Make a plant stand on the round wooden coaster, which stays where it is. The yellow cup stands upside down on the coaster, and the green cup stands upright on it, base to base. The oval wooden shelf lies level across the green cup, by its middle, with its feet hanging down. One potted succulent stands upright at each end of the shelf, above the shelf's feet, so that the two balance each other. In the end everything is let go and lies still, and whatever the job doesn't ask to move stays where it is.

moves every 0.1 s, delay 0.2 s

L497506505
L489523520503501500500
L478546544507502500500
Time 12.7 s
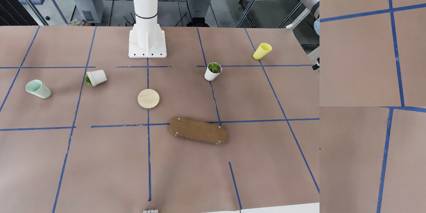C566 R297630343493600507401494485088 L706622356506600504400505508088

L466567574511504501500
L458580606515505501500
L466565591513505501500
L465561612515505500500
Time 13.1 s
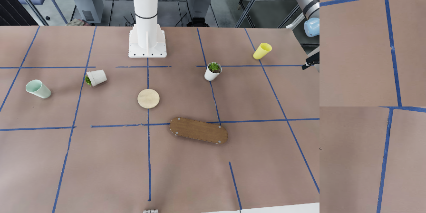C566 R297630343493600507401494485088 L702632365506599509401505510088

L468550629517506500500
L475535606513505500500
L478524620515505500500
L484510623516505500500
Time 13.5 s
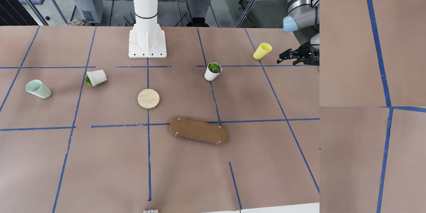C566 R297630343493600507401494485088 L693648391506598521401503515088

L488498624516505500500
L492489614515505499500
L496485588512504499500
L498487558508503499500
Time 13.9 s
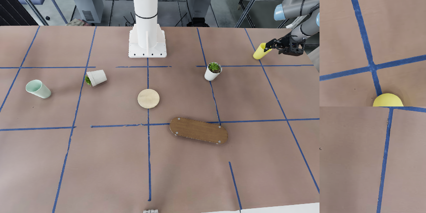C566 R297630343493600507401494485088 L689652420508594533402501519088

L499491534505502500500
L500494517
L500497508
L500498504
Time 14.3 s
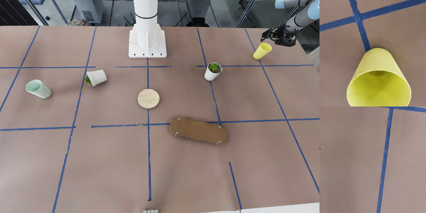C566 R297630343493600507401494485088 L689650437509591540402500522088

L499499502
hold
hold
hold
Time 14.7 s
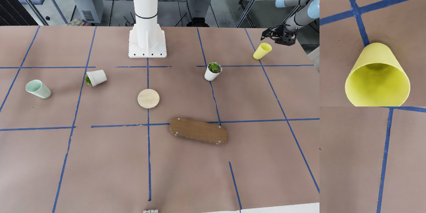C566 R297630343493600507401494485088 L689649439509591541403500522088

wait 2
L502504500
L506510502
L508514503
L507513502
L504510501
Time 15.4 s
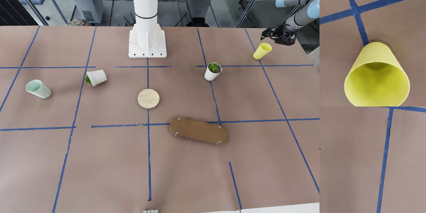C566 R297630343493600507401494485088 L689650439509591541403500522088

L502506500
L501503499
L500502499
hold
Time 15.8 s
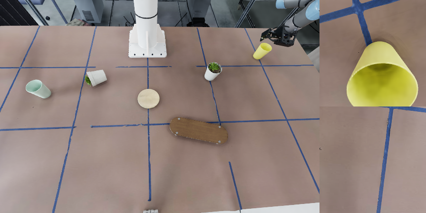C566 R297630343493600507401494485088 L690652440509591541402500522088

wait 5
L500504500
L500509500
L500513499
L499516498
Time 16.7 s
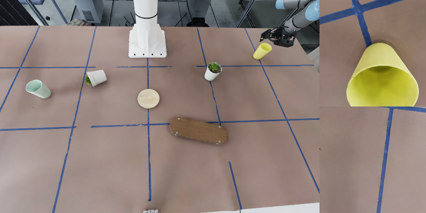C566 R297630343493600507401494485088 L690653440509591541403500522088

L499517495
L498517493
L498516491
L497515489
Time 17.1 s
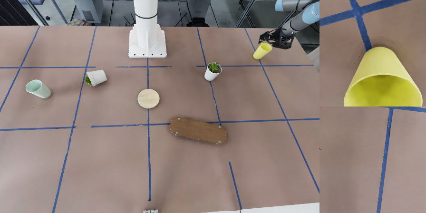C566 R297630343493600507401494485088 L690656439509591541403500522088

L497513487
L497511485
L497508485
L497507485
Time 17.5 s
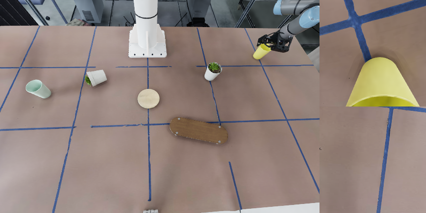C566 R297630343493600507401494485088 L689660437509591541403500523088

L498505488
L498504490
L499503493500500500460
L499502496500500500460
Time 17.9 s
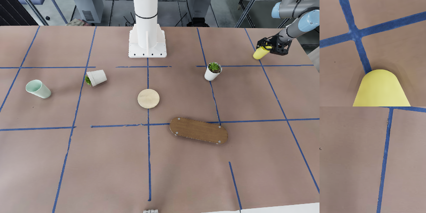C566 R297630343493600507401494485088 L689662433509591541403500523088

L500501498500500500460
hold
L500500500500500500460
L500500500500500500460
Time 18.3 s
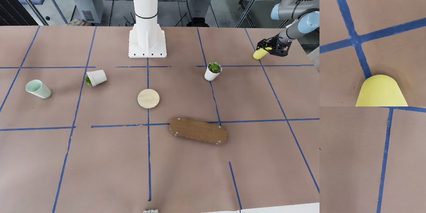C566 R297630343493600507401494485088 L688662432509591541403500523078

L500495500500500500460
L500490500500500500460
L500485500
L500481501
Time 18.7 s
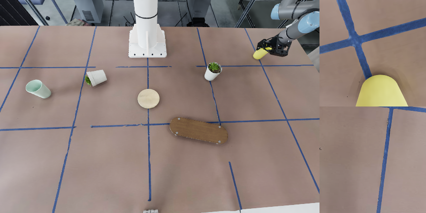C566 R297630343493600507401494485088 L688662431509591541403500523076

L501479502
L501478502
L501478502
L501478502
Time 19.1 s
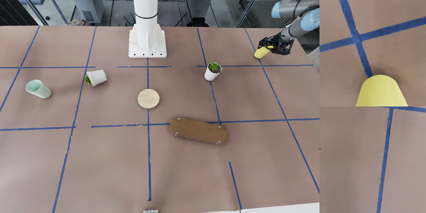C566 R297630343493600507401494485088 L688658431509591541403500523076

L501478502
L500478502
L500478502
L500477502
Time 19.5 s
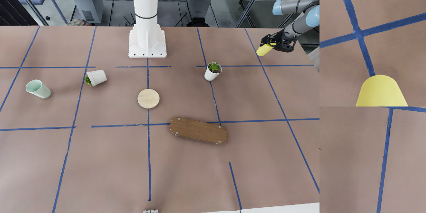C566 R297630343493600507401494485088 L688653431509591541403500523076

L500478502
L500478502
L500483502
L500488502
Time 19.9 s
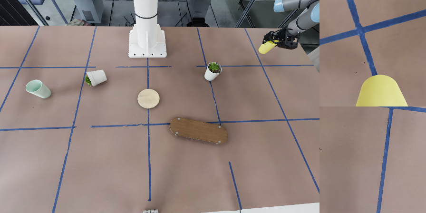C566 R297630343493600507401494485088 L688648431509591541403500523076

L500493502
L500496502
L500498502
L501498502
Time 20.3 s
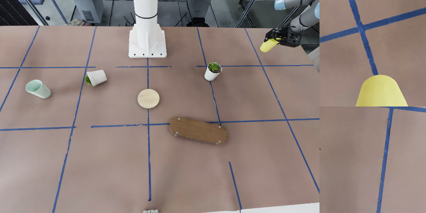C566 R297630343493600507401494485088 L688645431509591541403500523076

L501499501
hold
hold
hold
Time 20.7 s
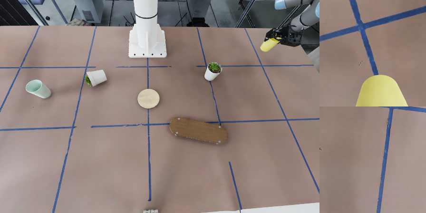C566 R297630343493600507401494485088 L688645432509591541403500523076

hold
L496503495
L486508480497503503490
L469516457493507508490
L446523429488512514490
L420528403483518520490
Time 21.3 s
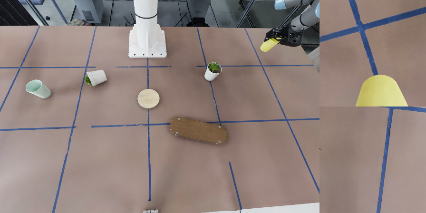C566 R297630343493600507401494485088 L688645430509591540403499523076

L430523417486515517490
L408521402483519521490
L429514427487514516490
L401511409483519522490
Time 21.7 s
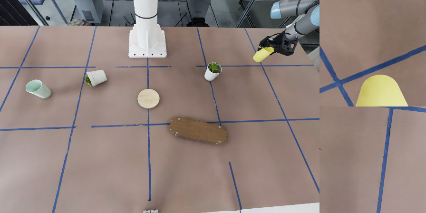C566 R297630343493600507401494485088 L673651412501596529407490535076

L422506430487515517490
L389501412482520523490
L412498433486516518490
L377489417482522525490
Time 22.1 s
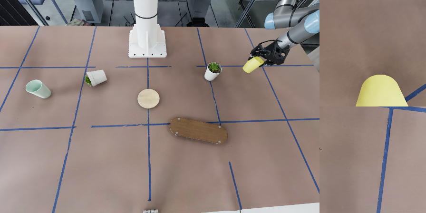C566 R297630343493600507401494485088 L652654392489598518415481549076

L403489437486517520490
L368477425482523526490
L397480444486518521490
L363465436482524527490
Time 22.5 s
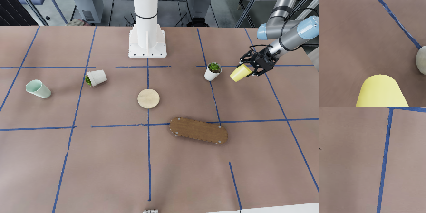C566 R297630343493600507401494485088 L627653374473596509428474564076

L393470453486519521490
L363453449483524527490
L394462463487519521490
L367444463484524527490
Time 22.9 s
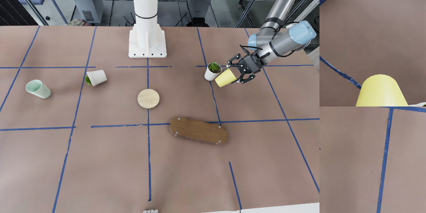C566 R297630343493600507401494485088 L599646360455589503446471579076

L398455474487519521490
L375437477484524526490
L405450485488518520490
L386434489485523524490
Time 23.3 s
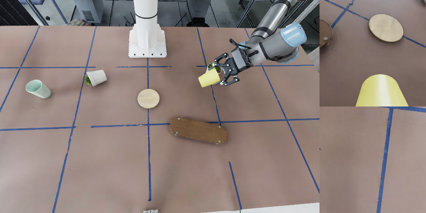C566 R297630343493600507401494485088 L570635351439579502467472590076

L377422495483526527490
L400435498486521522490
L396427504485523524490
L402426510486523524490
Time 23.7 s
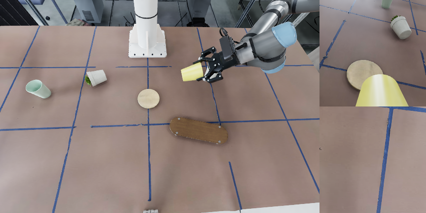C566 R297630343493600507401494485088 L544620348425566506489480597076

L408426514486522523490
L420432516488520521490
L440447514490516516490
L461464511494511511490
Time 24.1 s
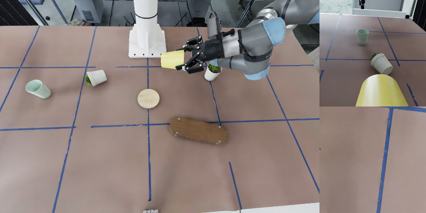C566 R297630343493600507401494485088 L520603350415551514511491599076

L477479507496506506490
L487489504498503503490
L493495502
L496497502
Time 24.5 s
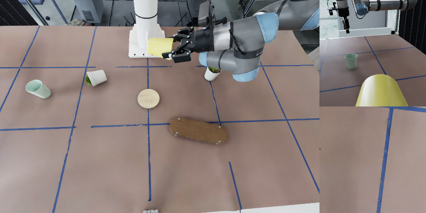C566 R297630343493600507401494485088 L509593353412543520521499598076

L497498501
L498498501
L498499501
hold
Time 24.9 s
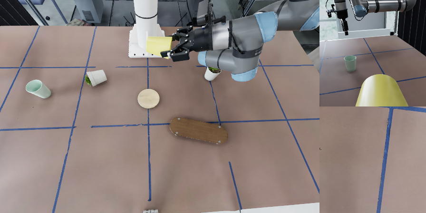C566 R297630343493600507401494485088 L508592353412543520522500598076

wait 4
R504500496499498500500
R516501486497494501500
R535501471494487501500
R562502453490479501500
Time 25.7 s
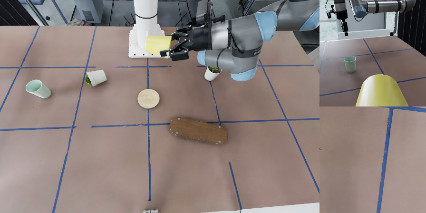C566 R297630343493600506401494485088 L507592353412543520522500598076

R593502437485470501500
R628503428481463498500
R610502443484469498500
R638501445481465494500
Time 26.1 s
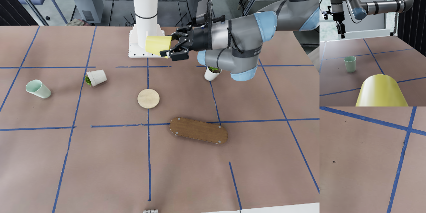C566 R310631333492600498405491470088 L507592353412543520522500598076

R606500463486474495500
R641497466482469491500
R610496477486476492500
R651492483483470487500
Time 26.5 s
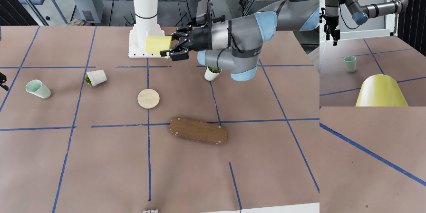C566 R339631319497598482416488447088 L508592353412543520522500598076

R619492490487477489500
R659485502484471482500
R624487506487478485500
R661478522485472478500
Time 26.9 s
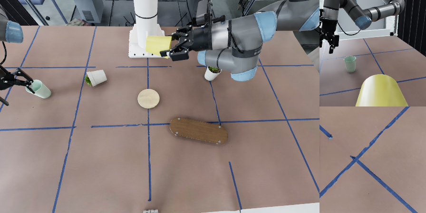C566 R370630314510595471429486431088 L508592353412543520522500598076

R625481521488479482500
R656469540487474475500
R619474535490481480500
R644461555490477473500
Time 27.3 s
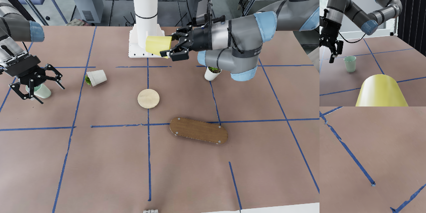C566 R403626317531588464443487419088 L508592353412543520522500598076

R608468545493483479500
R626455564493480473500
R594463551495485479500
R606451567495483473500
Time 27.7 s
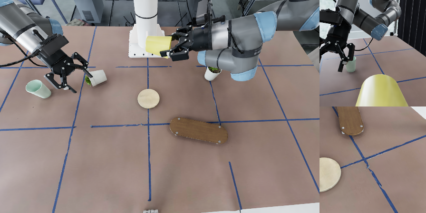C566 R435619327553577464455490411088 L508592353412543520522500598076

R606443577497483470500
R584452564498486475500
R578449566499487475500
R564452560500489477500
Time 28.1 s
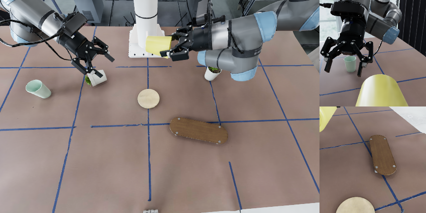C566 R460609341572562470467494406088 L508592353412543520522500598076

R550460549500491481500
R534471535500494487500
R520481522500496492500
R511489512500498496500
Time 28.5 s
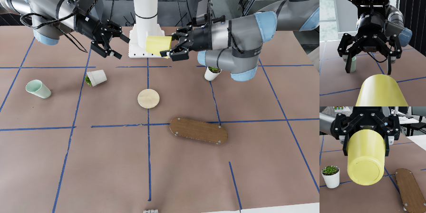C566 R477598355585547478475499403088 L508592353412543520522500598076

R505494506
R503496503
R502497501
R501498501
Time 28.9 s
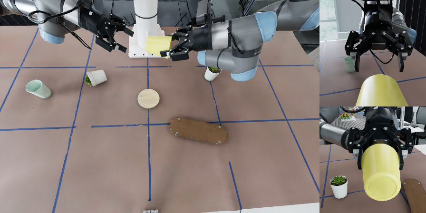C566 R480595359588543480477500403088 L508592353412543520522500598076

hold
hold
hold
hold
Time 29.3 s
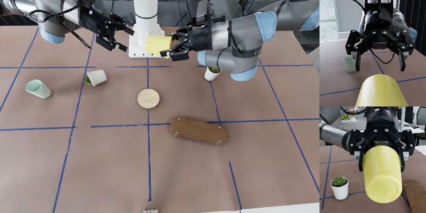C566 R481594359588543480478500403088 L508592353412543520522500598076

hold
R504499498
R509497497500499499500
R514495496
R517495495
R518495494
R519495493500499500500
R519495493500498499500
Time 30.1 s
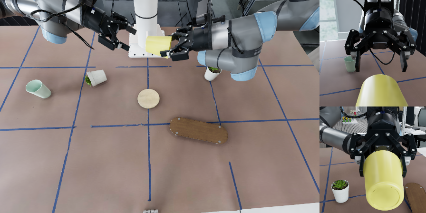C566 R484593359589542480478500402088 L508592353412543520522500598076

R519495493
R520495493
R520496494
R521497494
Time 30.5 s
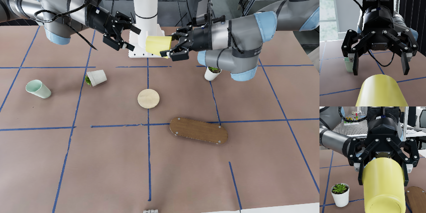C566 R488591358589541482480500402088 L508592353412543520522500598076

R521498494
R521499494
R521501494
R521502495
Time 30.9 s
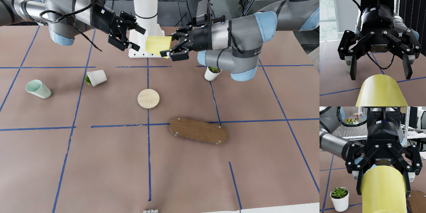C566 R493590356590540482480500402088 L508592353412543520522500598076

R521503495
R519503496
R516504497
R513504497
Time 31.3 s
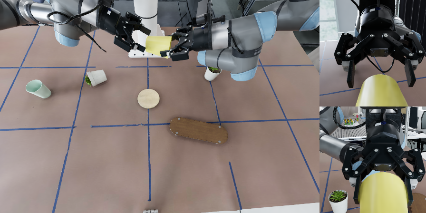C566 R498590355590540482480500402088 L508592353412543520522500598076

R511504497
R508503498500499500460
R505503498500499500460
R503503499500499500460
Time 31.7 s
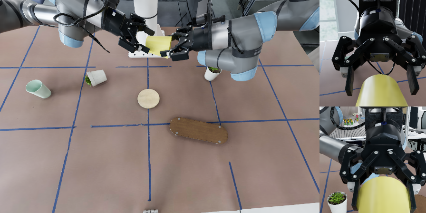C566 R502591355590540482480500402088 L508592353412543520522500598076

R501502499
R500501499500500500460
R500501500500500500460
R501501501500500500460 L500500499500500501514
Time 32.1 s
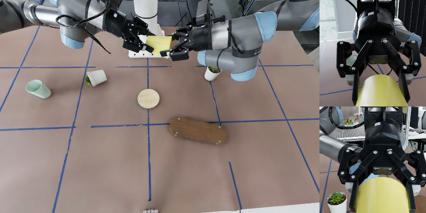C566 R502591354590540482481500402062 L508592354412543520522500597076

R501501501500500500460 L500500499500500501512
L500500499500500501512
L500500499500500500512
R496498501 L503497498500500500512
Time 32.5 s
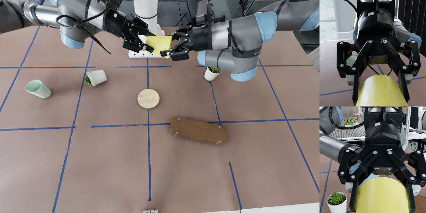C566 R502591354590540482481500402061 L508592354412542520522500597076

R492495501 L507494498
R488492502 L512491498
R485490501 L514489498
R483488501 L516488498
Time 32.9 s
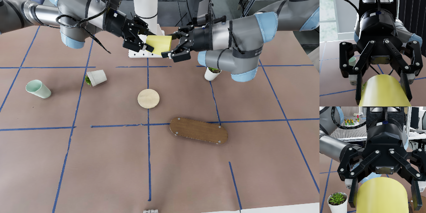C566 R502591355590540483481501402061 L508592353412542520522500597088

R482488501 L517488498
R482488501 L518488498500500500460
R482488501 L518488498500500500460
R486491501 L514491499500500500460
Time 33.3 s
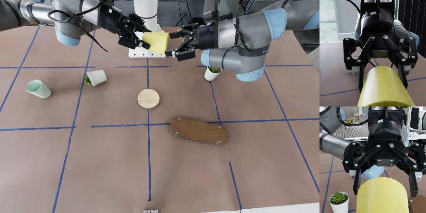C566 R499588356590540483481501402061 L512589352412542520522500597088

R490493500 L510494500
R494496499 L506497500500500500460
R496498499 L504499501500500500467
R498499498 L502500501500500500482
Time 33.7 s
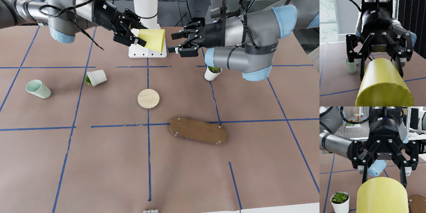C566 R495586356590540483481500402061 L515587351411542520522500597056

R498499498 L501500501500500500483
R498500498 L500501500500500500488
R499500499
hold
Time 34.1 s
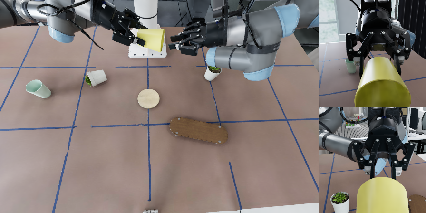C566 R495586356590540483481500402061 L516586352411542520522500598033

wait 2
L501497498506494499500
L502494496511488498500
L504490494517483498500
L506488494520479497500
L507487493522477497500
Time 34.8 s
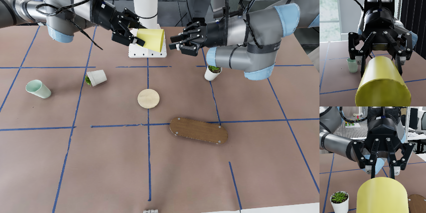C566 R495586356590540482481500402061 L516586351411542518518496598031

L508486493523476497500
L508486492523476497500
L508486492523476498500
L508486492523476498500
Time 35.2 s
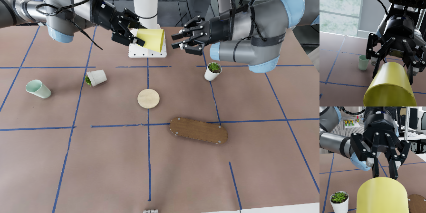C566 R495586356590540482481500402061 L517583349410542509500479598031

L509486492523476498500
L509486492523475498500
L509486492523475497500
L509486491523475497500
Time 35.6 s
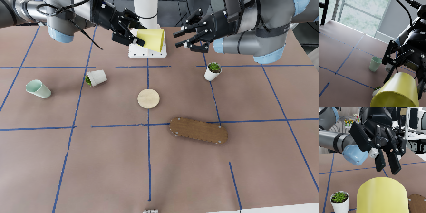C566 R495586356590540482481500402061 L519580347410543499480461590031

L509486491523475497500
L507489493518481498500
L505492496512487499500
L503495498507493499500
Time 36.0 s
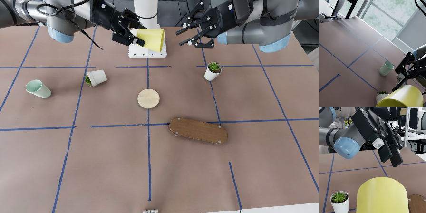C566 R495586356590540483481500402061 L521577345412547489462446575031

L502497499504497500500
L501498499
hold
hold
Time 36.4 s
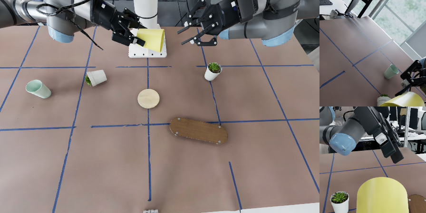C566 R495586356590540483481500402061 L522576344414548486456440567031

L500500499500499500500
L498504496502496500500
L496510490506492500500
L494518483511486500500
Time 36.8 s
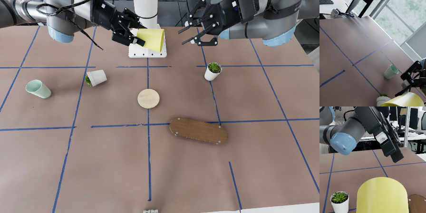C566 R495586356590540483481500402061 L522575344414549486455440566031

L493527477516480500500
L493536470520474501500
L494545465524469501500
L496554461526464501500
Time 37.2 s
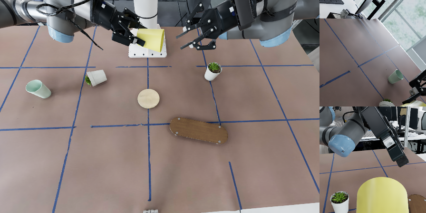C566 R495586356590540483481500402061 L521578341415550481449435556031

L499563458528459501500
L503571458529455501500
L508578459529451502500
L513583461528449502500
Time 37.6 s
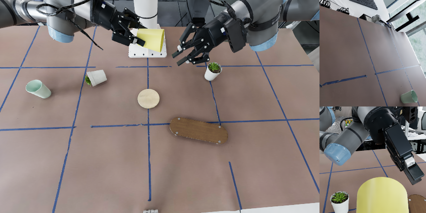C566 R495586356590540483481500402061 L519590331422554469438426525031

L519587465526447502500
L524589470524445502500
L529589475520445502500
L534587481516445502500
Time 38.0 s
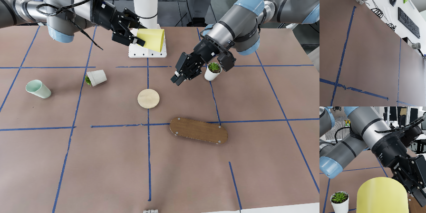C566 R495586356590540483481500402061 L522608321438563453438424480031

L537582487512446502500
L539577493508448502500
L540570499504451502500
L539563503500455501500
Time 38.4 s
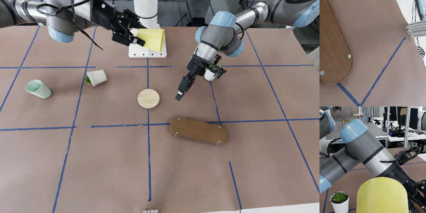C566 R495586356590540483481500402061 L529629316462570440458429444031

L538555507497459501500
L535547509494463501500
L531539511492468501500
L527532512491472501500
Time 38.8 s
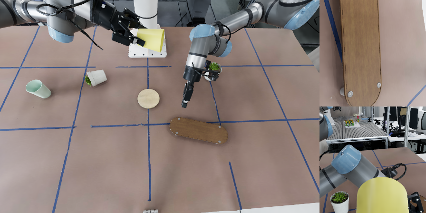C566 R495586356590540483481500402061 L538644315487571431484430431031

L523526512491477501500
L519520511491482500500
L515516510493486500500
L510511508494491500500
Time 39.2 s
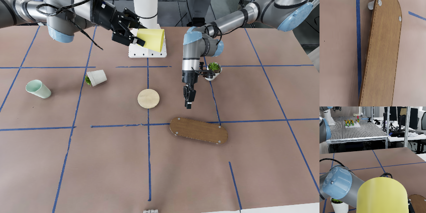C566 R495586356590540483481500402061 L545652317504566425502425434031

L507508506496494500500
L504505504498497500500
L503504503
L502503502
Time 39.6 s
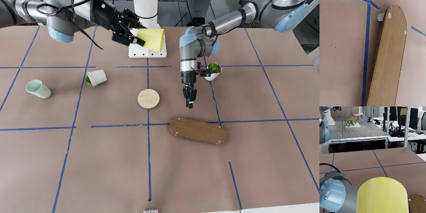C566 R495586356590540483481500402061 L548655319511562422509422439031

L501502502
L501502502
L500501502
L500501501
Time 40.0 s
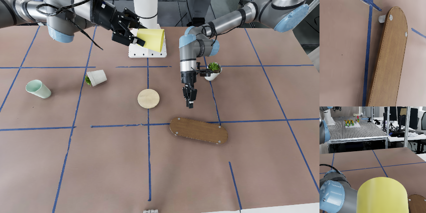C566 R495586356590540483481500402061 L548655319511562422510421439031

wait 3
R501504498501500502490
R504517494506502505490
R509537488513505510490
R513559481521508516490
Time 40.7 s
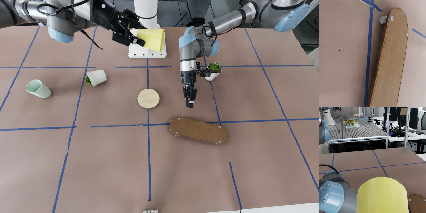C566 R495586356590541483481501402061 L548656320512562422509421439031

R516581475530513523490
R515599471538518528490
R512611469544524533490
R507616469549530537490
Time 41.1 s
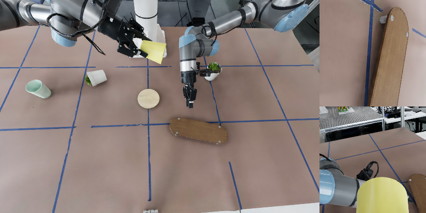C566 R497598352583553485474513404061 L548656320511562422509421439031

R500614472552536540490
R494607476554542542490
R489594482554546543490
R486579488552550544490
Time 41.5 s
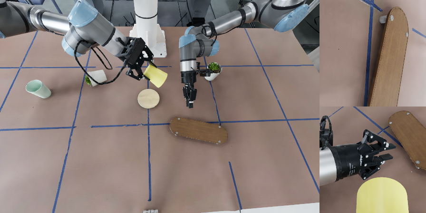C566 R500626344561579495447536424061 L548656320511562422509421439031

R485563494548551543490
R486547498544550541490
R488532502538547538490
R490520504532542534490
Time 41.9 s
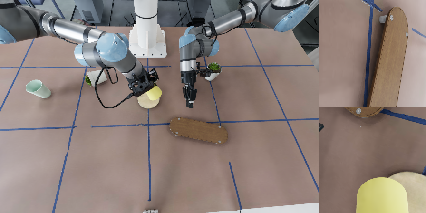C566 R496647341531594516412535469061 L548656320511562422509421439031

R493511504525535528490
R496505504518526521490
R498502502512517514490
R499500501507510508490
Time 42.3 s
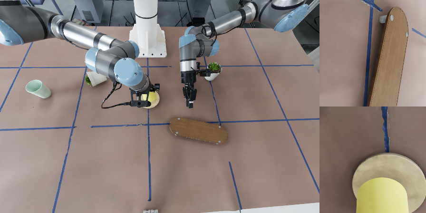C566 R494654341513593535401510510061 L548656320511562422509421439031

R500500501503505504490
R500499500501503502490
hold
hold
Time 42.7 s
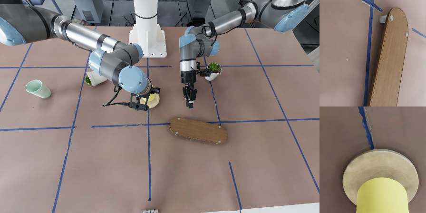C566 R493654342509591541402500521061 L548656320511562422509421439031

hold
R501503498
R502506497
R502510496499499499490
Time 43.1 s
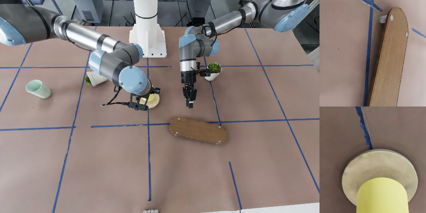C566 R493654342509591541403500523061 L548656319511562422509421439031

R502514496
R501514498
R501513500
R501511501
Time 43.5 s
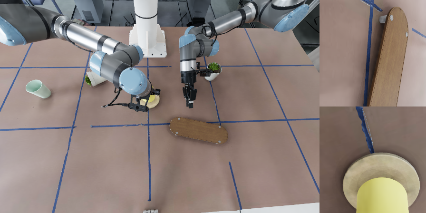C566 R493656341510591541403500523061 L548656319511562422509421439031

R501509502
R500507502
R500505502
R500504502500500500527
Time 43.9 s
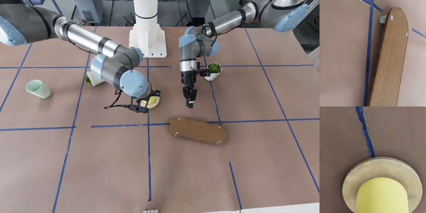C566 R494658340510591540403501522061 L548656319511562422509421439031

R500503502500500500527
R500503502500500500527
R500503502500500500527
R499498500500500500526
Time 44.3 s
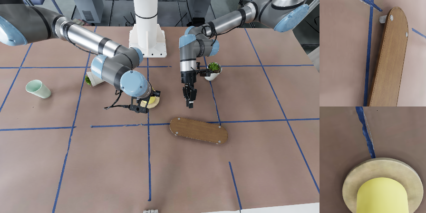C566 R494659340510591540403501522061 L548656319511562422509421439031

R498493497500500500510
R498488495
R498483493
R497480490
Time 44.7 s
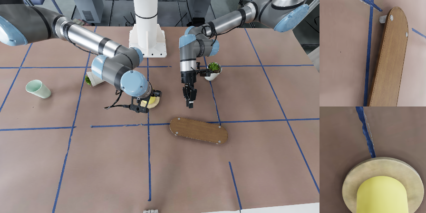C566 R494659341510591540403501522088 L548656319511562422509421439031

R498478490
R498477490
R497476491
R496477492499507501500
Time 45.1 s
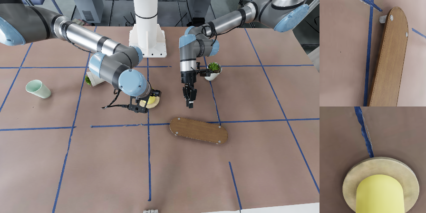C566 R493656339510591540403500523088 L548656319511562422509421439031

R495478493498513503500
R493479494497521505500
R490482494496526507500
R490483495495529508500
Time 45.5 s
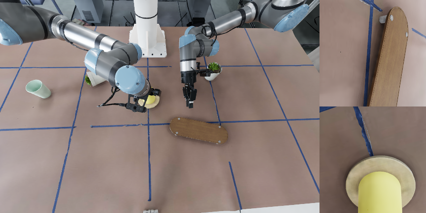C566 R492651338511591539404500527088 L548656319511562422509421439031

R489483496495531508500
R491486497496524506500
R494490497497517504500
R496493498498510502500
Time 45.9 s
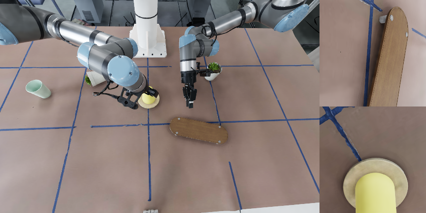C566 R490647337513593534412495548088 L548656319511562422509421439031

R498495498499505501500
R499497498
R499497498
R499498498
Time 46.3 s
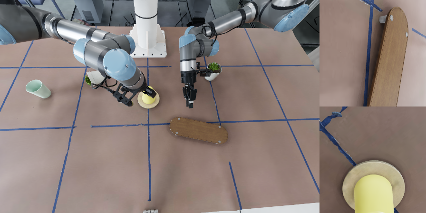C566 R489645337514594530418494557088 L548656319511562422509421439031

R499498498
hold
hold
hold
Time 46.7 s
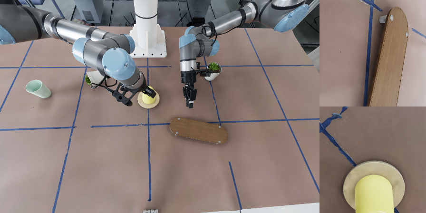C566 R489645337514594530419494558088 L548656319511562422509421439031

hold
R494503499500501500500
R477510494499505502500
R449520487498511504500
R416529480497519507500
R382536475495527510500
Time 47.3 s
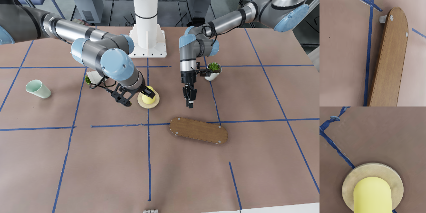C566 R487646336514594530419493559088 L548656320511562422509421439031

R399530480496523508500
R377530481495529510500
R356528485494533511500
R382521490495528509500
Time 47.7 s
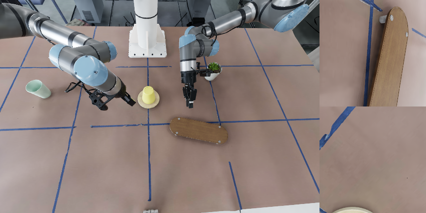C566 R464653331512596525432490572088 L548656320511562422509421439031

R360518495494533510500
R397511498495525507500
R375507504494530508500
R359501512493535509500
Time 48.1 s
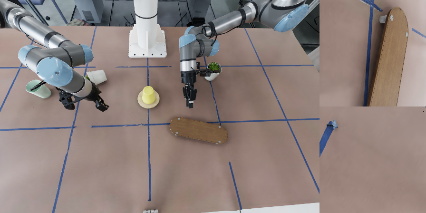C566 R433659328509598518453489587088 L548656320511562422509421439031

R384499512495529507500
R373493519494533507500
R373487526493534507500
R400488522494527505500
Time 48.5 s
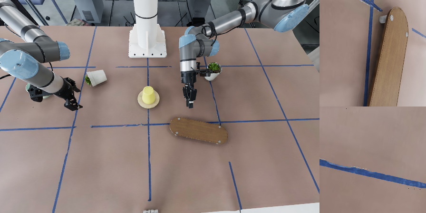C566 R403660330506599511477491597088 L548656320511562422509421439031

R400484527494528505500
R409482529494527505500
R419481529495525504500
R436483524496521504500
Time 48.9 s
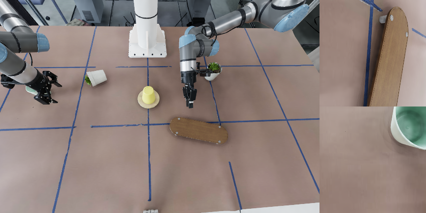C566 R376657336503600505502495600088 L548656320511562422509421439031

R457488517497514502500
R475492510498508501500
R487496505499504501500
R494498502
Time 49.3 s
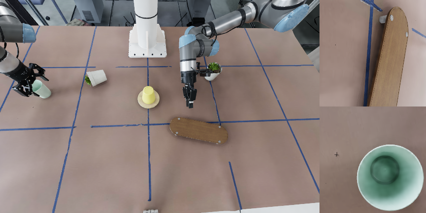C566 R360653342500600501520499598088 L548656320511562422509421439031

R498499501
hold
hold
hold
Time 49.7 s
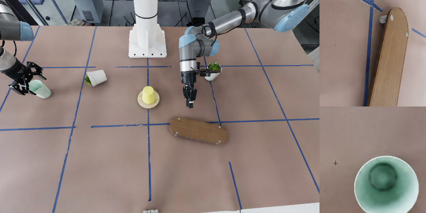C566 R357652343500600500522500598088 L548656320511562422509421439031

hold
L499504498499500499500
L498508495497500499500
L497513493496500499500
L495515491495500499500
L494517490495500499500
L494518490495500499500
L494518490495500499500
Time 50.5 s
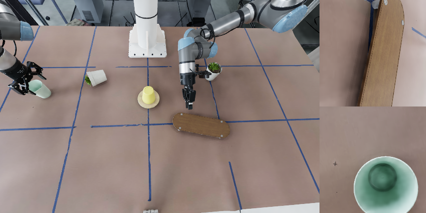C566 R357652343500600501522500598088 L548659318512559421508420441031

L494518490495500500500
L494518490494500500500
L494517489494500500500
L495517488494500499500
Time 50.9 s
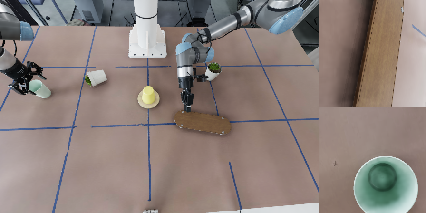C566 R357652343500600501522500598088 L547663316512556418508417444031

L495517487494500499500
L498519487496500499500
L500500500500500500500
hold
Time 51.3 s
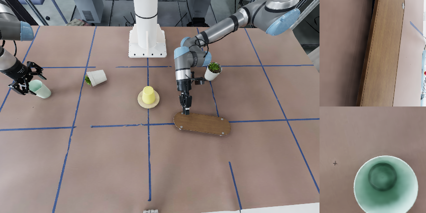C566 R358652343500600501522500598088 L545665313512552415508415449030

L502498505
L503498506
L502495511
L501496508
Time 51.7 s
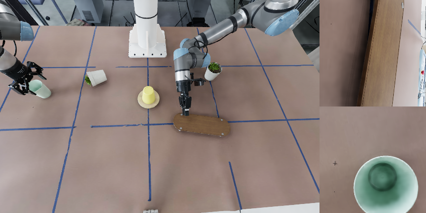C566 R357653343500600501522500598088 L545665312512551415509414450030

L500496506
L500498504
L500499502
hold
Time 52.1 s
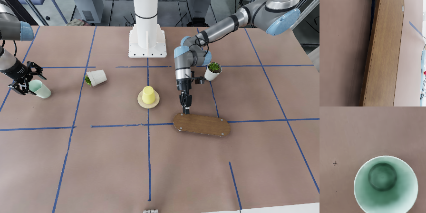C566 R358653343500600501522500598088 L545664314512552415508415449031

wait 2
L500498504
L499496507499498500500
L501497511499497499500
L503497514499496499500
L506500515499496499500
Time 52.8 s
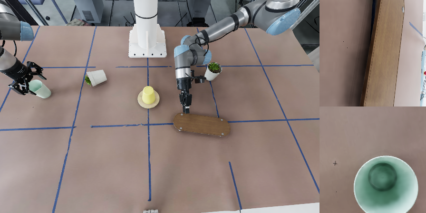C566 R358653343500600501522500598088 L545663315512552416508415449031

L508502516499496499500
L509504515499496499500
L509506515500496499500
L508510511500497499500
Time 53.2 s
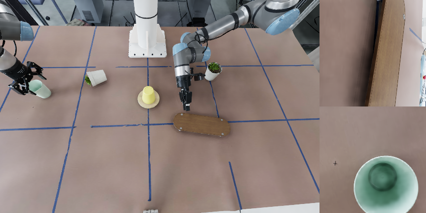C566 R357652343500600501522500598088 L546663319516551416509414449031

L506513508
L505514501
L505515495
L504512489
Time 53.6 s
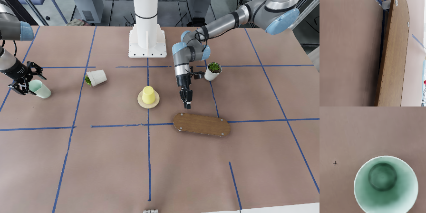C566 R357652343500600501522500598088 L548665322518551416510414450031

L503508485
L504505481
L504503480
L504502482
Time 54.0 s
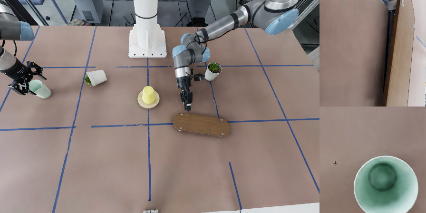C566 R357652343500600501522500598088 L549668320519551416510414450031

L503501484
L502501487
L502500489
L501500492499500500469
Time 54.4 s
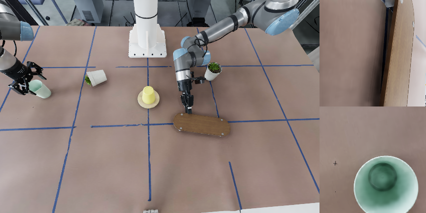C566 R357652343500600501522500598088 L550669316519551416510414450031

L501500494499500500469
L500500496500500500469
L500500497
L500499497500500500478
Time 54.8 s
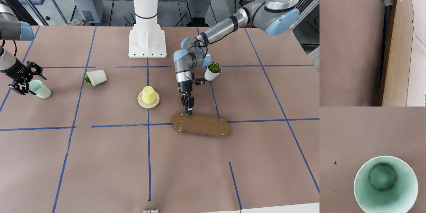C566 R357652343500600501522500598088 L551670315519551416510414450026

L500500497500500501490
L500494498495500500490
L500489498491500499490
L500484499487500497490
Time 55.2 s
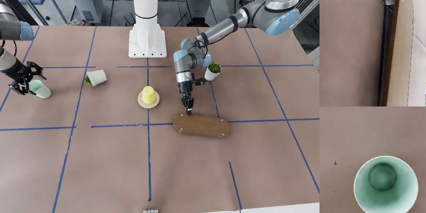C566 R357652343500600501522500598088 L551669314519551416510414450010

L499481500484500496490
L499480501483500496490
L499478501482500496491
R497503502 L499478501482500496491
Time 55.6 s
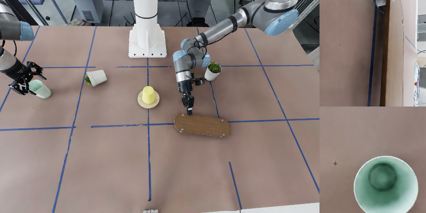C566 R357652343500600501522500598088 L551666313520543412509410458009

R494506503 L499477501482500496491
R491510504 L499477501482500496491
R488513505 L499477501482500496492
R488515505 L498478501487501498492
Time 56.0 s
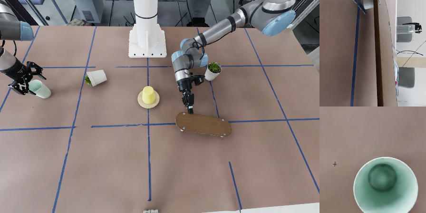C566 R357653343500600500522500598088 L551661313521529406506404472008

R487516505 L498478502492502500492
R487516504 L498479502498503503492
R486516504 L499479502501504504492
R485515504 L500479502503504505492
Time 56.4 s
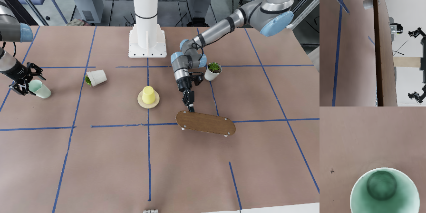C566 R354656344500600500522500598088 L551656313521517404504402483008

R484514504 L500479501504504505492
R484511504 L500478500505505506492
R484509504 L500478500505505506492
R486507503 L500478500506505506492
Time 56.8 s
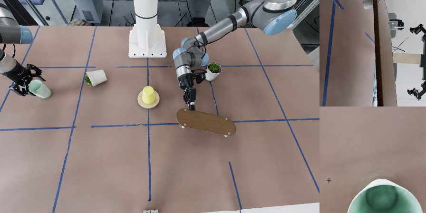C566 R351659345500600500522500598088 L550651313517520403507402481008

R488505503 L500478500506505506492
R492504502500500500460 L500478501506504506492
R495503501500500500460 L500479501505504505492
R497502501500500500460 L500479501505504505492
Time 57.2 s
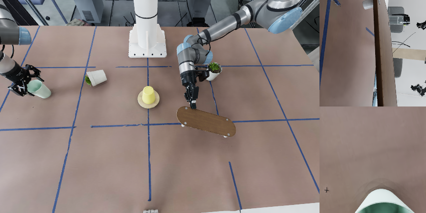C566 R347661346500600500522500597088 L550646313512526404511404476008

R498501500 L500479501505504505492
R499501500500500500460 L500478501505504506492
R499501500500500500460 L500478501505505506492
R499496500500500500460 L500478501506505506492
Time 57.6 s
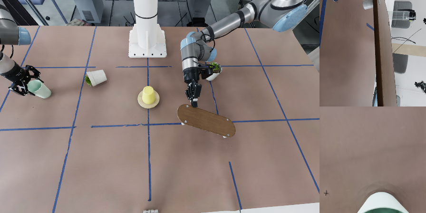C566 R346662346500600500522500598077 L550641313507530405514405471008

R499492500 L500478500506505506492
R499487500 L500478500506504506492
R500483500 L500478500505504506492
R502481500 L500478501505504506492
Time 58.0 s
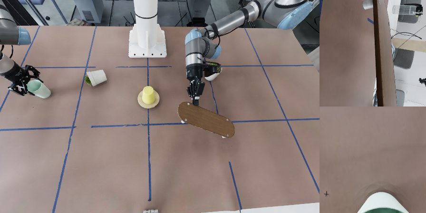C566 R346661346500600500522500597077 L550636313502535406518408466008

R502480500 L501478501505504506492
R502480500 L501478501505504506492
R502480500 L501479501506505506492
R501480500 L500479501506505505492
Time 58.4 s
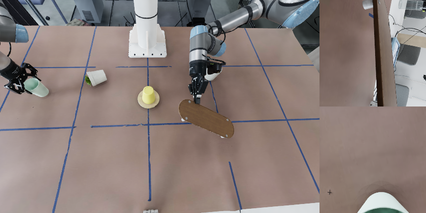C566 R346657346500600500522500597077 L550631313497539408521410461008

R501480500 L500479501506505505492
R501484500 L500483501504503504492
R501489500 L500488501502502503492
R502493500 L501492501
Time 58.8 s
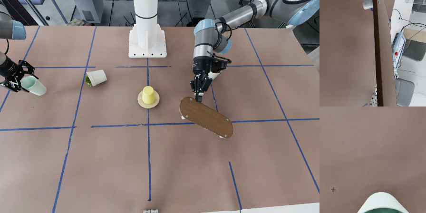C566 R346653347500600500522500597077 L550627313492544410523414456008

R502496500 L501496501
R502497500 L501497500
R502498500
R501498500
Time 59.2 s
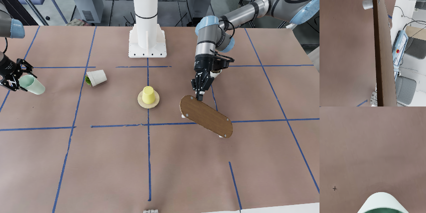C566 R346651347500600500522500597077 L549624314490545411525415454008

hold
hold
hold
hold
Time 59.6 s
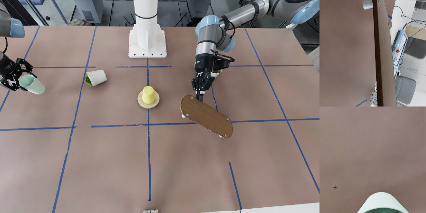C566 R346650347500600500522500598077 L550624313489545411525415454008

hold
L499505499500498500492
L497510497500496500492
L496515495500494500492
L495519495501493500492
L494520494501493500492
L494521494501492500492
L494521494500492500492
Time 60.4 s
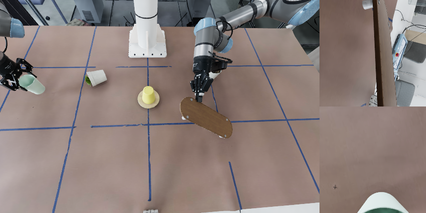C566 R346650347500600500522500598077 L549627312493545411527415455008

L494521494500492500492
L494521494500492500492
L494521494500492500492
L494521494500492500492
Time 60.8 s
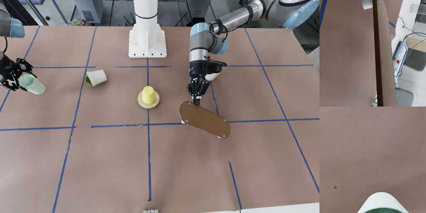C566 R346650347500600500522500598077 L548631311499545411530415457008

L494521494500492500492
L494521495500492500492
L495521495500492500492
L495522495500493499492
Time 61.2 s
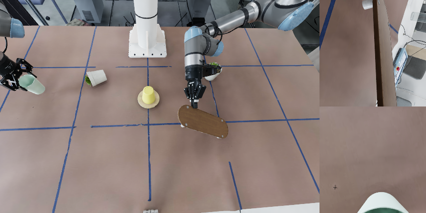C566 R346650347500600500522500598077 L547636309505545411533415459008

L495522496501494498492
L495522496501497495492
L495522497501500492492
L496522497501503490492
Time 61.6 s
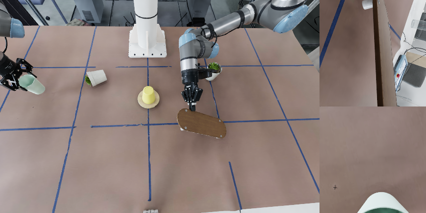C566 R346650347500600500522500598077 L546641308511545411535415461008

L496522497501505488492
L496522498501506488492
L496522498501506487492
L496523498501506487492
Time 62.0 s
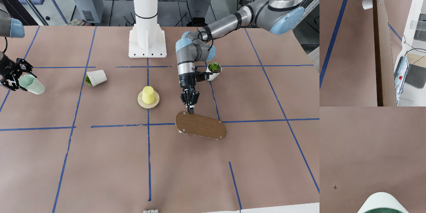C566 R346650347500600500522500597077 L546646307513544411528413460008

L496523499502506487492
L496523499502506487492
L497522499502506487492
L497522499502506487492
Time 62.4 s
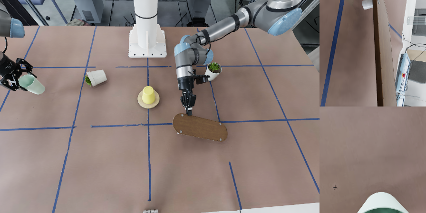C566 R346650347500600500522500597077 L545651306513544411516411458008

L497522499501507488492
L497522499501506488492
L497521499501506489492
L497517499501505491492
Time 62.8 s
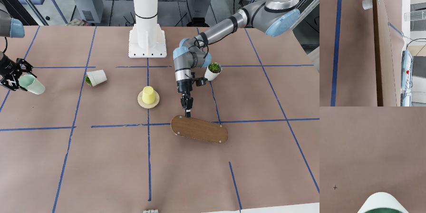C566 R346650347500600500522500597077 L545656306513544411504410457008

L497516499501505491492
L497515500501504492492
L497514500501504492492
L497511500501503494492
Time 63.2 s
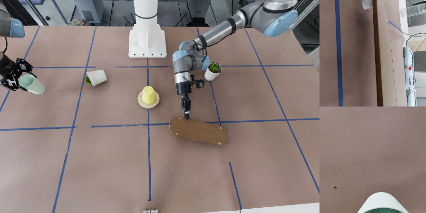C566 R346650347500600500522500597077 L544660305513543411495410456008

L497511500501503494492
L497510500501502495492
L497510500500502496492
L498508501500502497492
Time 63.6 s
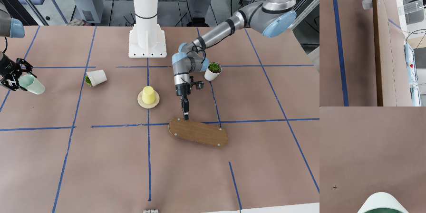C566 R346650347500600500522500597077 L544663305513543411488411456008

L498508501
L498508501
L498508501
L498507501
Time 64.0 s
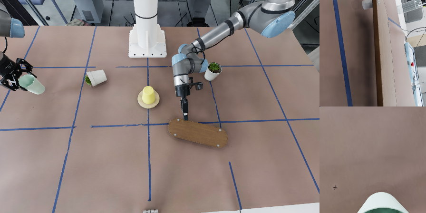C566 R346650347500600500522500597077 L544665305513542410485411456008

L498507501
L498506501
L498507501
L498505501
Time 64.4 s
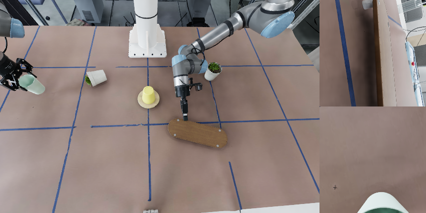C566 R346650347500600500522500597077 L544666305513542410485411456008

L498505501501500500523
L498504501501500500523
L498503501501500500523
L498503501500500500523
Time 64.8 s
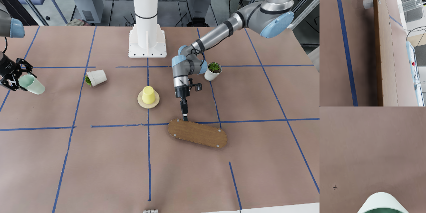C566 R346650347500600500522500597077 L544667305513542410485411456008

L498503502501499502518
L498503502502498505500
L498504503503498508500
L498504503503498510500
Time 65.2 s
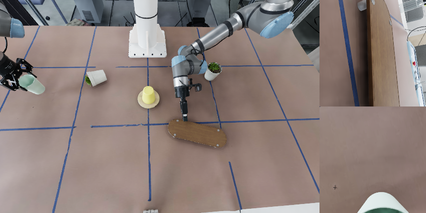C566 R346650347500600500522500597077 L544668305513543411485412456031

L498502503502498509500
L500502502502498509500
L500501502502497509500
L500501502503497510500
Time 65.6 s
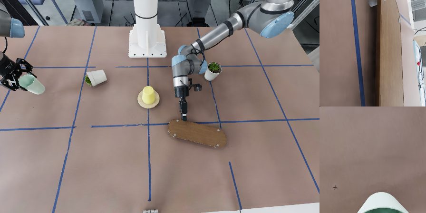C566 R346650347500600500522500597077 L543669306511546412492412453031

L500501501503497510500
L500501501503498509500
L501501500502498506500
L501500500501499504500
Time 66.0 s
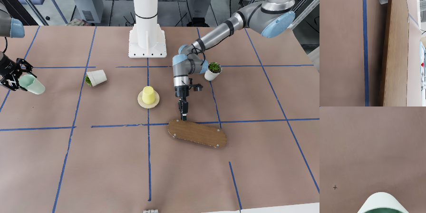C566 R346650347500600500522500597077 L542670307510549413500413451031

hold
hold
L502499499
L502499499
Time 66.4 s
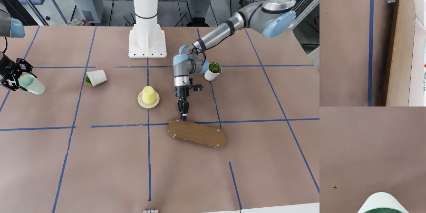C566 R346650347500600500522500597077 L542670307509550414504414450031

hold
hold
hold
hold
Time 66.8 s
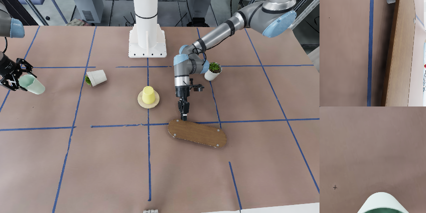C566 R346650347500600500522500597077 L543670307509550414505414450031

hold
L500500497
L501501493
L501501490500499500500
L501502488
L501502489
L500502490
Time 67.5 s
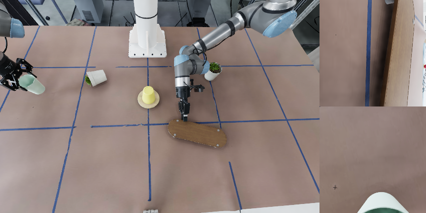C566 R346650347500600500522500597077 L543670305509550414505414450031

L500501491
L500501492
L500501494500499500469
L500501496500500500469
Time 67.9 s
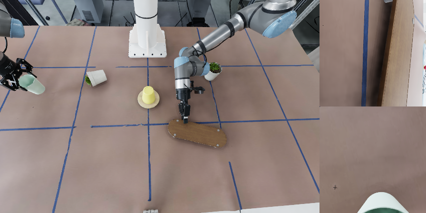C566 R346650347500600500522500597077 L544670303509550414505414450031

L499501498500500500469
hold
L499501499500500500478
L499501500500500500484
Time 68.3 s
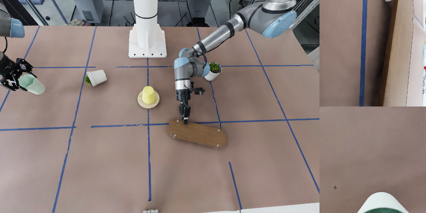C566 R346650347500600500522500597077 L544670302509550414505413450019

L499496500498500500484
L499491500497500500484
L499485500495500499490
L499482501494500499490
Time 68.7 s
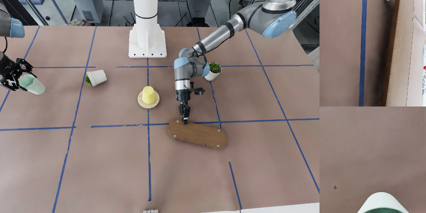C566 R346650347500600500522500597077 L544670302510550414505413450015

L499480501493500499490
L500480501493500499490
L500479501492500499490
L500479501492500499490
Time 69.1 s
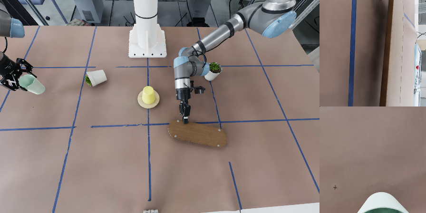C566 R346650347500600500522500597077 L543666301510546412505411455013

L500479502492500499490
L500479502492500499490
L500479502492500499490
L500479502492500499490
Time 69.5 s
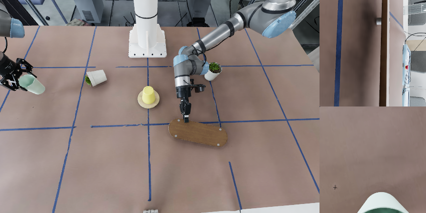C566 R346650347500600500522500597077 L543661301510540409504408460010

L500478501493500499491
L500478501493500500491
L500478501496503502491
L500479501499505504491
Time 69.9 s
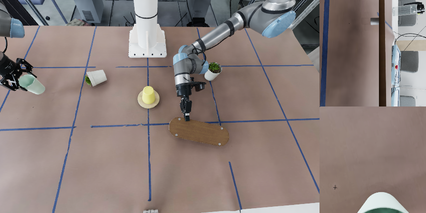C566 R346650347500600500522500597077 L543656301511534406503406466009

L500479502502507506491
L500479501504508507491
L500479500505509508491
L500479500505510508491
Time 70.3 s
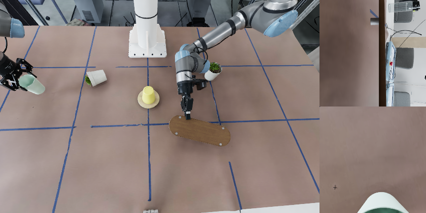C566 R346650347500600500522500597077 L543651301507533406505405468009

L500478500505510508491
L500478501505510508491
L500478501505510508491
L500478501505510508491
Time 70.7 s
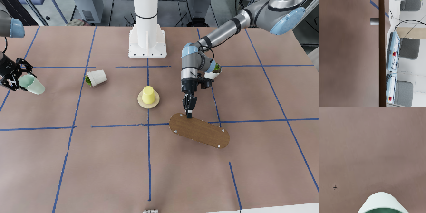C566 R346650347500600500522500597077 L543647301497537407508407463009

L500478501505509509491
L500478501505509509491
L499478501505509509491
L499478501505510508491
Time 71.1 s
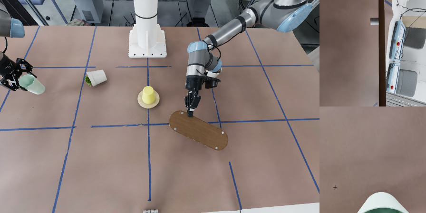C566 R346650347500600500522500597077 L543642301487540409511410458009

L499478501506510508491
L500478501506510508491
L500483501504507506491
L500488501503505504491
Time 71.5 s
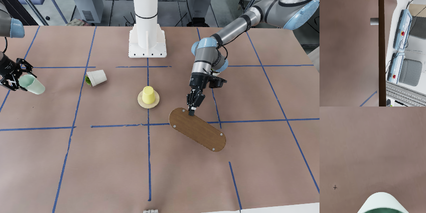C566 R346650347500600500522500597077 L542637302477543413514413453009

L500493501501503503491
L501496500
L501498500
hold
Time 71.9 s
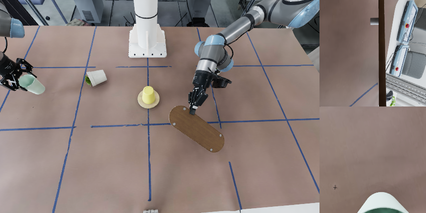C566 R346650347500600500522500597077 L542634302471545415515415450009

hold
hold
hold
hold
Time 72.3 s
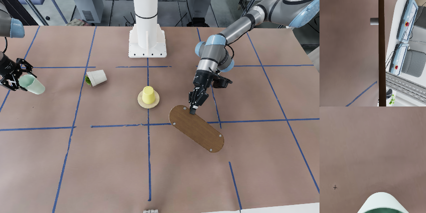C566 R346650347500600500522500597077 L542633302470544416516415450009

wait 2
R504501497
R515503491500498500490
R534506481500496500490
R556508470500493501490
R581510461500491501490
R607509455500488501490
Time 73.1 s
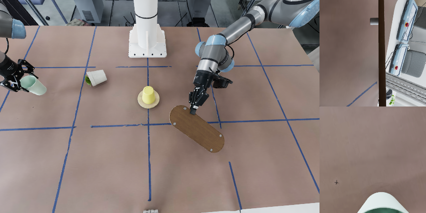C566 R349651345500600500521500598077 L543633302470544416516415450009

R632507454500486501490
R609504465500488501490
R626499469500487501490
R642493475500486501490
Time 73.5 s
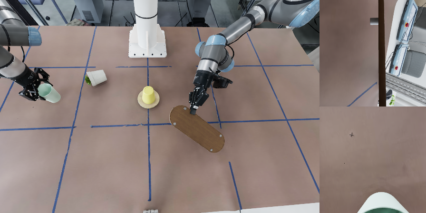C566 R372653334499600500512500599077 L543633302470544416516415450009

R616493482500488501490
R636486488500487501490
R601488494500490500490
R622479500500488500490
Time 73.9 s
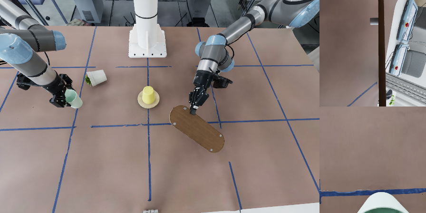C566 R403652327498600500501500600077 L543633302470544416516415450009

R641470509500487500490
R616473509500489500490
R630464518500488500490
R634456526501487499490
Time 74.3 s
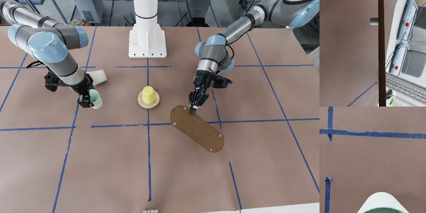C566 R432648326498600500491500600077 L543633302470544416516415450009

R606463523501490499490
R610456529500489499490
R605453533500490499490
R600450535500490499490
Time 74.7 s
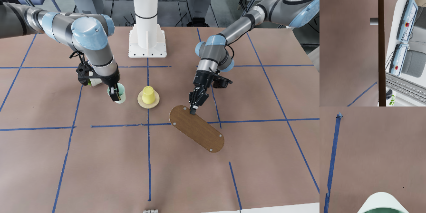C566 R462639330499600500482500598077 L543633302470544416516415450009

R589453534500491499490
R567462528500493500490
R544474519500495500490
R525484511
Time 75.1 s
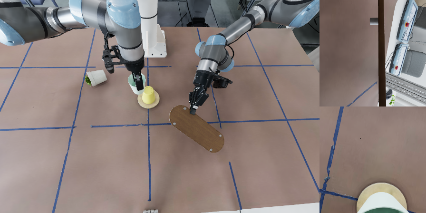C566 R485628338500600500474500596077 L542633302470544416516415450009

R513492506
R506496503
R503498501
hold
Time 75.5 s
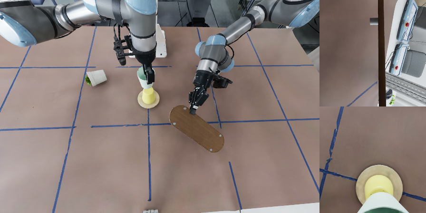C566 R493623341500600500471500596077 L542633302470544416516415450009

hold
hold
hold
hold
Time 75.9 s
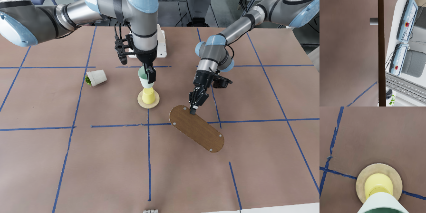C566 R494623341500600500470500595077 L542633302470544416516415450009

R500505500
R500510500
R500514499
R500518500
R500519499
R500520499
R500520499
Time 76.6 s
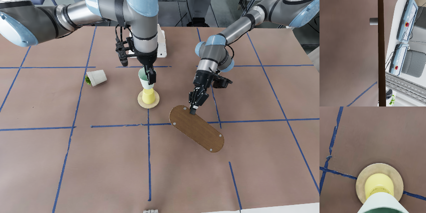C566 R494625341500600500470500595077 L542633302470544416516415450009

R500521499
R500521500
R500521500
R500519500
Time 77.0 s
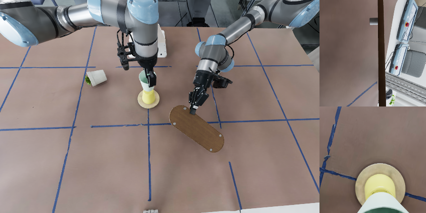C566 R495630341500600500470500595077 L542633302470544416516415450009

R499517500
R499513500
R499511500
R499508500
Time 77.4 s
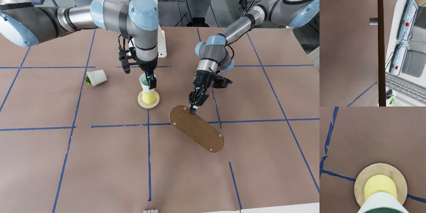C566 R495634341500600500470500595077 L542633302470544416516415450009

R499505500
R499504500500501500514
R499503500500501500511
R499502500500500500511
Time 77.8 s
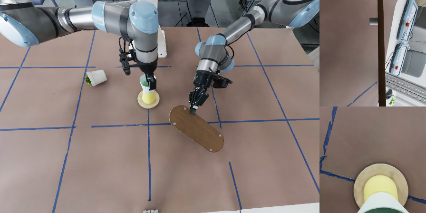C566 R495636341500600500470500595077 L542633302470544416516415450009

R499502500500500500511
R499496500500500500511
R500490500
R500485500
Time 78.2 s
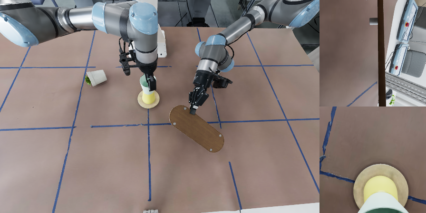C566 R495637341500600500471500596088 L542633302470544416516415450009

R500480500
R501476500
R500474500
R499474501
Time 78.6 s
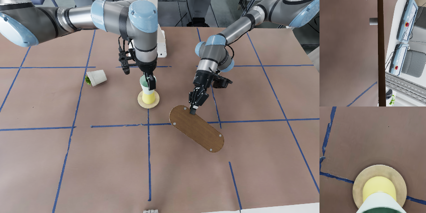C566 R494635341499600500471500596087 L542633302470544416516415450009

R497475501
R495476502
R494476502
R492477503
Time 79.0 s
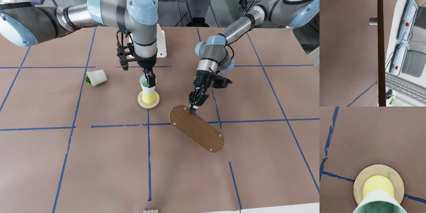C566 R494630342499600500471500596087 L542633302470544416516415450009

R491478504
R490478505
R489479505
R488480505
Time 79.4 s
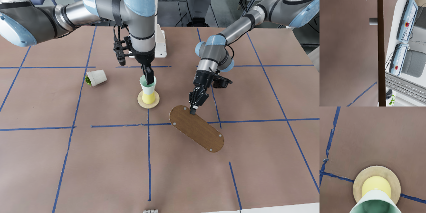C566 R492625343500600500471500596087 L542633302470544416516415450009

R488481505
R488481505
R488481505
R490485504
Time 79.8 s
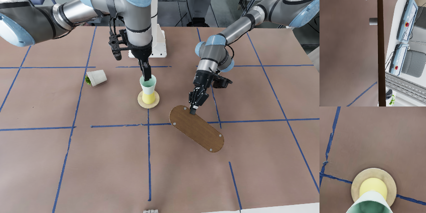C566 R489621344500600500471500596087 L542633302470544416516415450009

R493489502
R496493501
R498495500
R499496499
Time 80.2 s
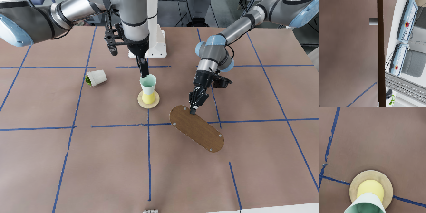C566 R487617345500600500471500596087 L542633302470544416516415450009

R499497499
R499497499
R500498499
hold
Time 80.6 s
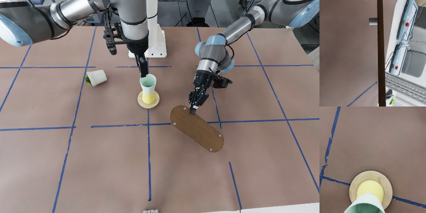C566 R487617345500600500471500596087 L542633302470544416516415450009

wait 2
R495506503501499500500
R480523510503498501500
R456546521506495503500
R428570535509493504500
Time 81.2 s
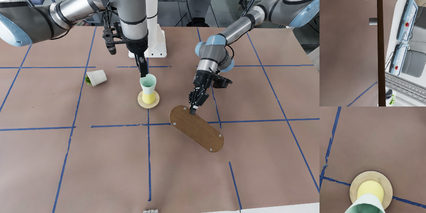C566 R486616345500600500471500596087 L542633302470544416516415450009

R403586550512490506500
R417571543510492505500
R404571552511491505500
R397566557511490505500
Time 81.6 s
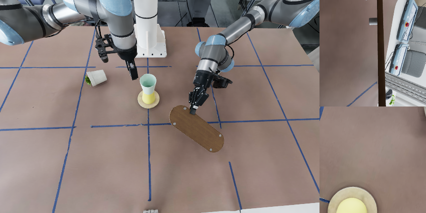C566 R472630352497600506466493594087 L542633302470544416516415450009

R417551547509492504500
R413546550509492504500
R420538548509493503500
R433529541508494503500
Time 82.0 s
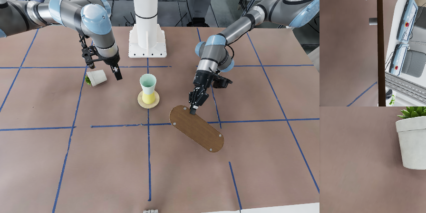C566 R450646364492599514460484590087 L542633302470544416516415450009

R452520530506496502500
R470512519504497501500
R484507511
R492504506
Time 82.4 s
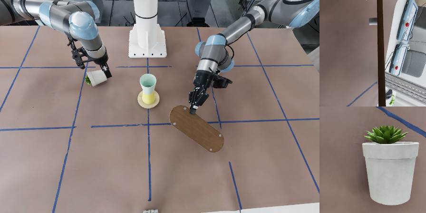C566 R434653373489597520456477587087 L542633302470544416516415450009

R496502504
R498502503
R499501502
hold
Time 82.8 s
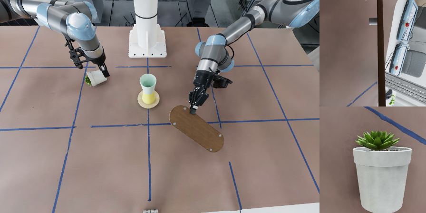C566 R431654375489597521455476586087 L542633302470544416516415450009

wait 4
L498500500
L491499500501503502491
L480498501501507504491
L467496502502513507491
L455493503502519510491
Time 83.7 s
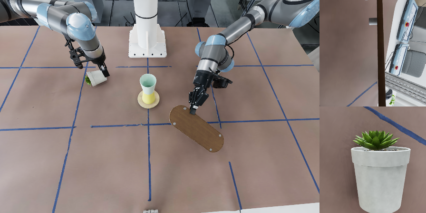C566 R431655376489597522455476586087 L542633302469544416516415449009

L444488507501525512491
L436482512500531514491
L430475518498536515491
L429468527495541516491
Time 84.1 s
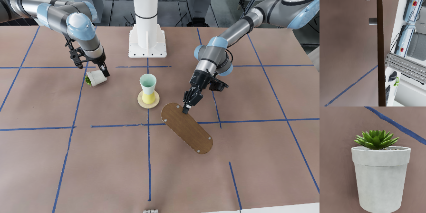C566 R431654376489597522454476586087 L532632303455543422515417446009

L432461536492544516491
L438456545488548515491
L448453554484550514491
L460453562481551513491
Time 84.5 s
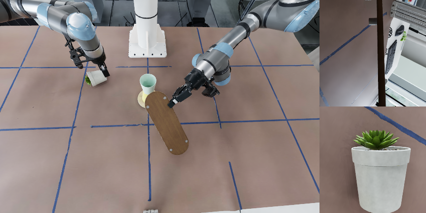C566 R431654376489597522455476586087 L515626309427534440508417444009

L473457567477551512491
L487462570475550510491
L500470570473547509491
L510479567472544508491
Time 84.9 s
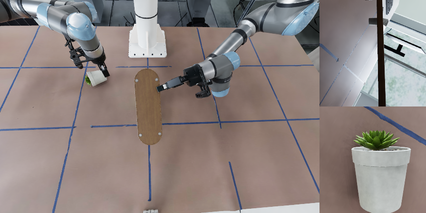C566 R431654376489597522455476586087 L504615323405517472496411455009

L518487561472540507491
L523494553473536505491
L524499544476530504491
L523502534480524503491
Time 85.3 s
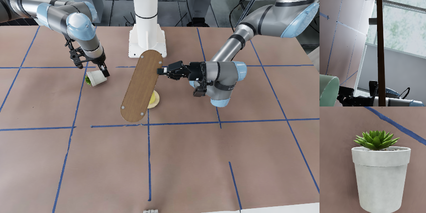C566 R431654375489597522455476586087 L505608339401508507491403479009

L518503524485518502491
L512503515490511501491
L507502508494507501491
L503501504497503501491
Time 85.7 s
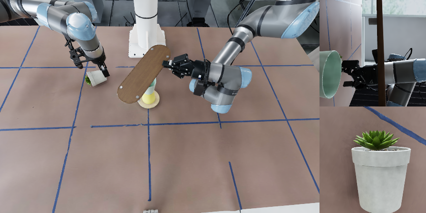C566 R431654376489597522455476586087 L511609348404508527491400498009

hold
hold
hold
hold
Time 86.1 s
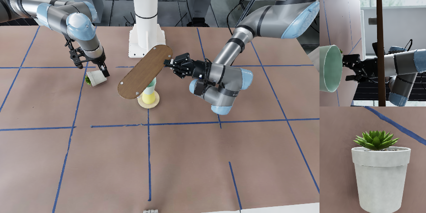C566 R431654376489597522455476586087 L512609350405508530492400502009

hold
L500504499499500499491
L500510500
L501515500498500498491
L501519500498500497491
L500522501498500497491
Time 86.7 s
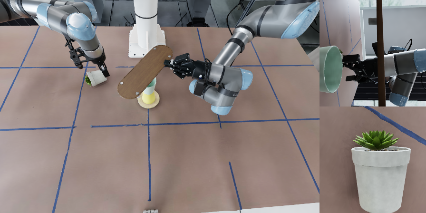C566 R431654375489597522455476586087 L512610349405508530492400503009

L500523501498500497491
L500523501498500497491
L500523501498500497491
L501523501498501497491
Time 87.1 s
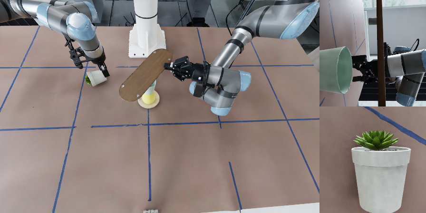C566 R431654375489597522455476586087 L513614349405511530490401505009

L501523502498501497491
L500522502
L500520502
L500516502
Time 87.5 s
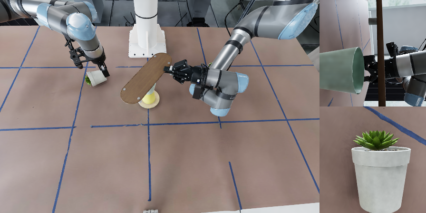C566 R431654375489597522455476586088 L513620349406514530488401507009

L500513502
L500509502
L500506501
L500504501501500499517
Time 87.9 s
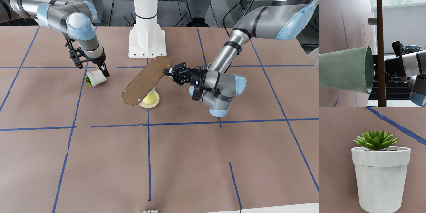C566 R431654375489597522455476586088 L513623349406515530487401507009

L499503501501500500517
L499502501501500500517
L499502501500500500517
L504501500500500500514
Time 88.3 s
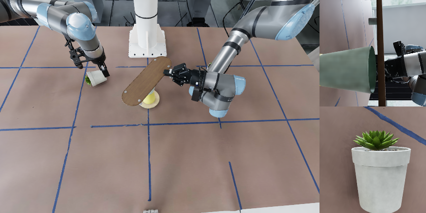C566 R431654375489597522455476586088 L513624349406515530487401507010

L509501498
L514500497
L518500495
L521498493500500499506
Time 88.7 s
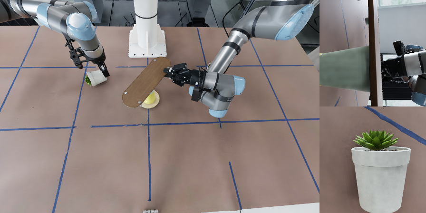C566 R431654375489597522455476586088 L513625349406515530487401507026

L522497493500500499506
L521494493500500499532
L520492494500499499532
L518489495500499500540
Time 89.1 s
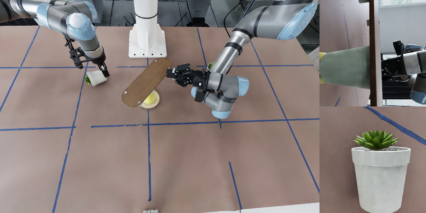C566 R431654375489597522455476586088 L517624348406515531487401507027

L517486496500499500540
L516485497497497497540
L516484499494494495532
L515485500491491491524
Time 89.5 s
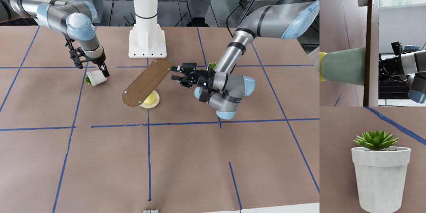C566 R431654375489597522455476586088 L521622347406515530487401507060

L514485502489489489517
L514484503488487488511
L514484504487487487500
L514484505486486487500
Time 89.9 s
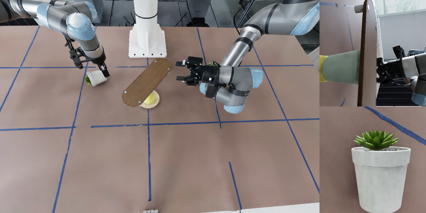C566 R431654375489597522455476586088 L524618347405522523480403512086

L514484505486486486500
L514484506486486486500
L513485507486486486500
L513485507487486486500
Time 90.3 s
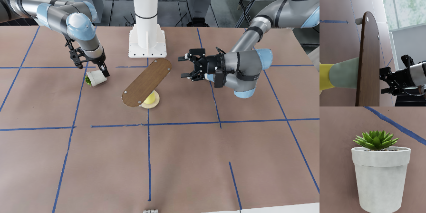C566 R431654375489597522455476586088 L527614348406534509469407520088

L514485506487486487500
L511489505490490490500
L508493504493493493500
L505496502496496496500
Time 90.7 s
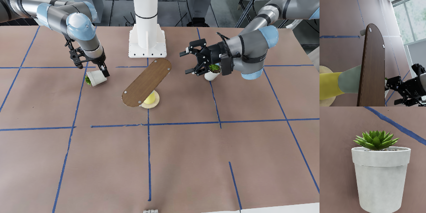C566 R431654375489597522455476586088 L529611349410544494456414525088

L503498501498498498500
L502499501
L502499501
hold
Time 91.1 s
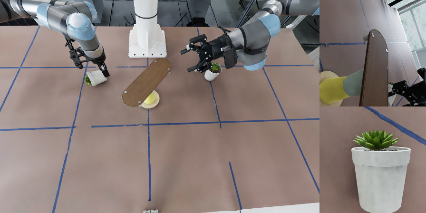C566 R431654375489597522455476586088 L531610350413547488452417527088

hold
L504505503499500499500
L514518511497499496500
L529536524494498491500
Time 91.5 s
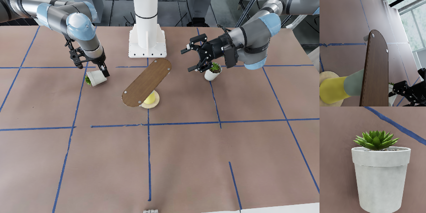C566 R431654375489597522455476586088 L531609350413547487451417527088

L549555540490497484500
L571569556486498476500
L592576570483500468500
L577559558486501473500
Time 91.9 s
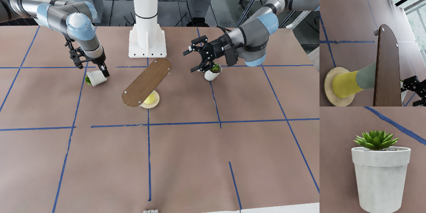C566 R431654375489597522455476586088 L537617355416552484445422530088

L591555564484505467500
L601546567483510463500
L583533553486509469500
L593526555485513465500
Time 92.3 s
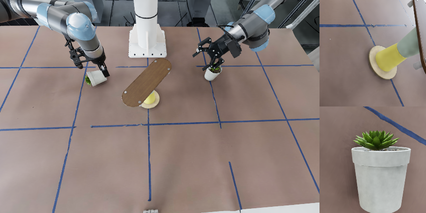C566 R431654375489597522455476586088 L557633370431568476429442540088

L595516552485517463500
L597508549485520461500
L589500542487520463500
L570496531490517471500
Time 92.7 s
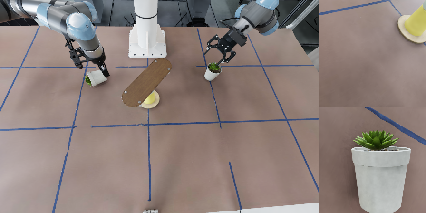C566 R431654375489597522455476586088 L580640383450582472421470553088

L546495520493512480500
L527497511496508488500
L514498505498504494500
L507500502499502497500
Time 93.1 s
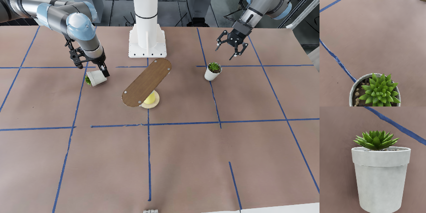C566 R431654375489597522455476586088 L598640391469590469425496566088

L503500501
hold
hold
hold
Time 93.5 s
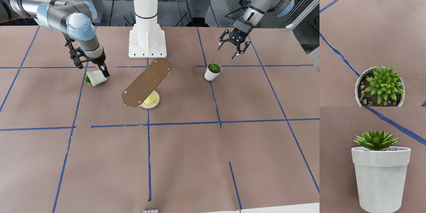C566 R431654375489597522455476586088 L600639392471591469427500568088

hold
L499505498
L497510497
R496503499 L496515496
R492506497 L495517495
R488509495 L494519494
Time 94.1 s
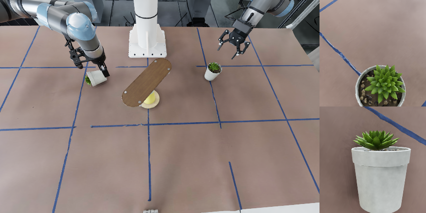C566 R431654375489597522455476586088 L601640392472591469427501568088

R485511494 L494520494
R484512493 L494520493
R483512493 L494520493
R483513493 L494520493
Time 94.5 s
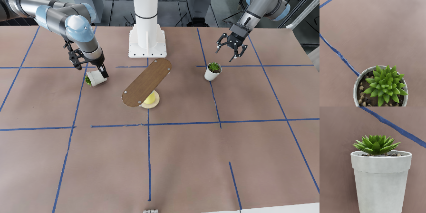C566 R429656375489597522454476586088 L599645391472591469427500568088

R483513493 L494520493
R483514494 L494520493
R484515494 L494520493
R485516495 L493520493
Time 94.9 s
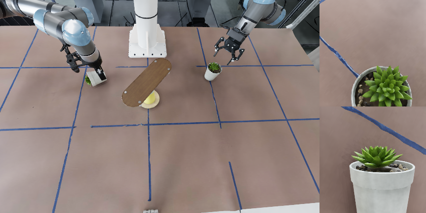C566 R425659373489597522454476586088 L598649390472591469427500568088

R485516495 L492520492
R486517497 L491519491
R487518498 L490517490
R488519499 L489515488
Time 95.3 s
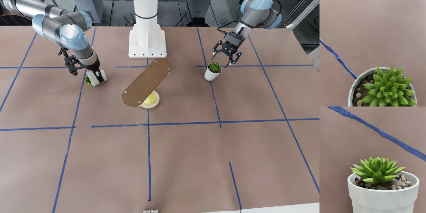C566 R421663372489597522454476586088 L597654388472591469427500568088

R490518499 L489513488
R492515500 L490509489
R494513500 L490507489
R495511500 L491506490
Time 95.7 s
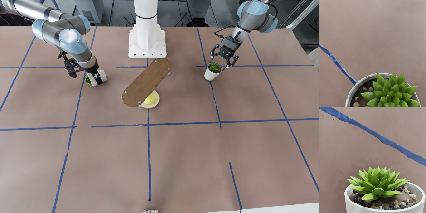C566 R419667372489597522454476586088 L595658386472591469427500568088

R496508500 L492505492
R496508501 L493504492
R497507501 L494503493
R497506501500500501460 L495503495500500500460
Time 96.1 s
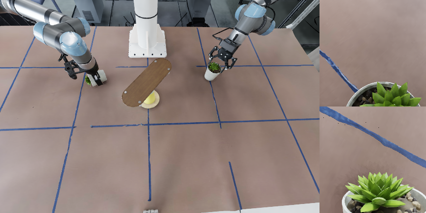C566 R418669372489597522454476586088 L593659384472591469427500568088

R498505501500500501460 L496502496500500500460
R498504500500500500460 L497501497500500500460
R499502500 L498501498
R499501500500500500460 L499501499500500500460
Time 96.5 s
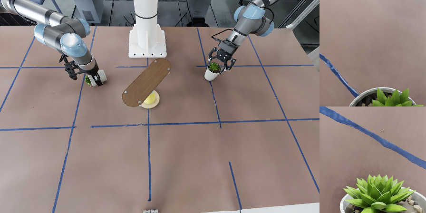C566 R417671372488597521455476586083 L592660383472591469427500568087

R499501500500500500460 L499501499500500500460
R499497500500500500460 L499496499500500500460
R499493500 L500492500
R499489500 L500488500
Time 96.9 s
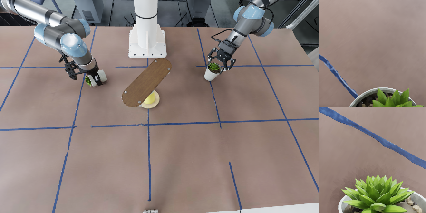C566 R417671372489597521454476586079 L591660382472591469427500568087

R499485500 L500484500
R499483500 L501482500
R499482500 L500481500
R499486500 L500485500
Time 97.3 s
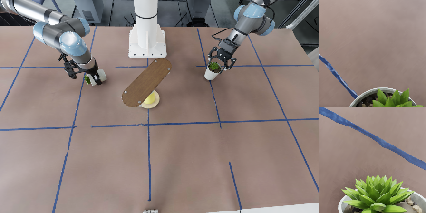C566 R417669372488597521454476586079 L591658382472591469427500568087

R500490499 L500490500
R500494499 L500494500
R500496499 L501496500
R500497499 L501498500
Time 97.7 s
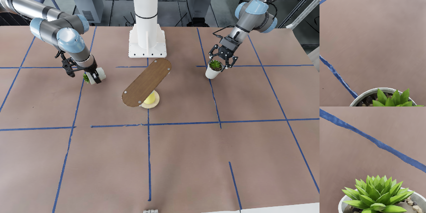C566 R417666372488597521454476586079 L591655382472591469427500568087

R500498499 L501498500
hold
hold
hold
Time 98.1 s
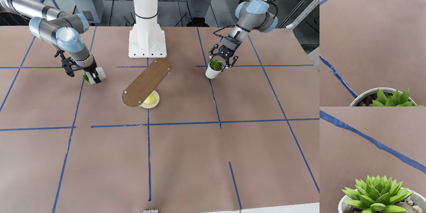C566 R417665372488597522454476586079 L591654382472591469427500568087

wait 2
R501500499499498500490
R503499493496493498490
R508498485491485496490
R514495475485476493490
R521490465479467490490
R528482456473459489490
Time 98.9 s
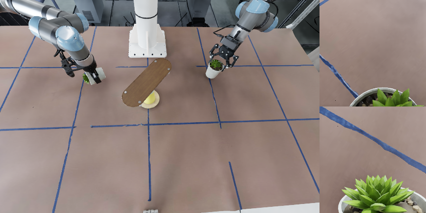C566 R417664370489598518450479584079 L591654382472591469427500568087

R536471448467453488490
R543459443462449489490
R548445440457448491490
R550430440453449493490
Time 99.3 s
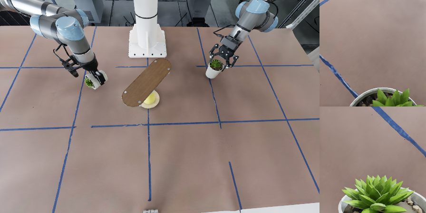C566 R423661360496600494425501566079 L591654382472591469427500568087

R550417443451452495490
R546407448450457497490
R540400455450463498490
R532398462452470500490
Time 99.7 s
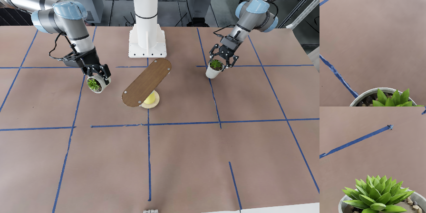C566 R435646345513590459406523523079 L591654382472591469427500568087

R523402470456477501490
R514411477462483501490
R508426484469489501490
R503445490478493501490
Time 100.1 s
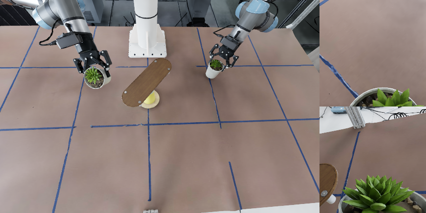C566 R444622335528568433404526486079 L591654382472591469427500568087

R501464494486496501490
R500480497492498501490
R500490499496499500490
R500496500
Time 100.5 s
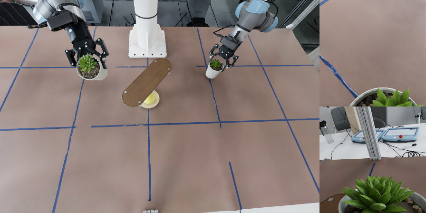C566 R445607332533553422406520474079 L591654382472591469427500568087

hold
hold
hold
R504502498498499501490
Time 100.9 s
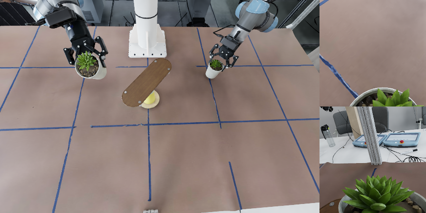C566 R445605331533551421406519473079 L591654382472591469427500568087

R516506490494499501490
R533510479488498501490
R552514468481498502490
R567516461476498502490
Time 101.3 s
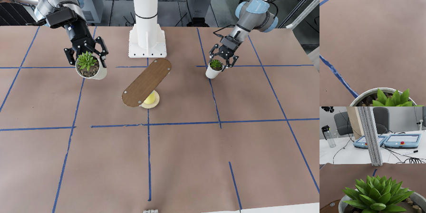C566 R446606331534550420406519472079 L591654382472591469427500568087

R577515459472500503490
R580512461471502503490
R576508466473504504490
R565505473477505503490
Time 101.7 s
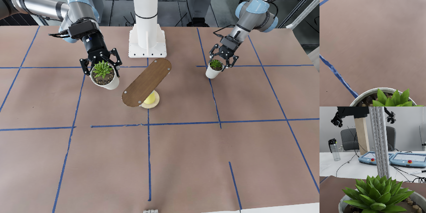C566 R460609322534535413406511467079 L591654382472591469427500568087

R549502481482505503490
R532501488489504502490
R519500494493502501490
R511500497497501501490
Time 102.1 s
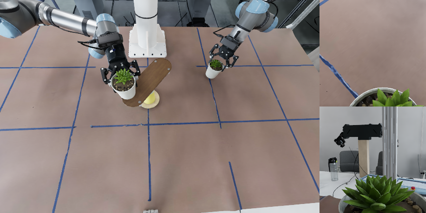C566 R476611315531517406405502469079 L591654382472591469427500568087

R506500498
R503500499
R502500499
hold
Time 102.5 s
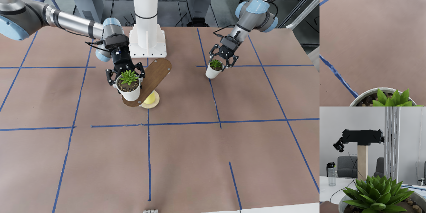C566 R480611314529514405404500470079 L591654382472591469427500568087

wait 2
L496499499
L485496495500501500490
L468490489500503500490
L448481482500504500490
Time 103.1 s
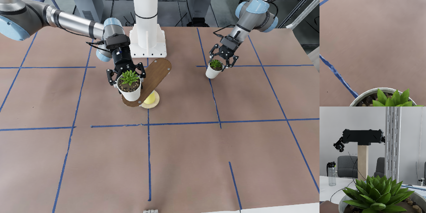C566 R480611314529514405404500470079 L591654382472591469427501568087

L430470476501506500490
L416458471501507500490
L407444469501508500490
L403430468500509500490
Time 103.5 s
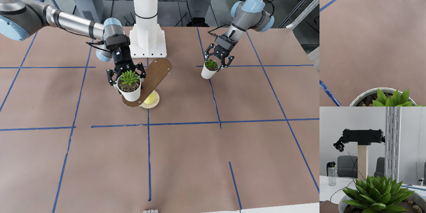C566 R480611314529514405404500470079 L580650379471591470429500570087

L405418470500510500490
L428432478500508500490
L434426482500508501490
L441422487500508501490
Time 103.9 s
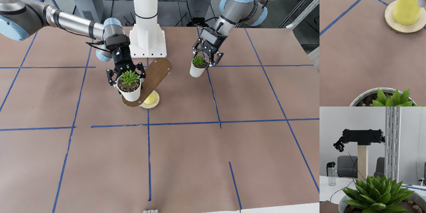C566 R480611314529514405404500470079 L558636371469591473434500575087

L444415490500509501490
L450413494499509501490
L458418497499508500490
L468430500499507500490
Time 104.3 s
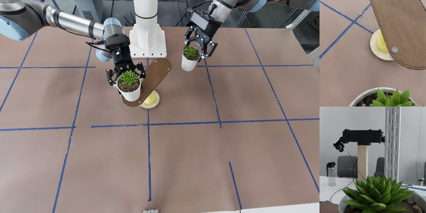C566 R480611314529514405404500470079 L542618368467591475439500579087

L478447501500505500490
L487465502500504500490
L493479501
L497489501
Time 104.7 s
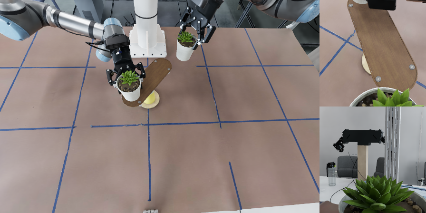C566 R480611314529514405404500470079 L534601368465591476444500583087

L498494500
L499497500
L500498500
hold
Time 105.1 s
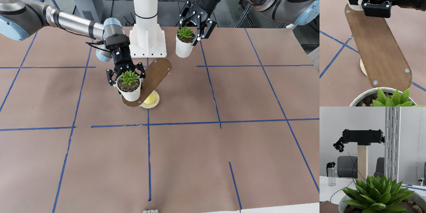C566 R480611314529514405404500470079 L533597368465591477446500584087

hold
L486507494
L454521483
L421534474500501500490
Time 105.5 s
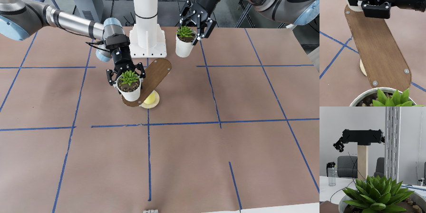C566 R480611314529514405404500470079 L532596368465591477446500584087

L412536473
L427529479
L450519487
L472511494
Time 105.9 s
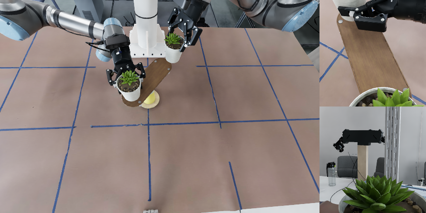C566 R480611314529514405404500470079 L518602363465591477446500584087

L486506497
L493504499
L497502500
hold
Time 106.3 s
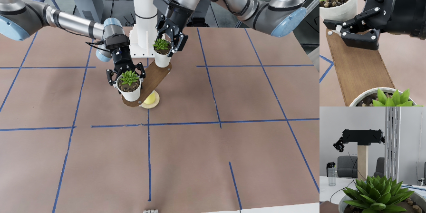C566 R480611314529514405404500470079 L509606361465591477447500585087

hold
L502499501
L502499501
L502499500
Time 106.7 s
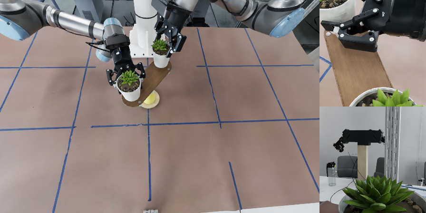C566 R480611314529514405404500470079 L508606361464591478447500585087

L502499500
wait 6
R500502500 L500503501
R500503499 L501504501
R500504499 L501506502501500500490
R499504499 L501507502
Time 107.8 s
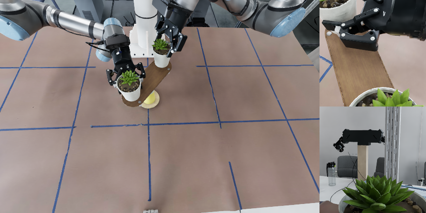C566 R480611314529514405404500470079 L509606361465591478447500584087

R499504499 L500507502
R499504499 L500507503
R499504499 L500506502
R500504499 L500506502
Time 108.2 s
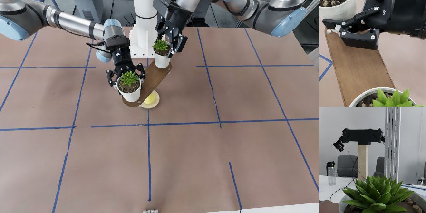C566 R480612313529514405404500470079 L509607361465591478446500584087

R500504499 L499506502
R500503500 L499506501
R500503500 L499506501
R500503500 L499505501
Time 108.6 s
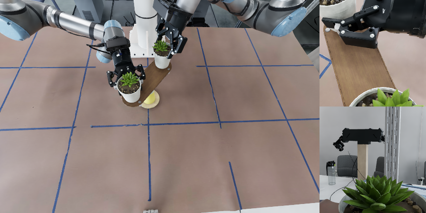C566 R480613313529514405404499470079 L509608361465591478447499585087

R500503500 L499505501
R500503500 L499505501
R499503500 L499505501
R499504500 L499505501
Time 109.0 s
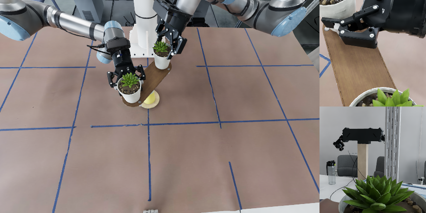C566 R480614313529514405405500470079 L509609361465591478447499585087

R499504500 L499505501
R500503500 L499505501
R500502500 L499504501
L499503501
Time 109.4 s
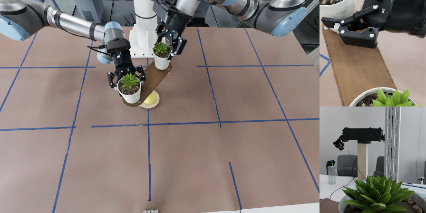C566 R480615313529514405405500470079 L509610361465591478447499585087

L499502501
hold
hold
R500500500500500499514 L500501500501500500514
R500500500500500499509
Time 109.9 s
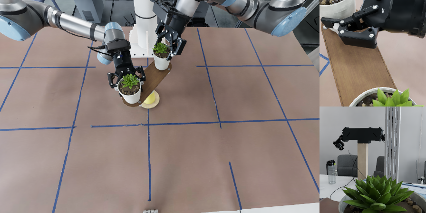C566 R480615313529514405404500470079 L509611361465591478447499585087

R500500500500500500509
R500500500500500500509
R498500504500500500509 L502496500
R497501509 L503492501
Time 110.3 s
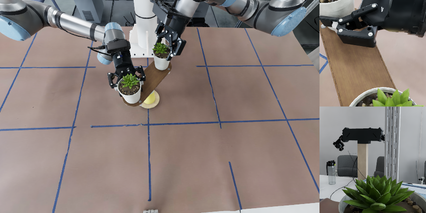C566 R480615313529514405404500470084 L509611361465591479447499585087

R495500513 L504489502
R494500516 L505485503
R493500518 L505484504
R493500519 L505483504
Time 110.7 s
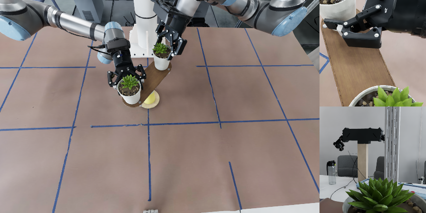C566 R479615315529514405404500470087 L510610361465591479446499584088

R493500519 L506483504
R493500518 L506483504
R495500514 L504487503
R495500513 L504487503
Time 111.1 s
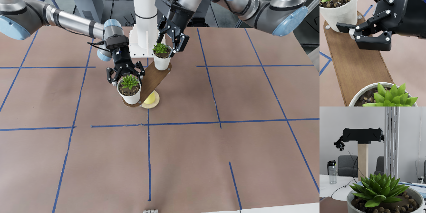C566 R478615319529514405404500470087 L511607362465591479446498584088

R495499513 L504488503
R495499512 L503489503
R496497512 L503489503
R496496511 L503489502
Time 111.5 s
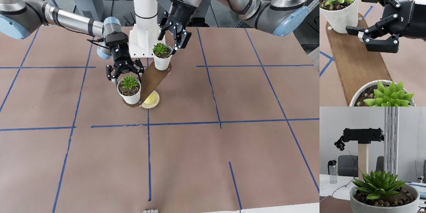C566 R477615322529514405404500470087 L512604363465591479446498584088

R496496510 L503490502
R496496509 L503491502
R496494509 L504489502
R496491510 L504487503
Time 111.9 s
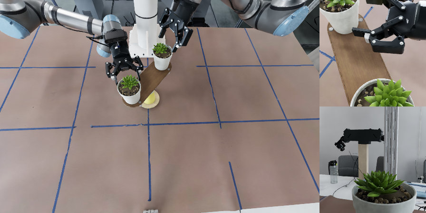C566 R476614325529514405404500470087 L513602363465591479446498584088

R496489511 L505485503
R496487512 L505484504
R496490509 L504488503
R497493506 L503491502
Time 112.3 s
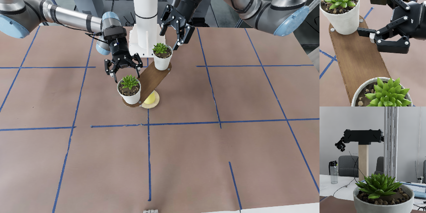C566 R476612327529514405404500470087 L514599364465591479446498584088

R498496503 L502494501
R499498502 L501496501
L500498501
hold
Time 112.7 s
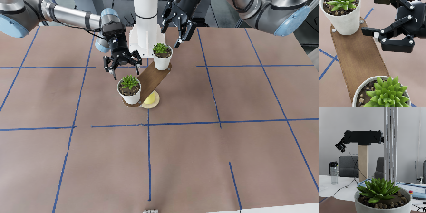C566 R475610329529514405404500470087 L515597364465591479446498584088

hold
hold
hold
hold
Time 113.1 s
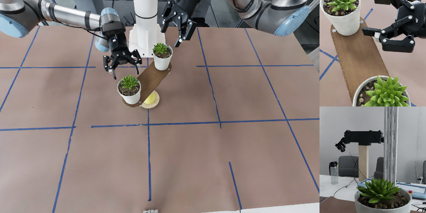C566 R475610330529514405404500470087 L515596365465591479446499584088

hold
hold
hold
hold
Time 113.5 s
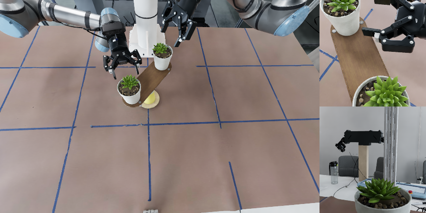C566 R475610330529514405404500470087 L515596365465591479447499584088

hold
hold
hold
hold
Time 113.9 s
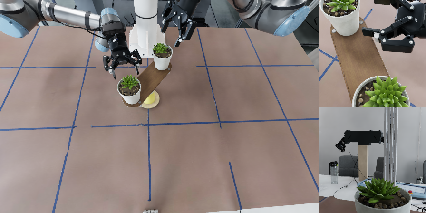C566 R475610330529514405404500470087 L515596365465591479447499585088

hold
hold
hold
hold
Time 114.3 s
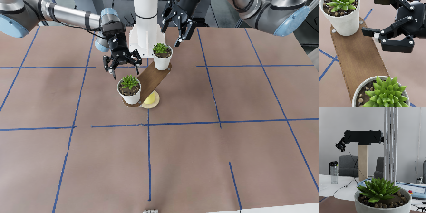C566 R475610330529514405404500470087 L515596365465591479447499585088

done
